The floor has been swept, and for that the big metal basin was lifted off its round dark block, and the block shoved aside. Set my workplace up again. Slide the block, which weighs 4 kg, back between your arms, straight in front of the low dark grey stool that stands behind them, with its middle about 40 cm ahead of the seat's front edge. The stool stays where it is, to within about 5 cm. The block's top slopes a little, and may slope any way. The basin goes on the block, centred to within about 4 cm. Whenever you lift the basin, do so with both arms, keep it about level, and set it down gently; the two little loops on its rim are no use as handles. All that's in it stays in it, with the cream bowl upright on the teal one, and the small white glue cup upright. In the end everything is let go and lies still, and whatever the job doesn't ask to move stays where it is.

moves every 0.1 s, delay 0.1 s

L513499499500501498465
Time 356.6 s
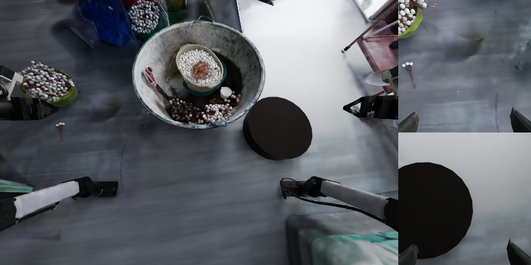C572 R639606303503589546600498497092 L368605303498588547600501501092

L525497498501503496465
L536495495501504493483
L542493491501504491500
L545491489502504490500
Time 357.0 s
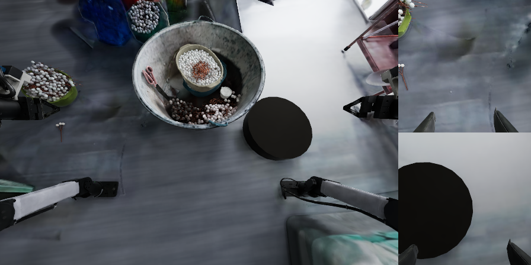C572 R639606303503589546600498497092 L375605303503589546600498497057

L532491491503502492500
L531491488502501491500
L535492485500502491500
L543492481499504489500
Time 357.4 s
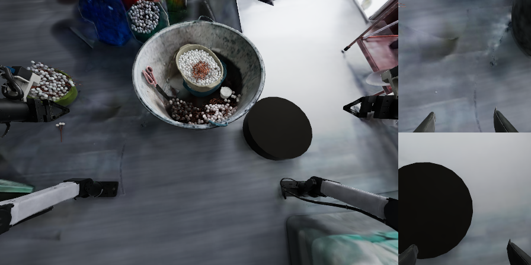C572 R639606303503589546600498497092 L386603301511588546599492493057

L530493486500502491500
L529492483500502490500
L532491479499503490500
L539491474498505489500
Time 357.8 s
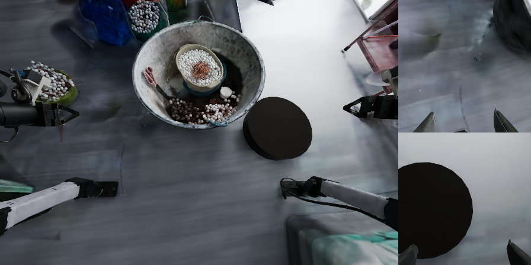C572 R639606303503589546600498497092 L397602297519588544598484489057

L527492480499502491500
L526492478498502491500
L528492473497503490500
L534492467496505489500
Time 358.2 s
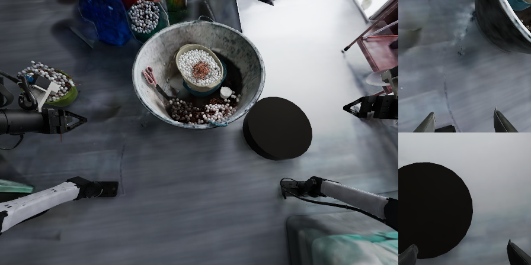C572 R639606303503589546600498497092 L407601290528587541596477484057

L523493476497503491500
L520494473495502491500
L522495469494503491500
L527494462493505490500
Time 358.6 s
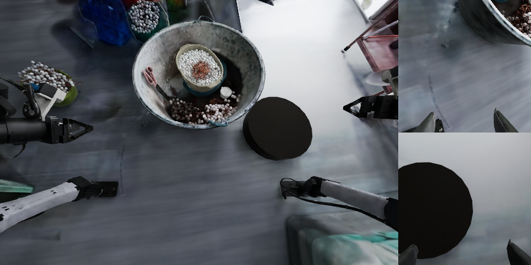C572 R639606303503589546600498497092 L415599282536586537593469480057

L518495471494503492500
L515496469493503493500
L516496465492504493500
L519494457491506491500
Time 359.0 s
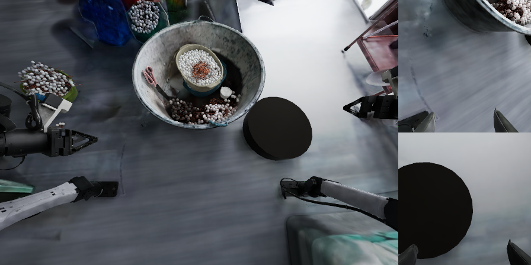C572 R639606303503589546600498497092 L422598273544585529589462476057

L512495469493503493500
L509496467491503494500
L509497463489504495500
L511496455488506493500
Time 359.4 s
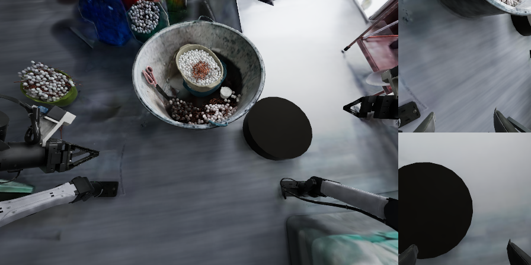C572 R639606303503589546600498497092 L426596262550584521586455474057

L506495467491503494500
L502495466490503495500
L501496464489504496500
L501496462489505496500
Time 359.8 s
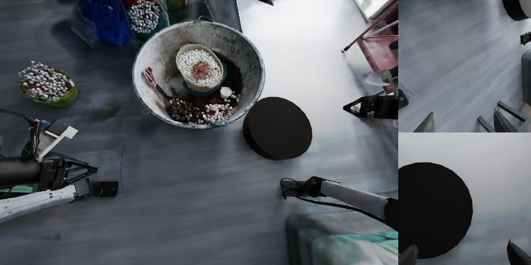C572 R639606303503589546600498497092 L429595251555583510582449473057

L499496466490504496500
L498498478492502498500
L497499481493502499500
L497500482493502500500
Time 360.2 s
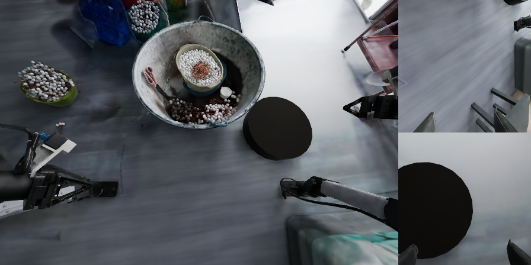C572 R639606303503589546600498497092 L429593242558581501579444473057

L497499481494503499500
L496499483494503499500
L496499485495502499500
L496499485495502499500
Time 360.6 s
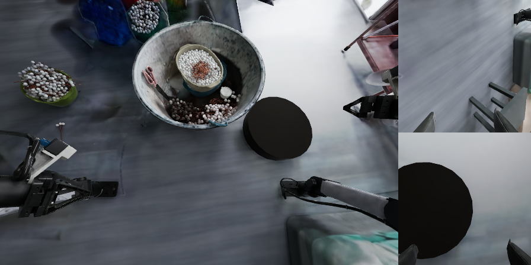C572 R639606303503589546600498497092 L429593238558581496578443474057

L496500486495502500500
L496500487495502500500
L497500489496502500500
L497500491497502500500
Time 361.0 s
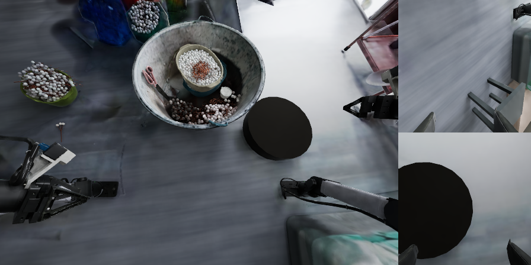C572 R639606303503589546600498497092 L428593235558581493577442475057

L497500493
L497500495
L497500495
L498500496
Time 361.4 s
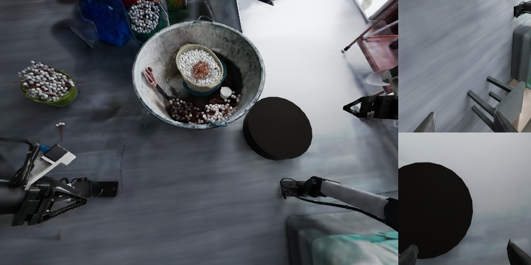C572 R639606303503589546600498497092 L428593234558581492578442475057

L498500496
L498500496
L498500496
L498500496
L498500496
L498500497
L499501498
hold
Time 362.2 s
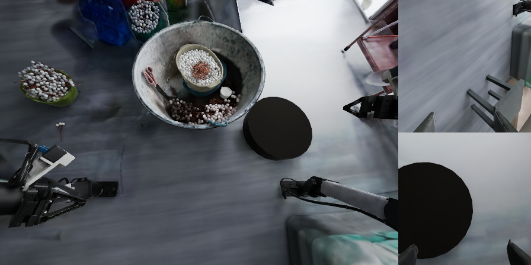C572 R639606303503589546600498497092 L428593234558581490577441475057

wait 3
R499504505498503502500 L509497507501499499500
R498507509496506505500 L519494515502498498500
R497511514494509507500 L527489524504497496500
R496510516493511508500 L534487531505496495500
R495507517495512508500 L534485534506497494500
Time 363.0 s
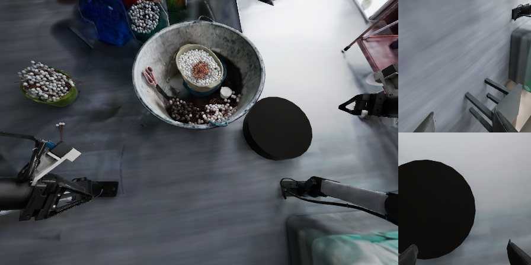C572 R639610306500592539600503493092 L433593238559581493578441477057

R496500513498510506500 L522487524505498495500
R496500512498510506500 L519486525506499495500
R495501514497511506500 L521484530506498493500
R494505517496512507500 L526484538507497493500
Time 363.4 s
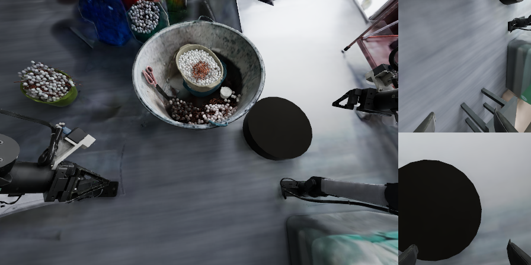C572 R638614309498595533598508483092 L441591246560580497578441479057

R494503513497510505500 L519489528506498496500
R494503513497511505500 L517490529506499496500
R494503514497512505500 L517487535507498495500
R493507517495513506500 L521487543508497495500
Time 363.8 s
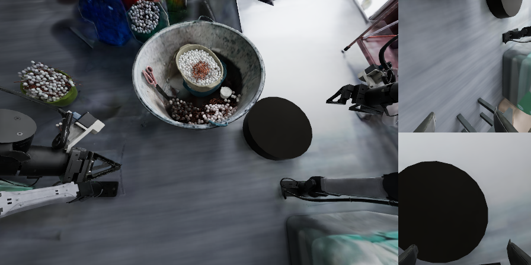C572 R636618313496596526595512473092 L447590256562578502577439480057

R495505513496510504500 L516490532506498496500
R494505513497511504500 L513491533506498496500
R493505513496512504500 L512489537507498495500
R492508516495513504500 L515489545508497495500
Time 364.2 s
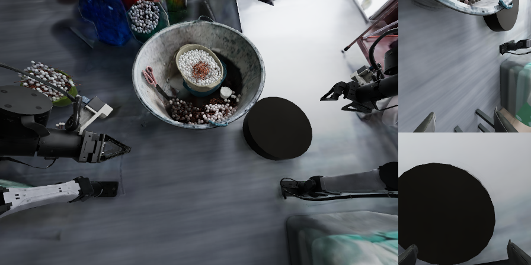C572 R635622316494598519592513462092 L452590266564577508577439480057

R494506513496510503500 L511493533506499497500
R493507512496511503500 L509494534506499497500
R493507513496512503500 L508491539508498496500
R491511515494514503500 L509491548509497496500
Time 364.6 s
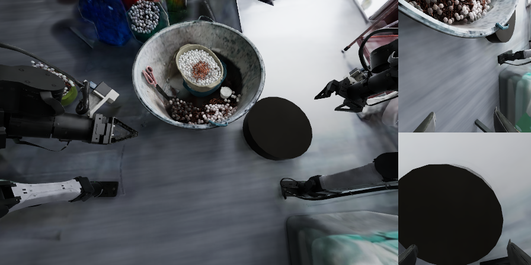C572 R633627319492599513587513452092 L455590277564575513576438481057

R493508512496511502500 L507494535507498498500
R493509512496511502500 L505495536506499498500
R493509513496512502500 L503493540507498497500
R491513514494513502500 L503493550509497497500
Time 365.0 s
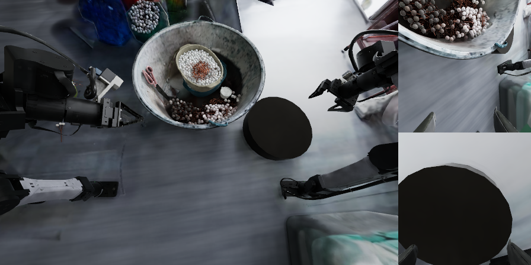C572 R631632322491599506581511442092 L457591288565574518576438481057

R492510511495511501500 L503495536507498498500
R492509510495511501500 L501497536507499498500
R493507510496511500500 L498495540508498498500
R492510512495511500500 L496495550509497498500
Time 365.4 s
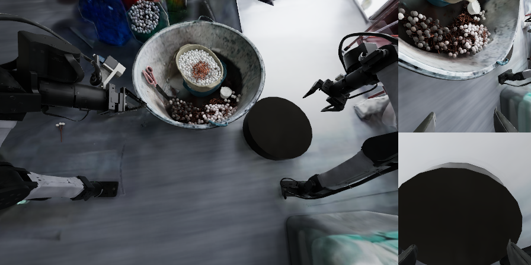C572 R629637325490599499574507433092 L458592300565573523576438481057

R493508509497509500500 L498497538507498498500
R494507509498508500500 L497498537507499499500
R495505508498508500500 L494498539507498499500
R494507508497508500500 L492499548508497499500
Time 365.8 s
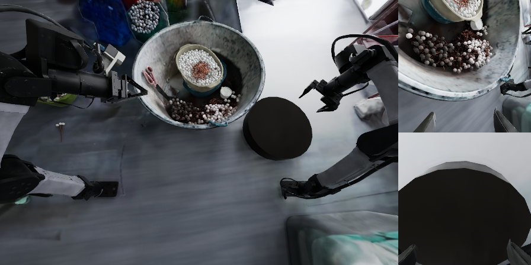C572 R628641326489599494569503427092 L456593311564571529577439481057

R494506508498506500500 L493499538507498499500
R496501506499504500500 L492500537507499499500
R497497505 L490498539508499499500
R497496505 L487499547508497499500
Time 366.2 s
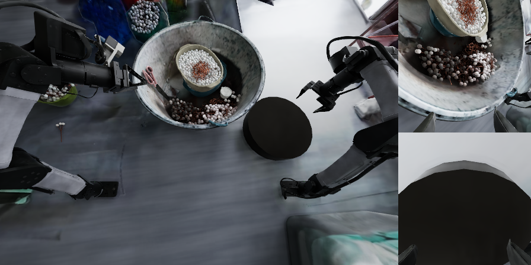C572 R627643327489599491565500424092 L454595322563570534577439481057

R497496505 L490500536507498499500
R497496505 L489501536507498500500
R497497505 L486500537507498500500
R497497505 L481504545507497500500
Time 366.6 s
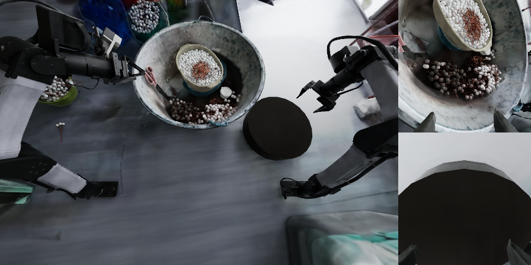C572 R627643327489599491564500424092 L451597333562568539578440481057

R497497505 L485503536506498500500
R497497505 L484503535507499500500
R497498505 L483500537508499500500
R497498505 L478501543509498500500
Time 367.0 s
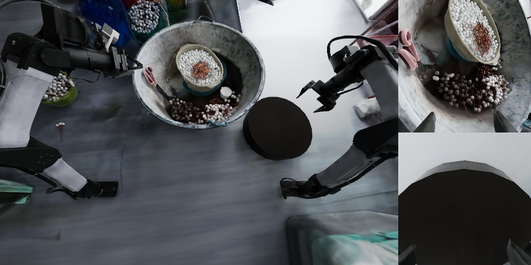C572 R627643327489599492564501424092 L446600343560567543579441482057

R497498505 L482502534507498501500
R497498505 L481504532506498501500
R497498505 L479502534507498501500
R497498505 L473503541509498501500
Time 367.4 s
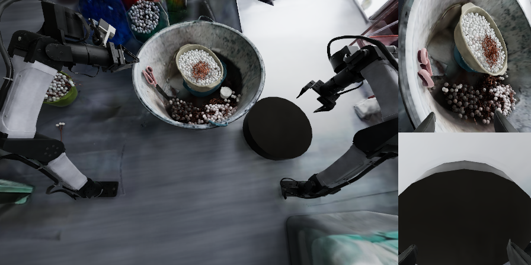C572 R627643327489599492564501424092 L440603352558566547580442482057

R497498504 L478503533507498501500
R498498502 L477506531506498501500
L476504532507498501500
L471505537508498502500
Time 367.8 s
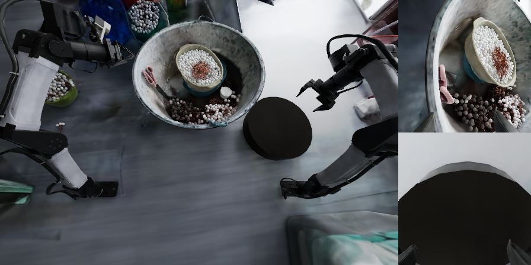C572 R626643328489599492564501423092 L433606361556565552581444483057

L475504530507498502500
L480509528506499502500
L486509525506499501500
L486512525505499501500
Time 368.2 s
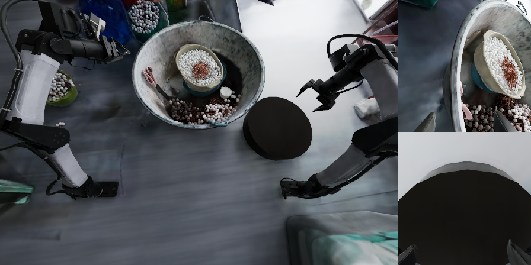C572 R626642328489599492564501423092 L427608370554563556582446483057

L485515523504499502500
L487515517
L492516514
L496517512
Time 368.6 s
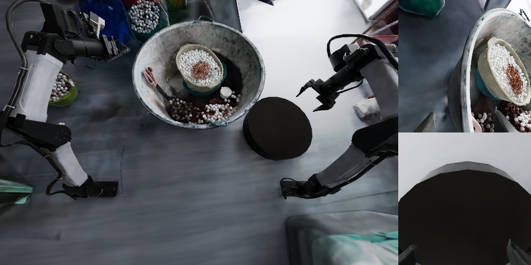C572 R626642328489599493564501423092 L425610374553561559583447481057

L497518512
L498521510
L499520510
L499520510
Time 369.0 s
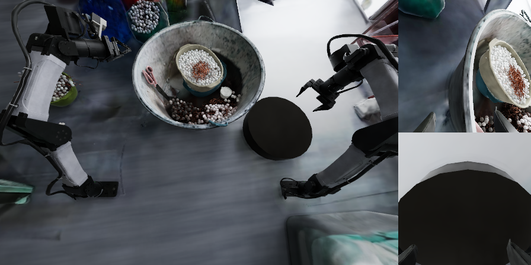C572 R626642328489599493564501423092 L425612376553560560582447481057

L498519510
L497517509
L496516508
L496514507
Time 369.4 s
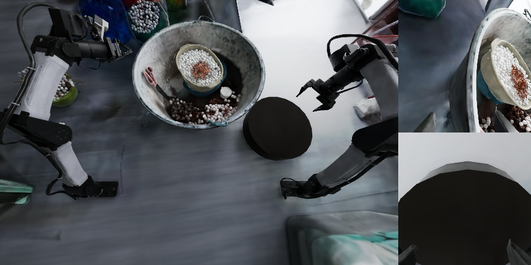C572 R626642328489599493564501423092 L425614377553560560582447481057

L496512507
L496512507
L496511507
L496511507
L496511507
L496511507
L496511507
L496511507
L496511507
L496511507
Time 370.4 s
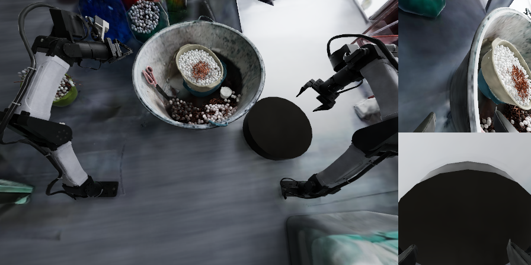C572 R626642328489599493564501423092 L425615377553561560583447481057

L496509506
L497504504
L498499502
L499497501
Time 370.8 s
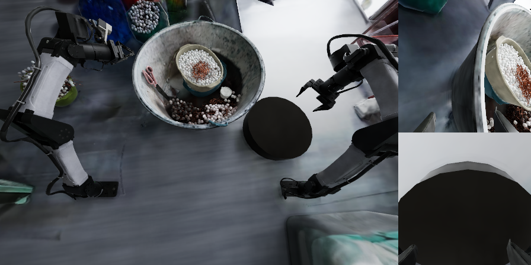C572 R626642328489599493564501423092 L425618378553562559583447481057

L499498501
L499498500
L499498500
L499498500
L499498500
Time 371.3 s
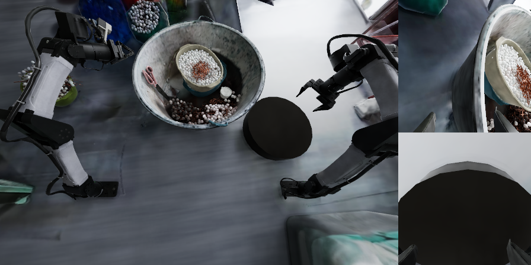C572 R626642328489599493564501423092 L425618378552561559583447481057

L499498500
L499498500
L499498500
R507505507 L499498500
R514510514 L499498500
R522518520
R529522522
R528518518
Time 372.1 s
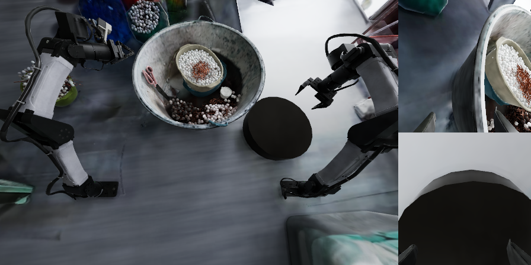C572 R629646333489599492563501423092 L425618378552561559583448481057

R528519517
R528521518500498499500
R526519515 L500498500
R522528510
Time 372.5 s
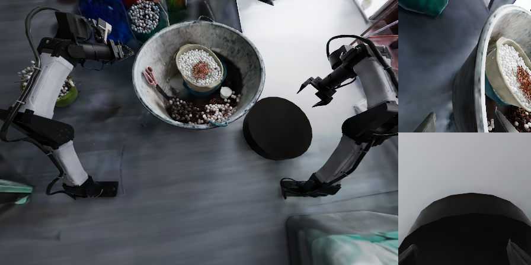C572 R636653340488599492563501422092 L425618378552562559583448481057

R518534506499497499500
R514531502498497499500 L500498500
R510538494495498499500 L500498500
R507543490495498499500 L500498500
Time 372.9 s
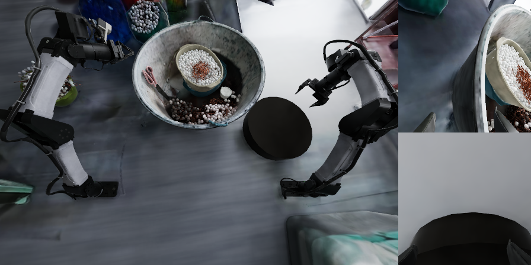C572 R640662343488599493563502423092 L425618378552562559583448481057

R505539488495499499500 L500498500
R504532486495499500500 L500498500
R495519482497498500500 L500498500
R485512477497498500500 L500498500
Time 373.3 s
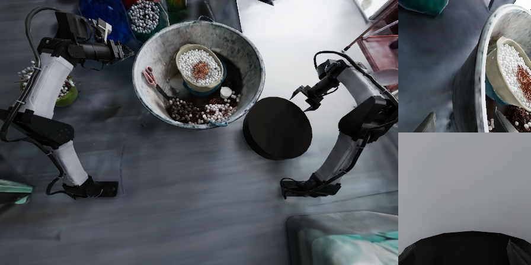C572 R640673342488599489563499423092 L425618378552562559583448481057

R480501477496498503500 L500498500
R475488486499497505500 L500498500
R469487483498496507500 L500498500
R462490478497495509500 L500498500
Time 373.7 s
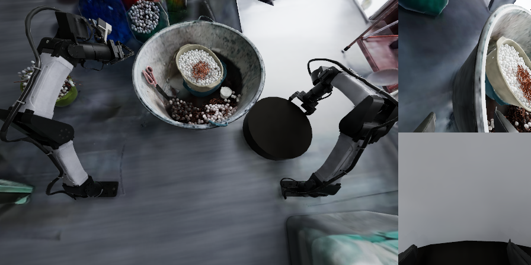C572 R638678338488598486562496422092 L425618378552562559583448481057

R458490473497494509500 L500498500
R454490469496492509500 L500498500
R449490463496491509500 L500498500
R446490460496491509500 L500498500
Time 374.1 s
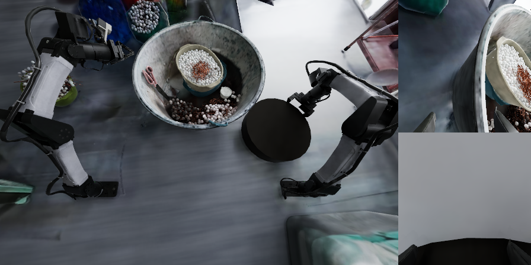C572 R634678335488598487560497420092 L425618378552562559583448481057

R445491456496492509500 L500498500
R445491454495494509500 L500498500
R445492453495495509500 L500498500
R446493452495496509500 L500498500
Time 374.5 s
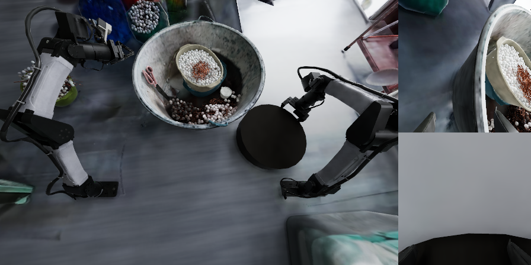C572 R623677327489599487563497423092 L425618378552562559583448481057

R446494451495498510500 L500498500
R447495449494499510500 L500498500
R447495447493501510500
R448496446492502510500
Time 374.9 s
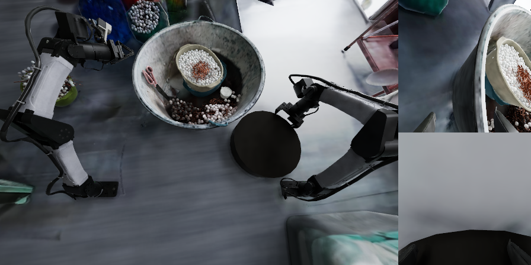C572 R614676318490599488565498424092 L425618378552562559583448481057

R448496443491504511500
R448496442490506512500
R457497453491505512500
R457498448487507513500
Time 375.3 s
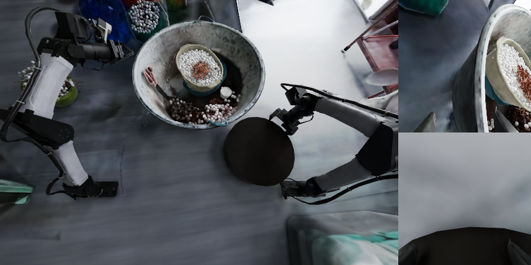C572 R604674309490599490564499423092 L425618378552562559583448481057

R454498442485508514500
R458498447486507514500
R453498443484508516500
R449498442483508516500
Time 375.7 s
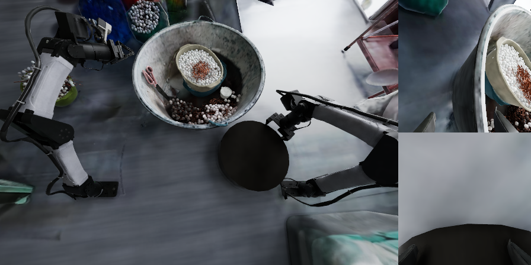C572 R598674302488599489560498420092 L425618378552562559583448481057

R456497450485507515500
R451495450484508517500
R449494450484509517500
R454493457486508517500
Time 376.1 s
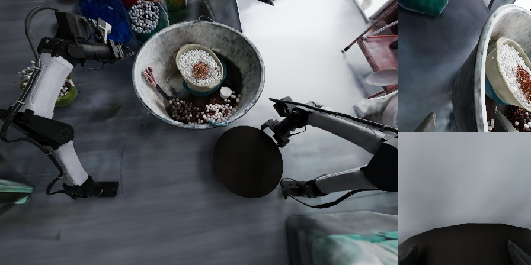C572 R591674293485598484557495418092 L425618378552562559583448481057

R447491456484508519500
R441489456483508520500
R449489461485507519500
R443488461483508521500
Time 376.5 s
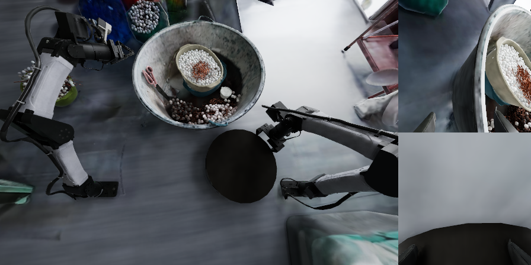C572 R583674287484597481555493417092 L425618378552562559583448481057

R439487462483507521500
R447487467484506519500
R442487468484506520500
R437487470483506519500
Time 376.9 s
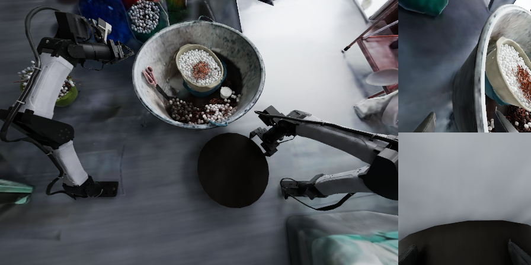C572 R573674282478595477553492416092 L425618378552562559583448481057

R444487474485505518500
R439485475485505518500
R435483476486504517500
R443484479487503516500
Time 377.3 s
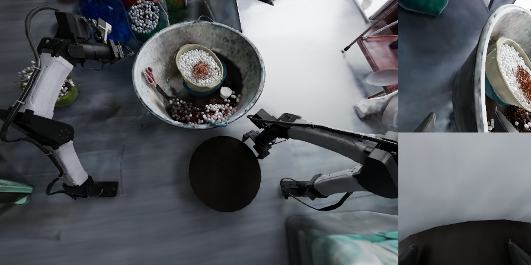C572 R563674279473593473551490415092 L425618378552562559583448481057

R439484478488503515500
R500500500500500500500
R500500500500500500500
R502499499
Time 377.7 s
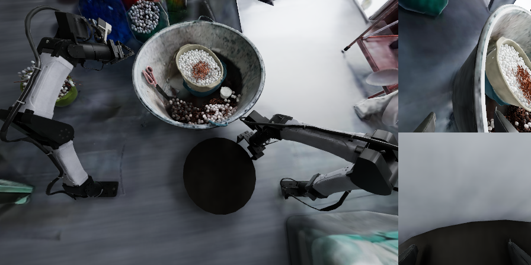C572 R558675278474592472551489415092 L425618378552562559583448481057

hold
R509495501502495503500
R517490503504490504500
R524485503507483505500
R529480503511478506500
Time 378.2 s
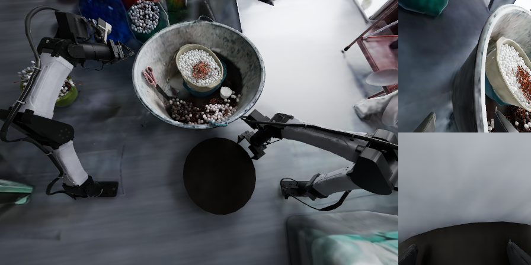C572 R560674278474592471555490417092 L425618378552562559583448481057

R528480499513474507500
R527483496514472506500
R524488491513472506500
R523490489513472505500
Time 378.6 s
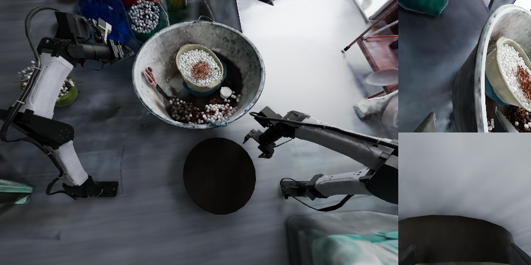C572 R567668278473593474573502431092 L425618378552562559583448481057

R522492487513472504500
R521492488513473504500
R520494487513473504500
R519495485513473504500
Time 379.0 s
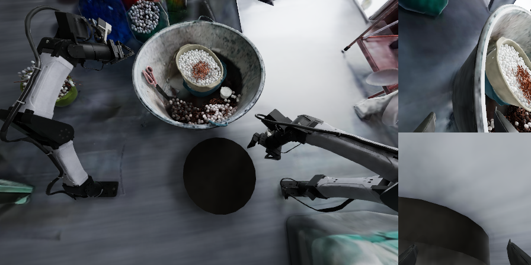C572 R571664274474594478587513453092 L425618378552562559583448481057

R517495483513472503500
R515496483513472503500
R512497481513472503500
R512498481513472503500
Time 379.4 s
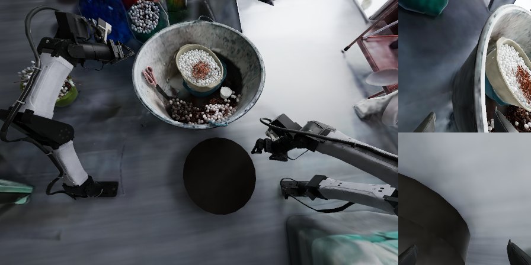C572 R575662269474595482595522478092 L425618378552562559583448481057

R512499481512472502500
R512500481512473502500
R512502482512473502500
R512503482512473502500
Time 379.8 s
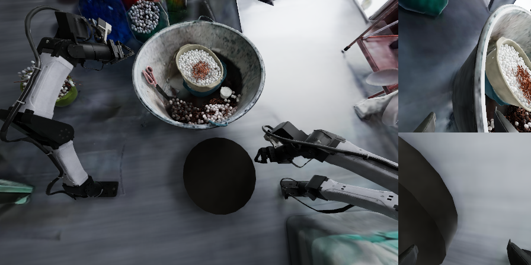C572 R577661263474596486596527506092 L425618378552562559583448481057

R510504483513473502500
R508505484513473502500
R505506486513473502500
R503508488513473502500
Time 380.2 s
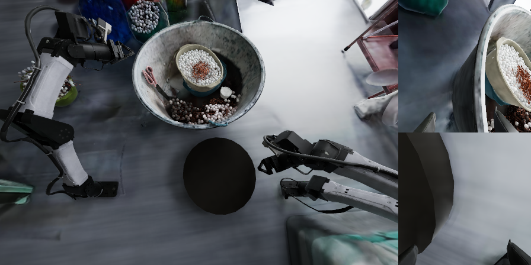C572 R579661258474596489590528533092 L425618378552562559583448481057

R503509488513473502500
R504509488513474501500
R503508489513474502500
R503508490513474502500
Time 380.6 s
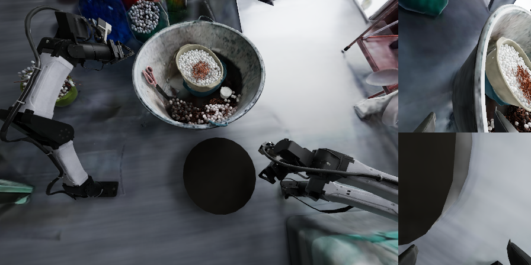C572 R578663253474596493577526559092 L425618378552562559583448481057

R503509490513474502500
R503509489514474502500
R502511491514475502500
R501512492514475502500
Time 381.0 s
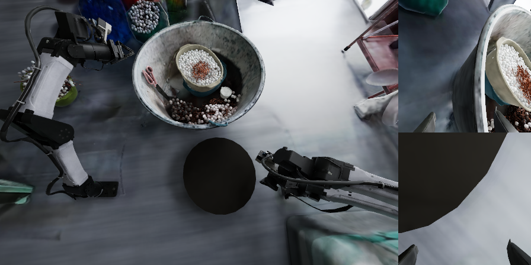C572 R577665250471596496558520579092 L425618378552562559583448481057

R499516494513476501500
R498517495512477500500
R500515497510482500500
R502514498509485499500
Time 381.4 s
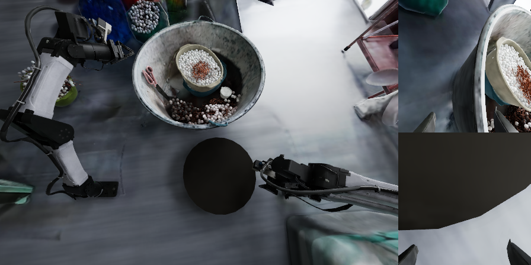C572 R575668247468595500537512592092 L425618378552562559583448481057

R502513498508487499500
R502513498508487499500
R503513499507489498500
R503513499507489498500
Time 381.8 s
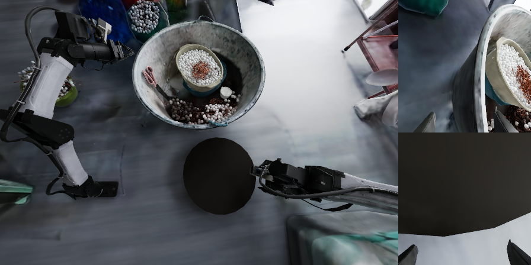C572 R573670246467594502524506597092 L425618378552562559583448481057

R502513498507489499500
R504512498506491499500
R506509500504494498500
R506507501503496498500
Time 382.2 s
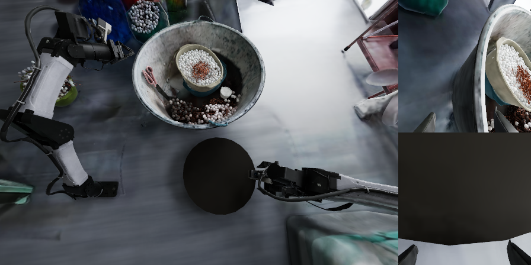C572 R572672246466594503516502599092 L425618378552562559583448481057

R505506501502498499500
R505505501
R505505501
R505505501
R505505501
R505505501
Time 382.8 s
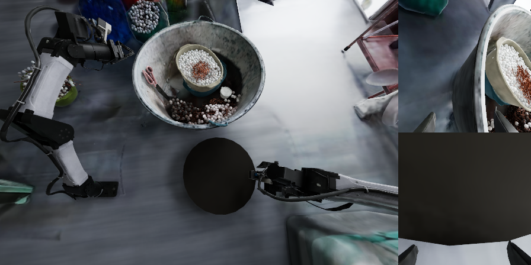C572 R573673246467594503514502599092 L425618378552562559583448481057

R503503501
R501501501
hold
hold
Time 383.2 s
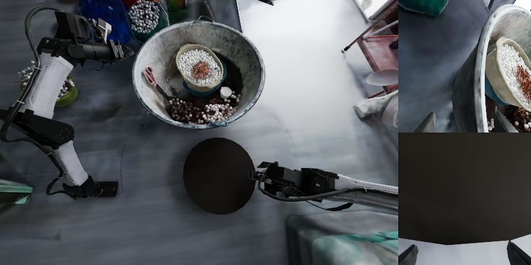C572 R574674246468595504514501599092 L425618378552562559583448481057

hold
R495500501
R489500501
R486499501
R483496501500500501500
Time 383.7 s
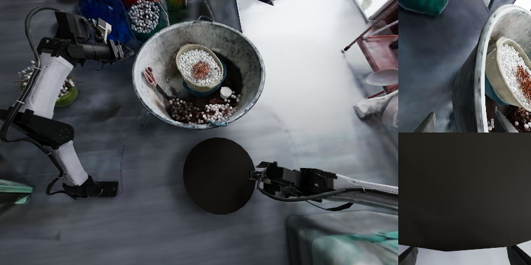C572 R573675246468595504513500599092 L425618378552562559583448481057

R477487504501500505500
R473481505502500509500
R472480506502501509500
R471481505501501508500
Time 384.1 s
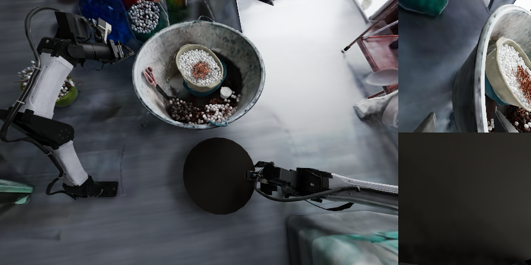C572 R569674247465594505512499599092 L425618378552562559583448481057

R465482506501500507500
R458481507501500508500
R448479509501501510500
R439475511501501512500
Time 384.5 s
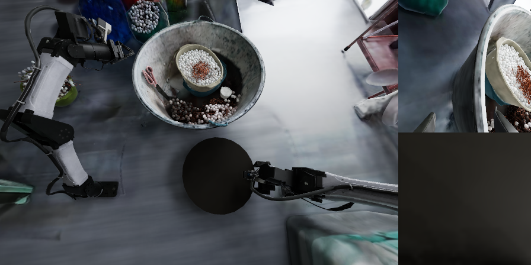C572 R567676247470595505511498599092 L425618378552562559583448481057

R434474512501502513500
R434472512501502514500
R442471510501502514500
R446471509501502514500
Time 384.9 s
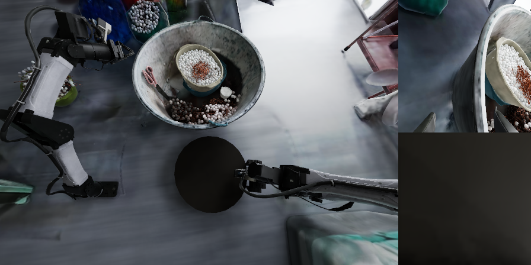C572 R558677249471596505510498599092 L425618378552562559583448481057

R448472509501502513500
R449473508500503513500
R453473508500503513500
R455473507500503513500
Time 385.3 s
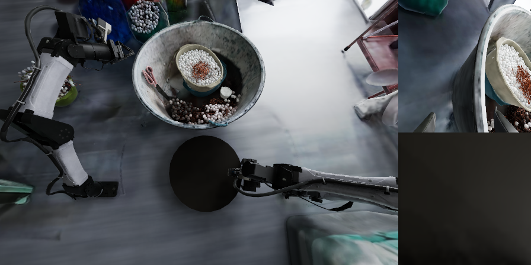C572 R553676250470595505510498599092 L425618378552562559583448481057

R456474507500503513500
R456474507500503513500
R456474507500503513500
R456474507501503513500
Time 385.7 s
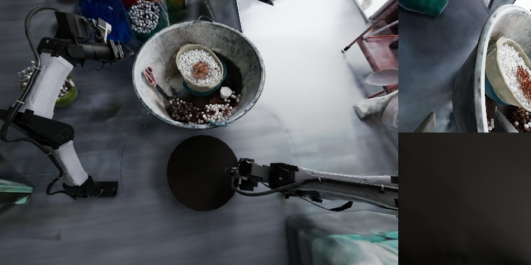C572 R550676250470595505510498599092 L425618378552562559583448481057

R456474507501503513500
R459475507500503513500
R461475506500503512500
R463475506500503512500
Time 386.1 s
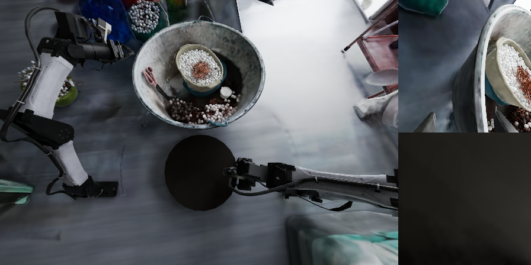C572 R548676251470595505510498599092 L425618378552562559583448481057

R464475506500503512500
R465475506500503513500
R465475506500503513500
R465475506500503512500
R465475505500503512500
R480475504500502510465
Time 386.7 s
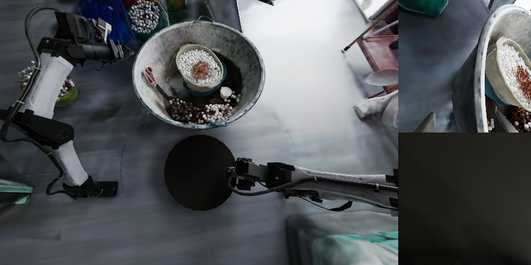C572 R547676251470595505510498599092 L425618378552562559583448481057

R495475502500501507465
R495474501500501508482
R503471506498504508500
R515473512497508505500
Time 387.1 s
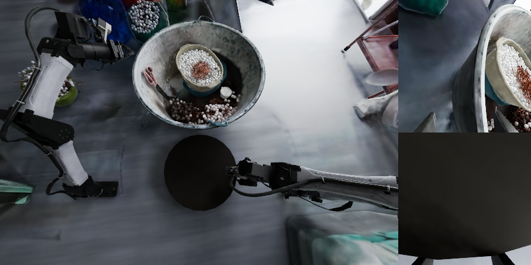C572 R548672252468594507511496599057 L425618378552562559583448481057

R519477513496508503500
R513474522495513504500
R506470531494518506500
R502461539495522509500
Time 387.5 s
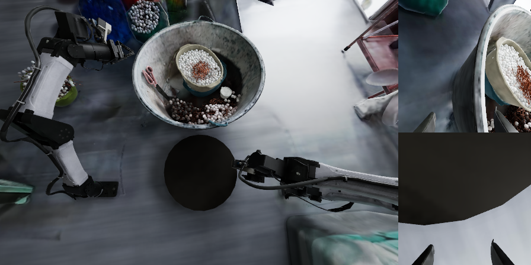C572 R554665257467594509522499598057 L425618378552562559583448481057

R496450543496523513500
R500446543497523514500
R503447543497524514500
R509447541497524514500
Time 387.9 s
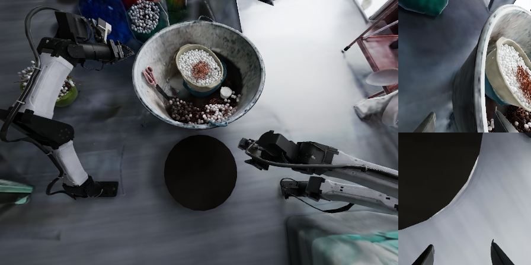C572 R557653272462591515545503589057 L425618378552562559583448481057

R512447540497524514500
R517446538497524514500
R519445537498523514500
R523445534499523514500
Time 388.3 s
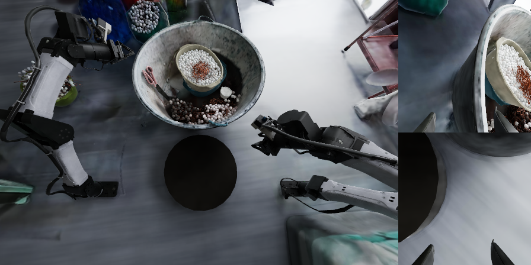C572 R563639285459588524566510575057 L425618378552562559583448481057

R526445532499523515500
R525449530499523515500
R522452530500523514500
R513461531499523513500
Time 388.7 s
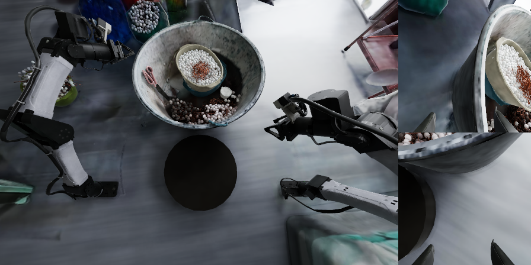C572 R573625297457583536581518556057 L425618378552562559583448481057

R506469535498524512500
R501479539496525512500
R500485544495527511500
R502486546496528511500
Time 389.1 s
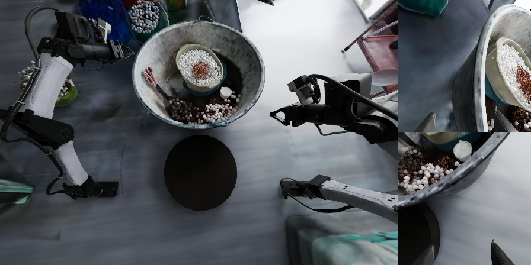C572 R574617307457579544589527537057 L425618378552562559583448481057

R503485547497528512500
R505485547498528512500
R506486547498528512500
R507487547498528512500
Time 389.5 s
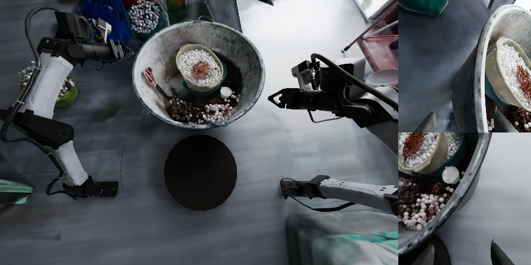C572 R574615320462576552592537514057 L425618378552562559583448481057

R508488546499528513500
R507491533499521510500
R506495529499518509500
R503497529500516508500
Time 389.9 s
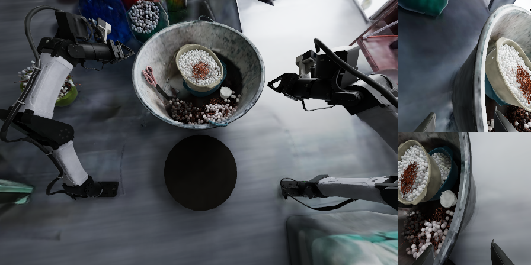C572 R575614332467574559589545493057 L425618378552562559583448481057

R502499530501515507500
R503500524500512506500
R503500519500510504500
R501499516501508504500
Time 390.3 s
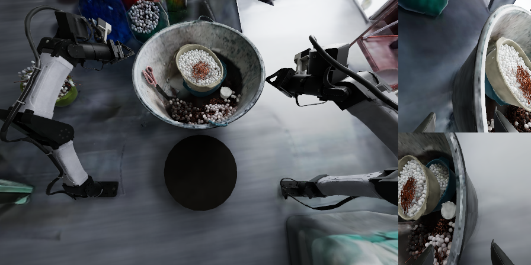C572 R574616338470573562585549483057 L425618378552562559583448481057

R500499515502506503500
R499502513501505503500
R499505512500504502500
R499509511499504501500
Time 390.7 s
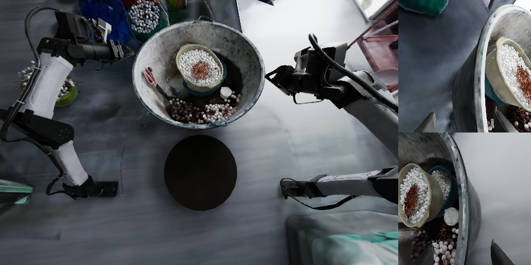C572 R574615341471570565583552482057 L425618378552562559583448481057

R499510510498504501500
R501509508498504501500
R502507507498504501500
R502504506499503501500
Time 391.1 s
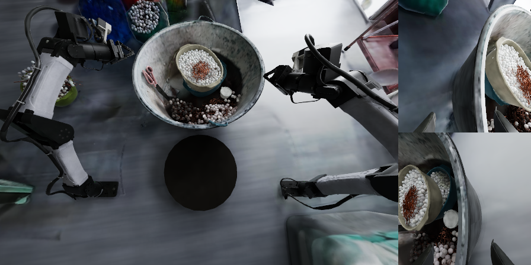C572 R573617342471570565583552480057 L425618378552562559583448481057

R502504506499503500500
R502505506
R502504506
R502504506
R502504506
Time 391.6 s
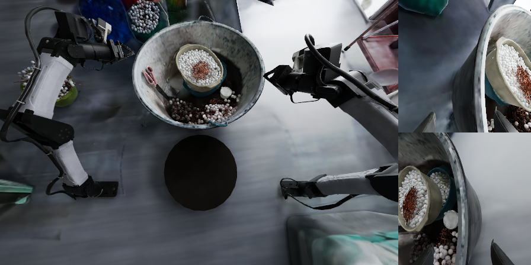C572 R573617343472570565583552480057 L425618378552562559583448481057

R502504505
R502504505
R501502505
R501501504
R501501504
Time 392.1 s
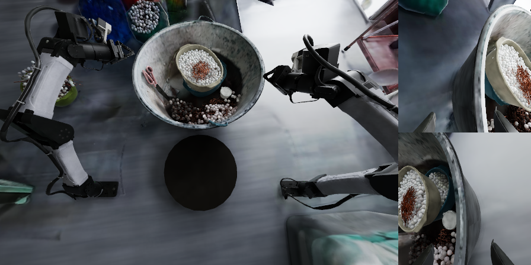C572 R573618343472571565583552479057 L425618378552562559583448481057

R501500504
R501500504
R501500504
R501500504
R501500504
R500499503
R500497502
R500495502
R500495502
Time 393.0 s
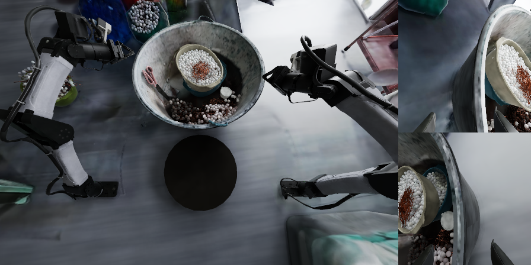C572 R573619343473572564583551478057 L425618378552562559583448481057

R499495502
R499495501
R500495501
R497501505 L509507502
R494506509 L516514505500499500500
R495506508 L513516505
R495509507 L516527502496498501500
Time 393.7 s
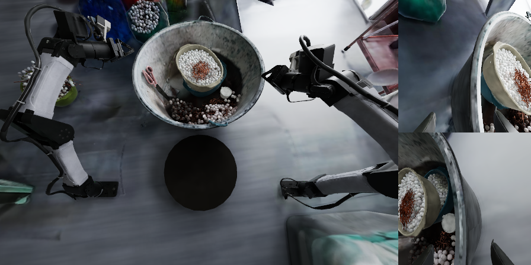C572 R573620345473571565583552478057 L426616380552558562583448479057

R495507507 L517531503495498501500
R494507507 L516534503494498501500
R495507504 L512531504495498501500
R495506503 L510535504494498502500
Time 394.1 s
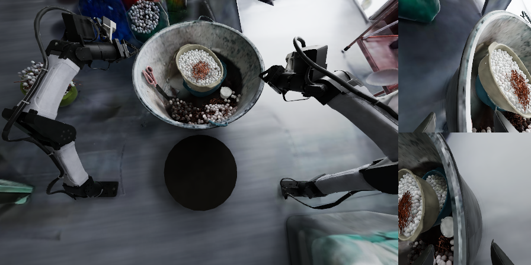C572 R572623348473571565582552477057 L431617380554557563582447478057

R495504503 L509538504493498502500
R495504503 L510538505493498502500
R495505502 L510541505492499502500
R494505502501500500500 L510543505492499503500
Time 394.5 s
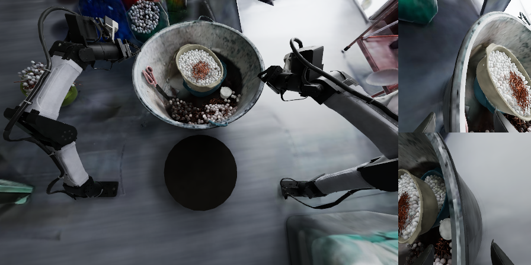C572 R571625349473571565582552477057 L433617381554556563582447478057

R495503501 L508538505493498502500
R495506499 L507532505495498502500
R496507499 L507530504495498502500
R496508499499499499460 L506531503494499502460
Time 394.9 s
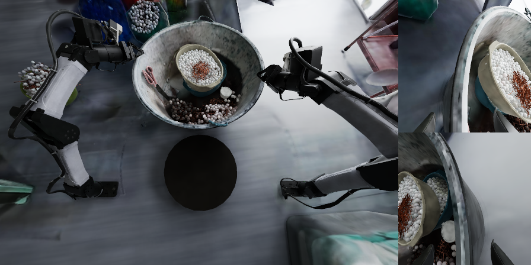C572 R570624350473570567582553478057 L435620382553557563582447479057

R497507498499499499460 L505532502494499502460
R497506498499499500464 L504532503494499502464
R496505497499499500482 L508528501494501501481
R496505497499499500482 L508528501494501501482
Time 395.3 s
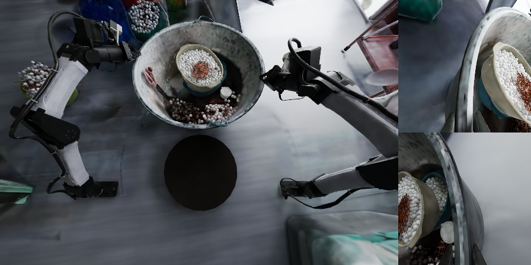C572 R570625350474570567582552477018 L434621382551558564583448480018

R497505497499499500482 L508528501495501501482
R497505497 L508528501495501501490
R496505497 L508528501494501501490
R497505497 L508528501494501501490
R496505497 L508528501495501501490
R496505497 L508528501495501501490
R496505497 L508528501494501501490
R497505497 L508528501494501501490
R497505497 L508528501495501501490
R497505497 L508528501495501501490
R497505497 L508528501494501501490
R497505497 L508528501494501501490
R497505497 L508528501495501501490
R497505497 L508528501495501501490
R497505497 L508528501494501501490
R497505497 L508528501494501501490
R497505497 L508528501495501501490
R497505497 L508528501495501501490
R497505497 L508528501494501501490
R497505497 L508528501494501501490
R497505497 L508528501495501501490
R497505497 L508528501495501501490
R497505497 L508528501494501501490
R497505497 L508528501494501501490
R497505497 L508528501495501501490
R497505497 L508528501495501501490
R497505497 L508528501494501501490
R497505497 L508528501494501501521
R497505497 L508528501495501501521
R497505497 L508528501495501501516
R497505497 L507528501494500501500
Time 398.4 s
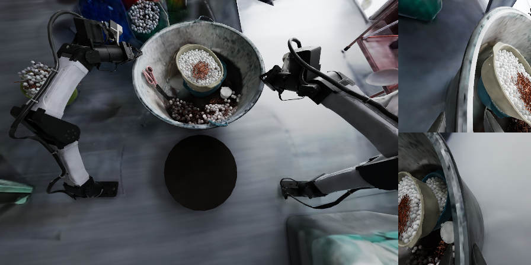C572 R570625350474570567582553477018 L434621382551558564583448480037

R497505497 L507529500494500501500
R497505497 L507528501494500501500
R497505497 L507533501494500501500
R497505497 L507537501494500501500
R497505497 L508540500494500501500
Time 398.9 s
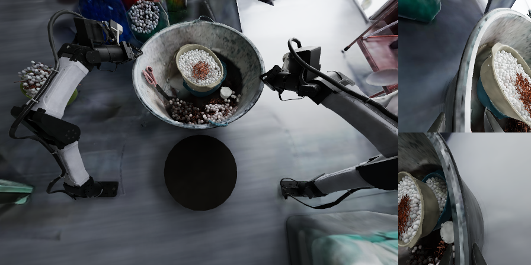C572 R570625350474570567582553477018 L435621383551557564583448480037

R497505497 L507540498493500501500
R497505497 L507536498493500501500
R497505497 L506532498494500501500
R497505497 L507532499495500501500
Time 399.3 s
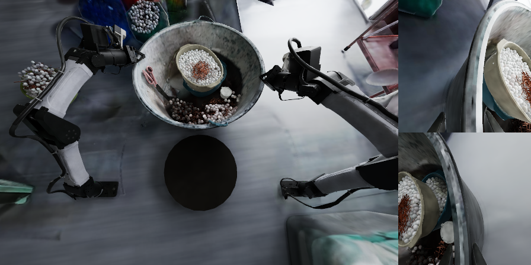C572 R570625350474570567582553477018 L435626383551558563583448480037

R497505497 L506532498494500501500
R497505497 L506528497494500501462
R497505497 L505526497495500501462
R497505497 L500531498494499504483
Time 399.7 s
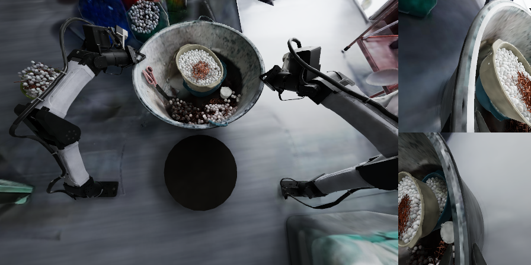C572 R570625350474570567582553477018 L437626383553556563581446480018

R497505497 L499531499495500504483
R497505497 L498531499495500504483
R497505497 L498531499495500504490
R497505497 L498531499495500504490
R497505497 L498531499495500504490
R497505497 L498531499495500504490
R497505497 L498531499495500504490
R497505497 L498532499495500504490
R497505497 L498531499495500504490
R497505497 L498532499495500504490
R499491499500499501490 L500510499497501503490
R500478501501499501490 L502488500499501501490
R501465506503498502490 L502467497502499500490
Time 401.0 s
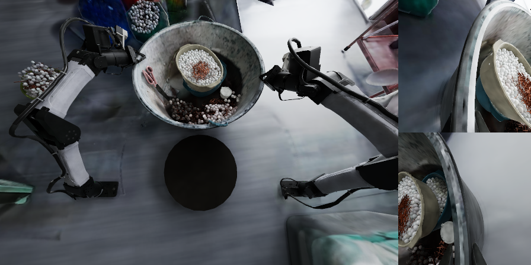C572 R570625350474570566582552477018 L437626383553557562582445481017

R503452512505497504490 L502447497507497498490
R504448520508494504490 L501443493509494497490
R502445524510492505490 L501441492511492496490
R502444523512492505490 L501441491512492496490
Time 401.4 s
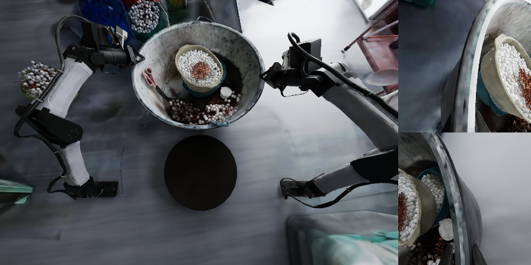C572 R571624352473575560583550476018 L437626380552562559582445484017

R500443520514492505490 L499441487512491497490
R499442517514492506490 L498440485512491497490
R499442517514493506490 L497440485512491497490
R498441516515493506490 L497440487512492497490
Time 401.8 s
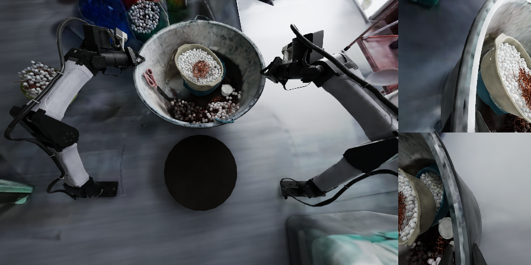C572 R572625357470576557585549479018 L437626378549562562583445489017

R498441513515495506490 L497440489513493497490
R498439513515495506490 L498438489513493497490
R498435514515494506490 L498435488513492497490
R498436512516495506490 L498435490513493497490
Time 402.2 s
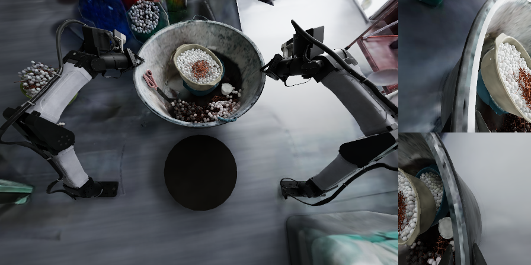C572 R573624360468576556585549482018 L437626376546562563584446492017

R498437507516496506490 L499436492514494497490
R498437504516497506490 L499437493514495497490
R497437504516497506490 L498437493514495497490
R497437504516497506490 L499437494514495497490
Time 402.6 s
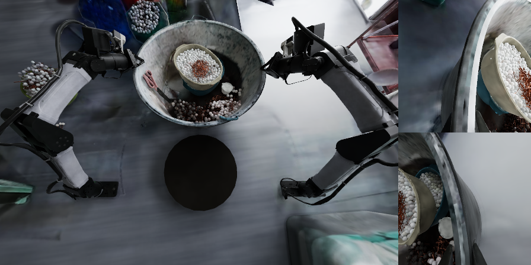C572 R573624362467577555585549483018 L437626376545563563584446494017

R497437504516497506490 L498437494514496497490
R497437504516497506490 L498437494514496497490
R497437504516497506490 L499437494514496497490
R497438504516497506490 L499436494514496497490
R496440504516497506490 L498436495514495497490
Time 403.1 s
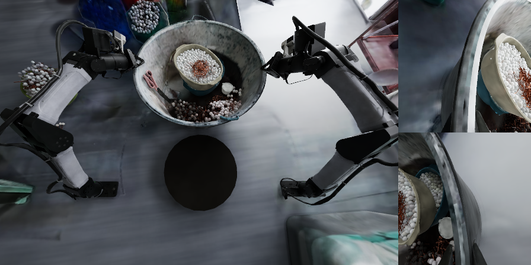C572 R573624362467577555586549483018 L437626375545563563584445494017

R496444503515498506490 L497436495515496497490
R495447502514498506490 L496436495515496498490
R495447502513498507490 L496436495515496498490
R495447502513498507490 L496436496515496498490
R495447502514498507490 L496436496515496498490
R495448502513498507490 L496436496515496498490
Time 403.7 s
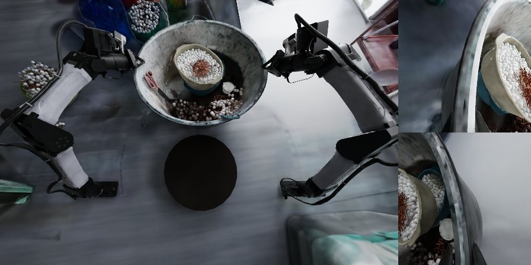C572 R574622362467576556586549485018 L437626375545563563583445495017

R495448501513498506490 L496436496515496498490
R495448501513498507490 L496435496515496498490
R495449501513498507490 L496437496515496498490
R495451501512499506490 L497442497514497498490
R495453499511499506490 L498447497513497497490
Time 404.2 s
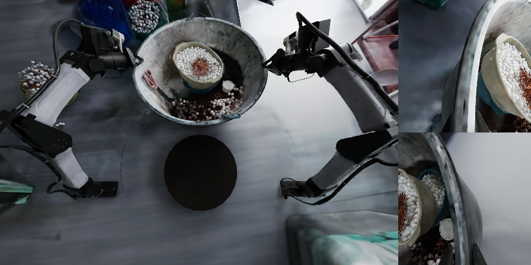C572 R573621363465574557585550487018 L437623375544562565584446495017

R496454498510499506490 L498450498512498497490
R496456498510499506490 L498451498512498497490
R496450497511500506490 L497445497512497497490
R496444496511500506490 L496439496513497497490
R497435492512500506490 L496429493514497497490
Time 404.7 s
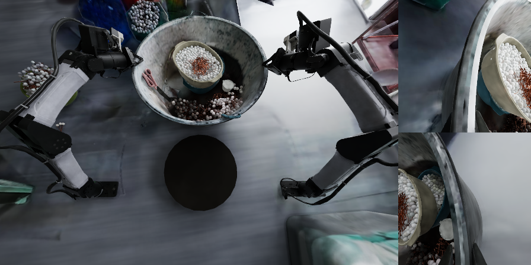C572 R573620363465574558586550487018 L437622374544562565584446495017

R496437494512500506490 L495429494514497497490
R495433494513499507490 L493422494515496497490
R494438496513500507490 L493426497516496497490
R494435493513500507490 L492422494516496497490
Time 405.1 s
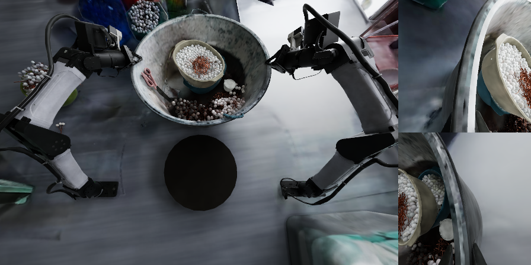C572 R574614361466574557586550487018 L438618372544562565584445495017

R494434490512500507490 L490420491515496498490
R494440490511500507490 L491426492514496498490
R494441490512499507490 L490426490515496498490
R494442487511500507490 L489426489516496497490
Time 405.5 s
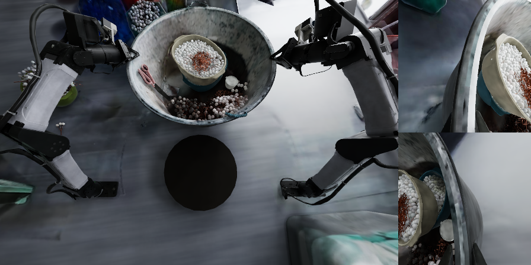C572 R574606359465573559586550488018 L438610370544561566584446495017

R495441481511500507490 L490425484515495497490
R494448485510499507490 L489431486515495498490
R494448483510500507490 L488430485516495498490
R496446476511500507490 L491433481516496497490
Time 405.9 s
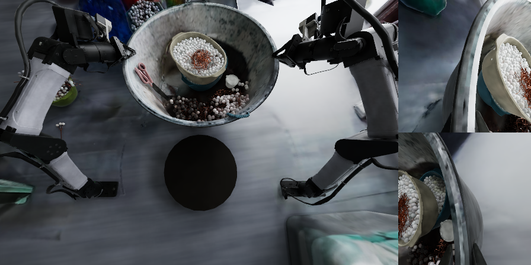C572 R574602356465572560586551489018 L437605366543561567584446495017

R496449472510500507490 L490435476515495497490
R497455463508500506490 L492442467513496497490
R501459454507501506490 L495450462512497496490
R503465448506502505490 L497459457510497496490
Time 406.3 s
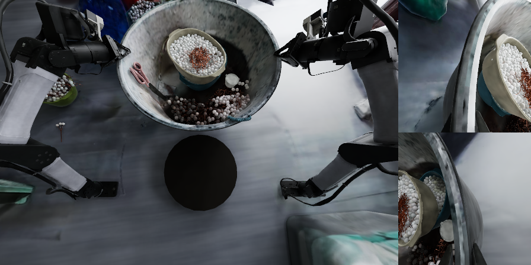C572 R572597351463570561585552492018 L435598359541559570585448495017

R504470446505502505490 L498466456509497496490
R503474446505502505490 L497469455509497496490
R503477447505502505490 L497472456509496496490
R502478458505502505490 L497472467509496496490
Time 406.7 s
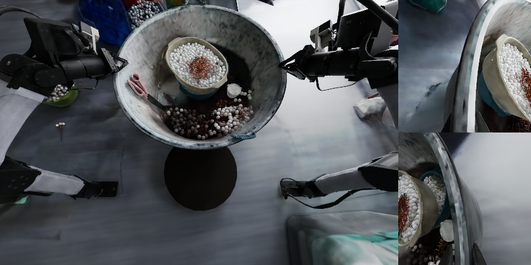C572 R573596336463571560585551491018 L436598344540559570585448495017

R503480459505502504490 L497473468509496497490
R504483458505503504490 L498475467508496497490
R504485460505503504490 L498477469507496497490
R506488459504503505490 L499478467507496498490
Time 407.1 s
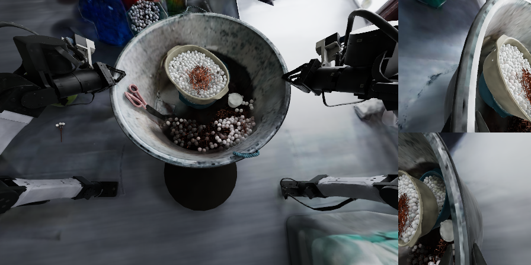C572 R573595324463571560585552492018 L436597331539559570586449495017

R506491459504503505490 L500479466506495498490
R506493463504503505490 L499481470506495498490
R506494462503503504490 L499482469506494499490
R506496461503503504490 L500484468506494500490
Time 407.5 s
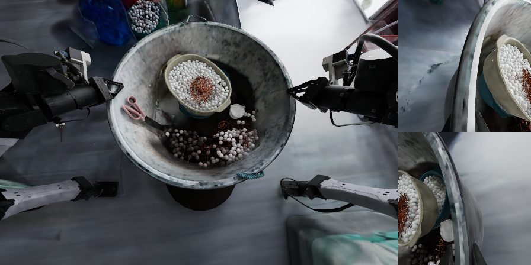C572 R574596311462570560585553492018 L437595318538559571587450495017

R506496467503503504490 L499485475506494499490
R506498466503503504490 L499487474505494500490
R507501466503504503490 L500490473505493500490
R505500473503504503490 L498489480505493500490
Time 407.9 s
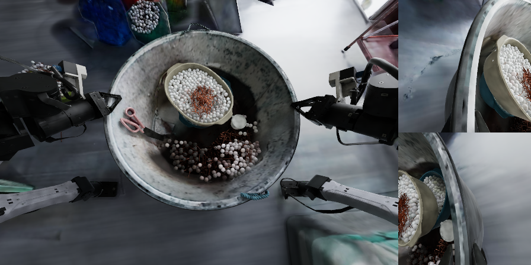C572 R576596299461569561584554492018 L438594305537559572588453495017

R506499472503504503490 L499490479505492500490
R507501471503505502490 L499490478506492501490
R508502467504505502490 L499490473507491501490
R508504468504506502490 L499492474507491502490
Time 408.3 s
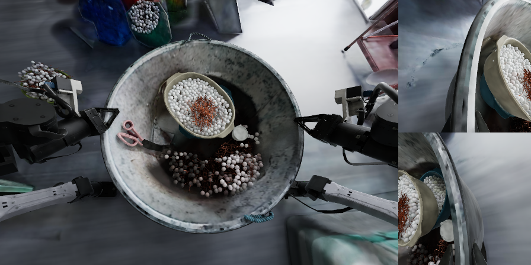C572 R577597286459568561583556493018 L439593293535560572589454494017

R508504473505506502490 L499492479508490502490
R508503477506507501490 L498491483509490502490
R507502481507507501490 L498489487510490503490
R507501485508507501490 L498487489512490503490
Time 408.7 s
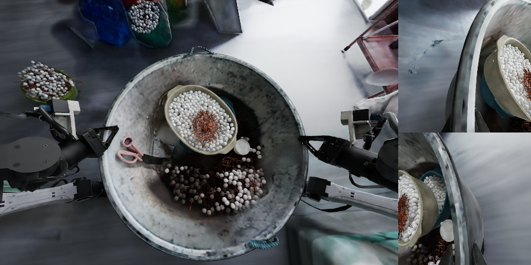C572 R578600273458567561582557493018 L441593280535560572589455494017

R506500488509508501490 L498485492513490503490
R507499491510509501490 L499484495514490503490
R507498501510510501490 L500484504514490503490
R508497503511510501490 L501484506514490503490
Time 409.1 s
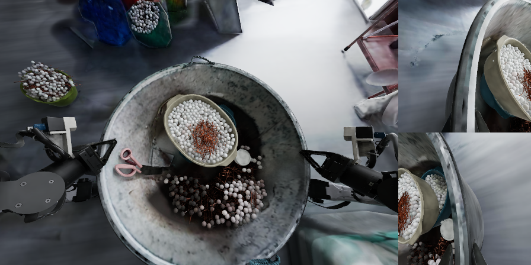C572 R578601264456566561581558496018 L441594271534560573590456494017

R508496503512510500490 L501483506515490503490
R507496503513510501490 L501483505516490502490
R505495506513510501490 L500484507516490502490
R503493508514509501490 L499483510516490502490
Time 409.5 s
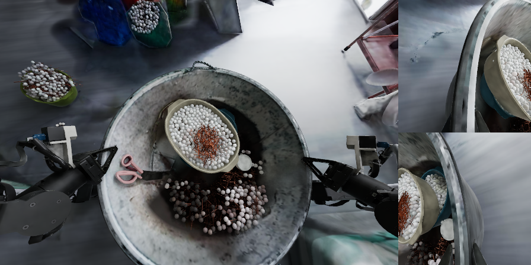C572 R579603259456566561581558496018 L442594266534560573590457494017

R501492509515509501490 L498481511517490502490
R501491511515509501490 L499481513517491501490
R501490511516509501490 L499481513517491501490
R501489511516509502490 L499481513518491501490
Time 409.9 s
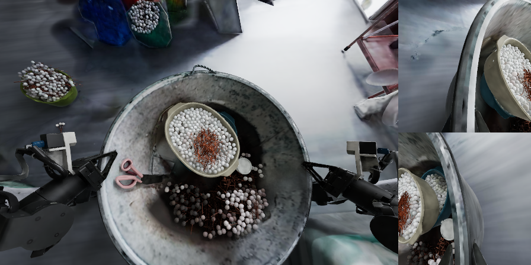C572 R579603256455565561581559496018 L442595263534559573590457493017

R501488513516509502490 L500481514517491501490
R501487516516509502490 L500480517517491501490
R501486518516508501490 L500479519517491501490
R501486518516508501490 L500479519517491501490
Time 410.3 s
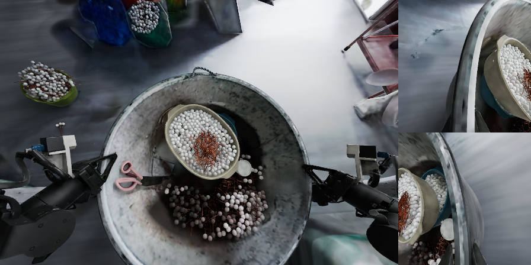C572 R579604255455565561581559496018 L442595261534559573590457493017

R501486518516508501490 L500479519517491501490
R501486518516508501490 L500479519517491501490
R501486518516508501490 L500479519517491501490
R501486518516508501490 L500479519517491501490
R502486519516508502490 L499481519517491501490
R501485518515508502490 L499482517516492500490
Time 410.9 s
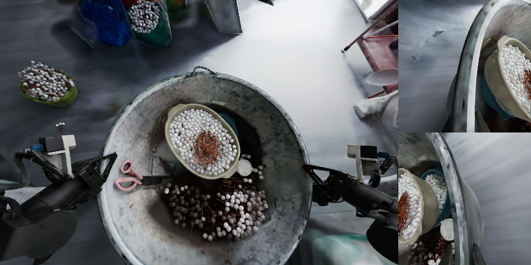C572 R580604255456565562581559496018 L443594262532559574591459493017

R501486517514507502490 L498482516515492499490
R500486516514507502490 L498483515514492499490
R500486516514507503490 L498483515514493499490
R501492515511506503490 L497487513511493499490
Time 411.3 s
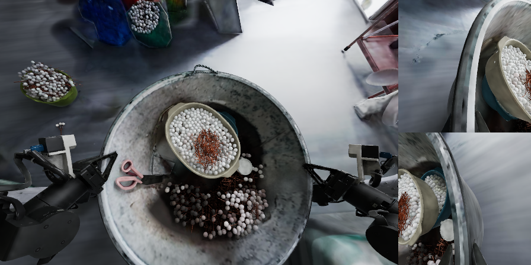C572 R580604255456564563581559497018 L443594262531558576591460493018

R501497515509505503490 L497490511508494499490
R502505514507505503490 L497496509505495499490
R502511512505503502490 L498501507503496499490
R503510512506504501490 L499503507504496498490
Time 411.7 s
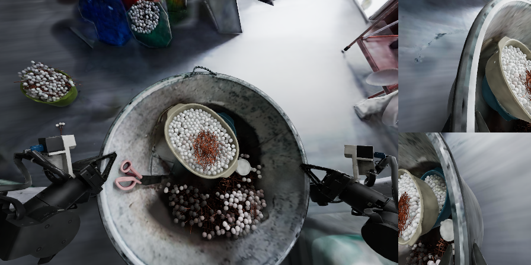C572 R579606255455564562580560496018 L442595262530559575592461493018

R505507512507504500490 L500504507505496498490
R505506511507504499490 L500506507505496498490
R503507511507503499490 L499507507505497499490
R501508510507503498490 L498508506504498500490
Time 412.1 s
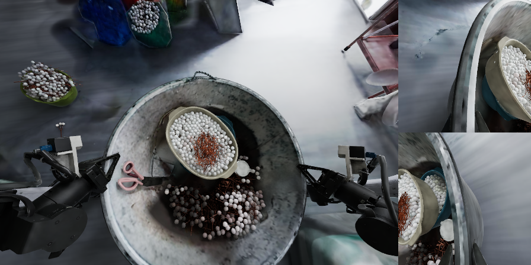C572 R580610255454565560580560495018 L443598262530561574592461495018

R501507509507503497490 L498508504503498501490
R501504508506502496490 L498507504503499502490
R501503508507502496490 L498506504503499503490
R501504508507502496490 L498508504503500504490
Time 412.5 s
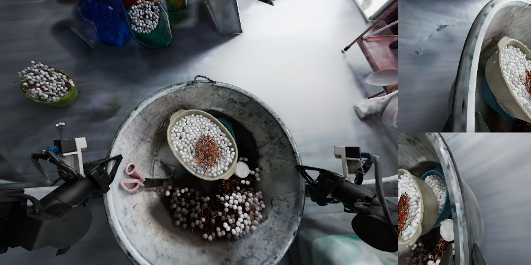C572 R580612255454567559580560494018 L443601261530563572592461496018

R501505508507502495490 L499509503503500504490
R502507508507501494490 L499511502502501505490
R502507508507501494490 L499511502502501506490
R501507508507501494490 L499511502502501506490
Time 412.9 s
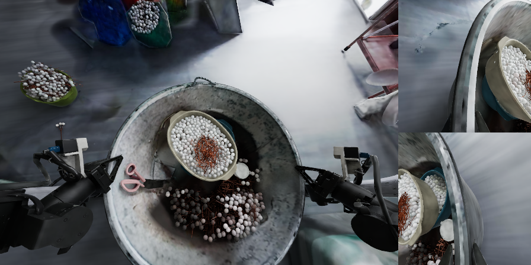C572 R580613254454568558580560493018 L443601261530563571592461496018

R501507508507501494490 L499511502502501506490
R501507508507501494490 L499511502502501506490
R501507508507501494490 L499511502502501506490
R502507508507501494490 L500511501502501506490
R502507507507501494490 L500510501502501506490
R502507507506501494490 L500509501502501506490
R502507507506501494490 L500509501502501506490
R502507507506501494490 L500509501502501506490
R502507507506501494537 L500509502502501506538
R502507507506501494537 L500509502502501506538
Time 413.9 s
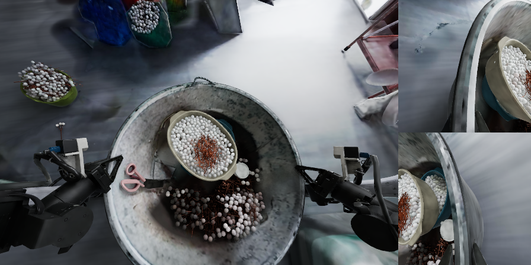C572 R580612255454567559580560494022 L443601261530563572592461496022

R503509506506501493527 L499510501501501506527
R503513501502500493500 L499514497498501506500
R502512498499499494500 L499516496497501506500
R502511497498499495500 L499516496496501506500
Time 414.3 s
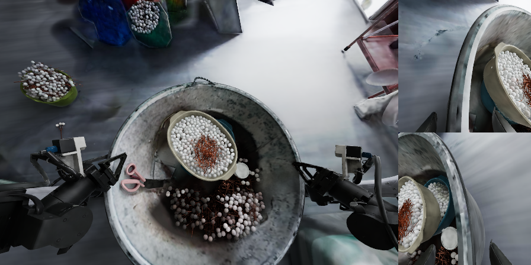C572 R580612257456563564580560496054 L443600262530559575592461494054

R502511496498498495500 L499517495496501506500
R507503493495497498523 L497508492493502503523
R512496489492495501523 L493500488490503501523
R520483486487492507511 L489486486485505497511
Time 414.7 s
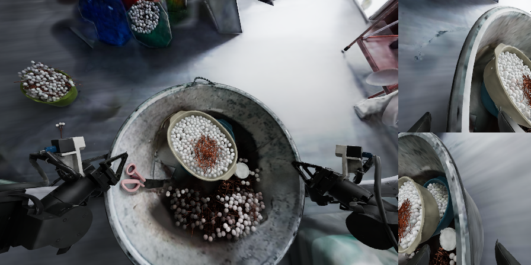C572 R581612257457563565581558497071 L442599263530559575592461494071

R523471483482489513500 L487478484481507493500
R526469485480487514500 L486476485479509492500
R526471486481485512500 L486479487478511494500
R516486485486485505500 L494495487482510499500
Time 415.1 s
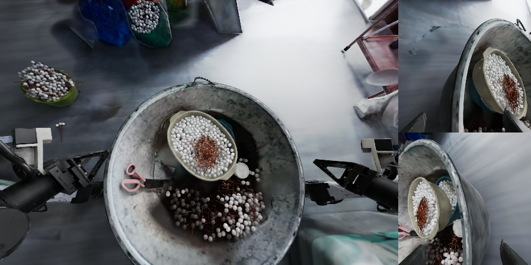C572 R589600258445562556570571490076 L437585262540562568585448496077

R502498476491479500500 L502509485487510504500
R490507472493477497500 L508520485490508507500
R490505477494482499500 L508521487491506508500
R492503481495487500500 L507520489492505507500
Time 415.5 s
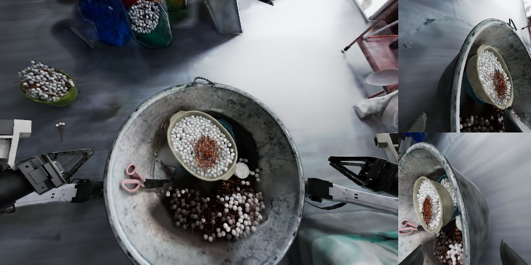C572 R593598257441564549570571490076 L434580261547563562582443496077

R494502485495491501500 L507520489492505507500
R496502487495493501500 L507519490492504507500
R498502490495495501500 L507519490492504507500
R498502490495495501500 L507519490492504507500
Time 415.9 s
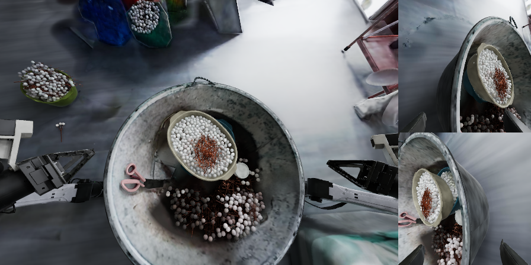C572 R592598255439565546570571494076 L434581261547564561583444496077

R497502489495495501500 L506518490492504506500
R496502488495494502500 L506518490493504506500
R497501489495495502500 L506518491493504506500
R498502490495496502500 L506518491493504506500
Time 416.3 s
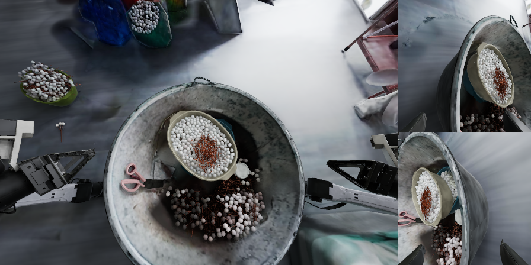C572 R592598255439565546571570495076 L434581261547564561583444496077

R497502490495496502500 L506518491493504506500
R497502490495496502500 L506518491493503506500
R498502490495496502500 L506518491492503506500
R498502490495496502500 L506517491493503506500
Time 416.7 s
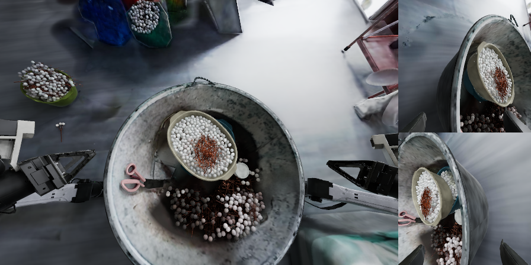C572 R592598255439565546571570495076 L435581260547565560583444495077

R498502491495496502500 L505516492493503506500
R498502491495496502500 L505515492494503505500
R497502489495495501500 L504514492494503505500
R497502487495494501500 L504514492494503505500
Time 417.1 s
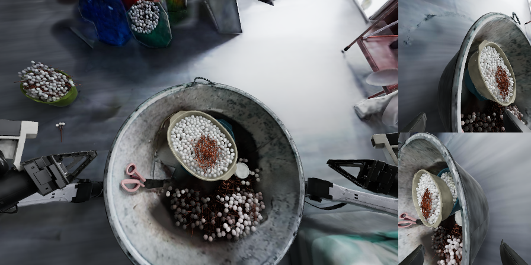C572 R593598256439565546570571494076 L435582260546566559583445496077

R497502489495495501500 L504514492494503505500
R499502491495497501500 L505514493494502505500
R499502491495497501500 L504514493495502505500
R499502491494497501500 L505514493495502504500
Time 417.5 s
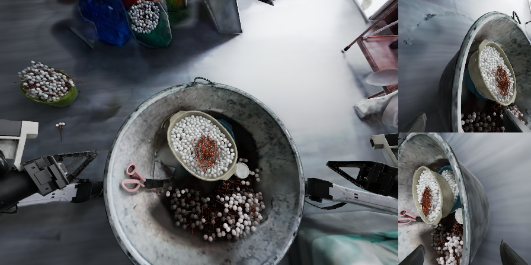C572 R592598255438564545571571496076 L435582260546566559584445496077

R499502491494497501500 L504513493495502504500
R498502490494497502500 L504513493495502504500
R497502489495495501500 L504513493495502504500
R498502490495496501500 L504513493495502504500
R499502490495497501500 L504513493495502504500
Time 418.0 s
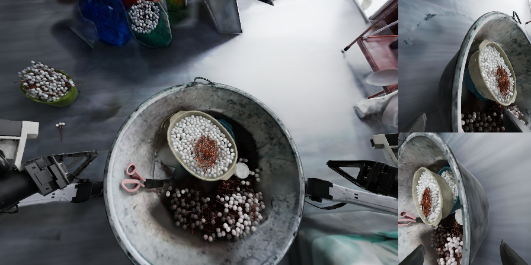C572 R592598255439564546571571495076 L435582260546566559584445496077

R498502490495496501500 L504513493495502504500
R499502492495497502500 L504511495496502504500
R499502492494498502500 L502508496497501503500
R497502490494496501500 L501507497498501502500
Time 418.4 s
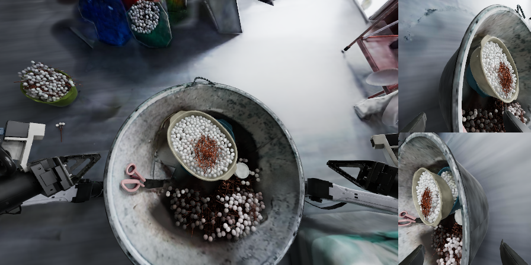C572 R592598256439564546571571494076 L436584259546569556585447496077

R497502488495494501500 L501505498
R497502488495495501500 L501505499
R497502489495495501500 L501504499
R498502491495497501500 L501504499
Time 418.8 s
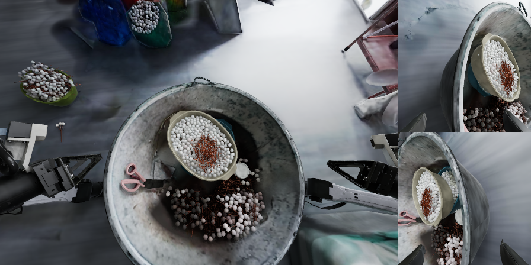C572 R592598255438564545571571496076 L436585258545569556585448496077

R499502492494497501500 L501504499
R499502492494497501500 L501504499
R497502489494495501500 L501504499
R495501487495493502500 L501503499
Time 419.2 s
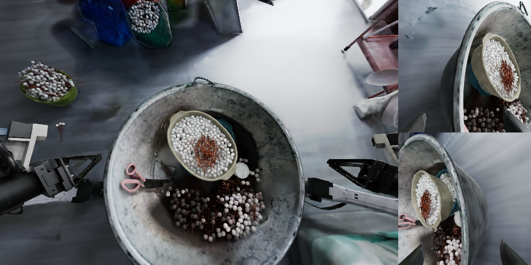C572 R593598256440565547571570493076 L436585258545570556585448496077

R496501488495494502500 L501503499
R496501488495495502500 L501502499
R496501489495495502500 L500503499
R498501491495496502500 L501502499
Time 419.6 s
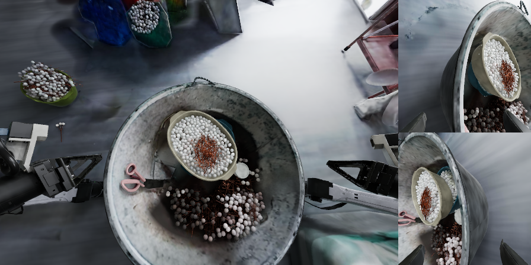C572 R592598255439565545571570495076 L436585258545570556585448496077

R499502492495497502500 L501502499
R497502489495495502500 L500502499
R496502487495494502500 L500502499
R497502488495495501500 L500502500
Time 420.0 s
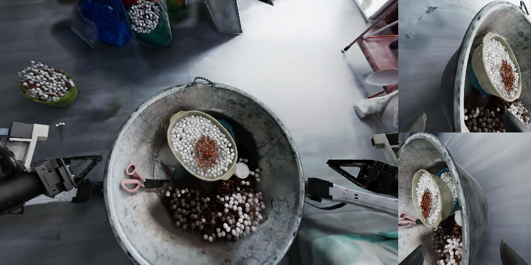C572 R592598256439565546571571494076 L436585258545570555585448496077

R498502491495497501500 L500502500
R500502492495498501500 L500502499
R499502492495498501500
R499502492495497501500
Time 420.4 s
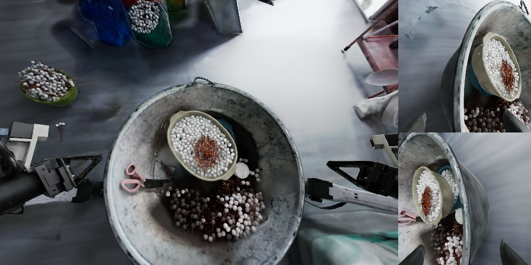C572 R592598255438564545571571496076 L436585258545570555585448496077

R499502491494497501500
R498503490494496501500
R497502489495495501500
R497502489495495501500
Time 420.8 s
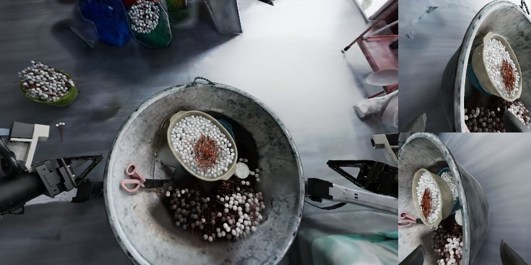C572 R592598256439564546570571494076 L436585258545570555585448496077

R498502490495496501500
R498502490495496501500
R498502490495496501500
R498502491495496501500
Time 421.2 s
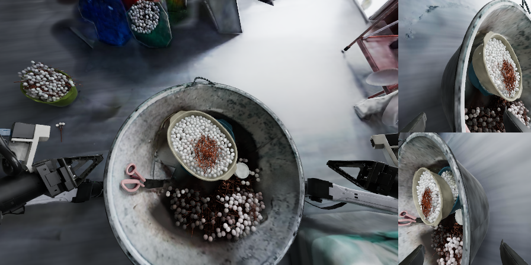C572 R592598255439564546571571495076 L436586258545570555586448496077

R499502491494497501500
R498502490494496501500
R497502489495495501500
R497502489495495501500
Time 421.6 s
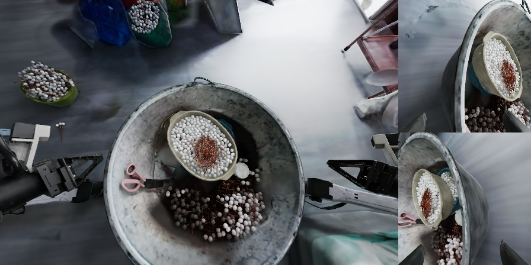C572 R592598256439565546570571494076 L436586258545570555586448496077

R498502489495495501500
R498502490495496501500
R498502490495496501500
R498502490495496501500
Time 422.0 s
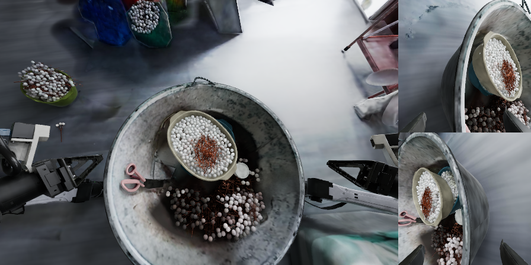C572 R592598255439564546571571495076 L436585258545570555585448496077

R499502491495497501500
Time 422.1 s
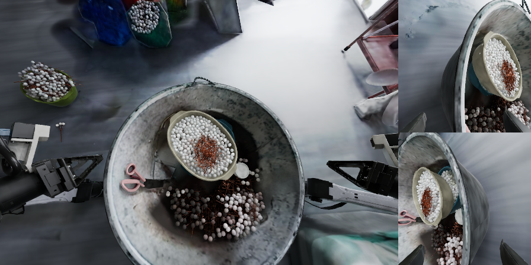C572 R592598255439564546571571495076 L436585258545570555585448496077

done
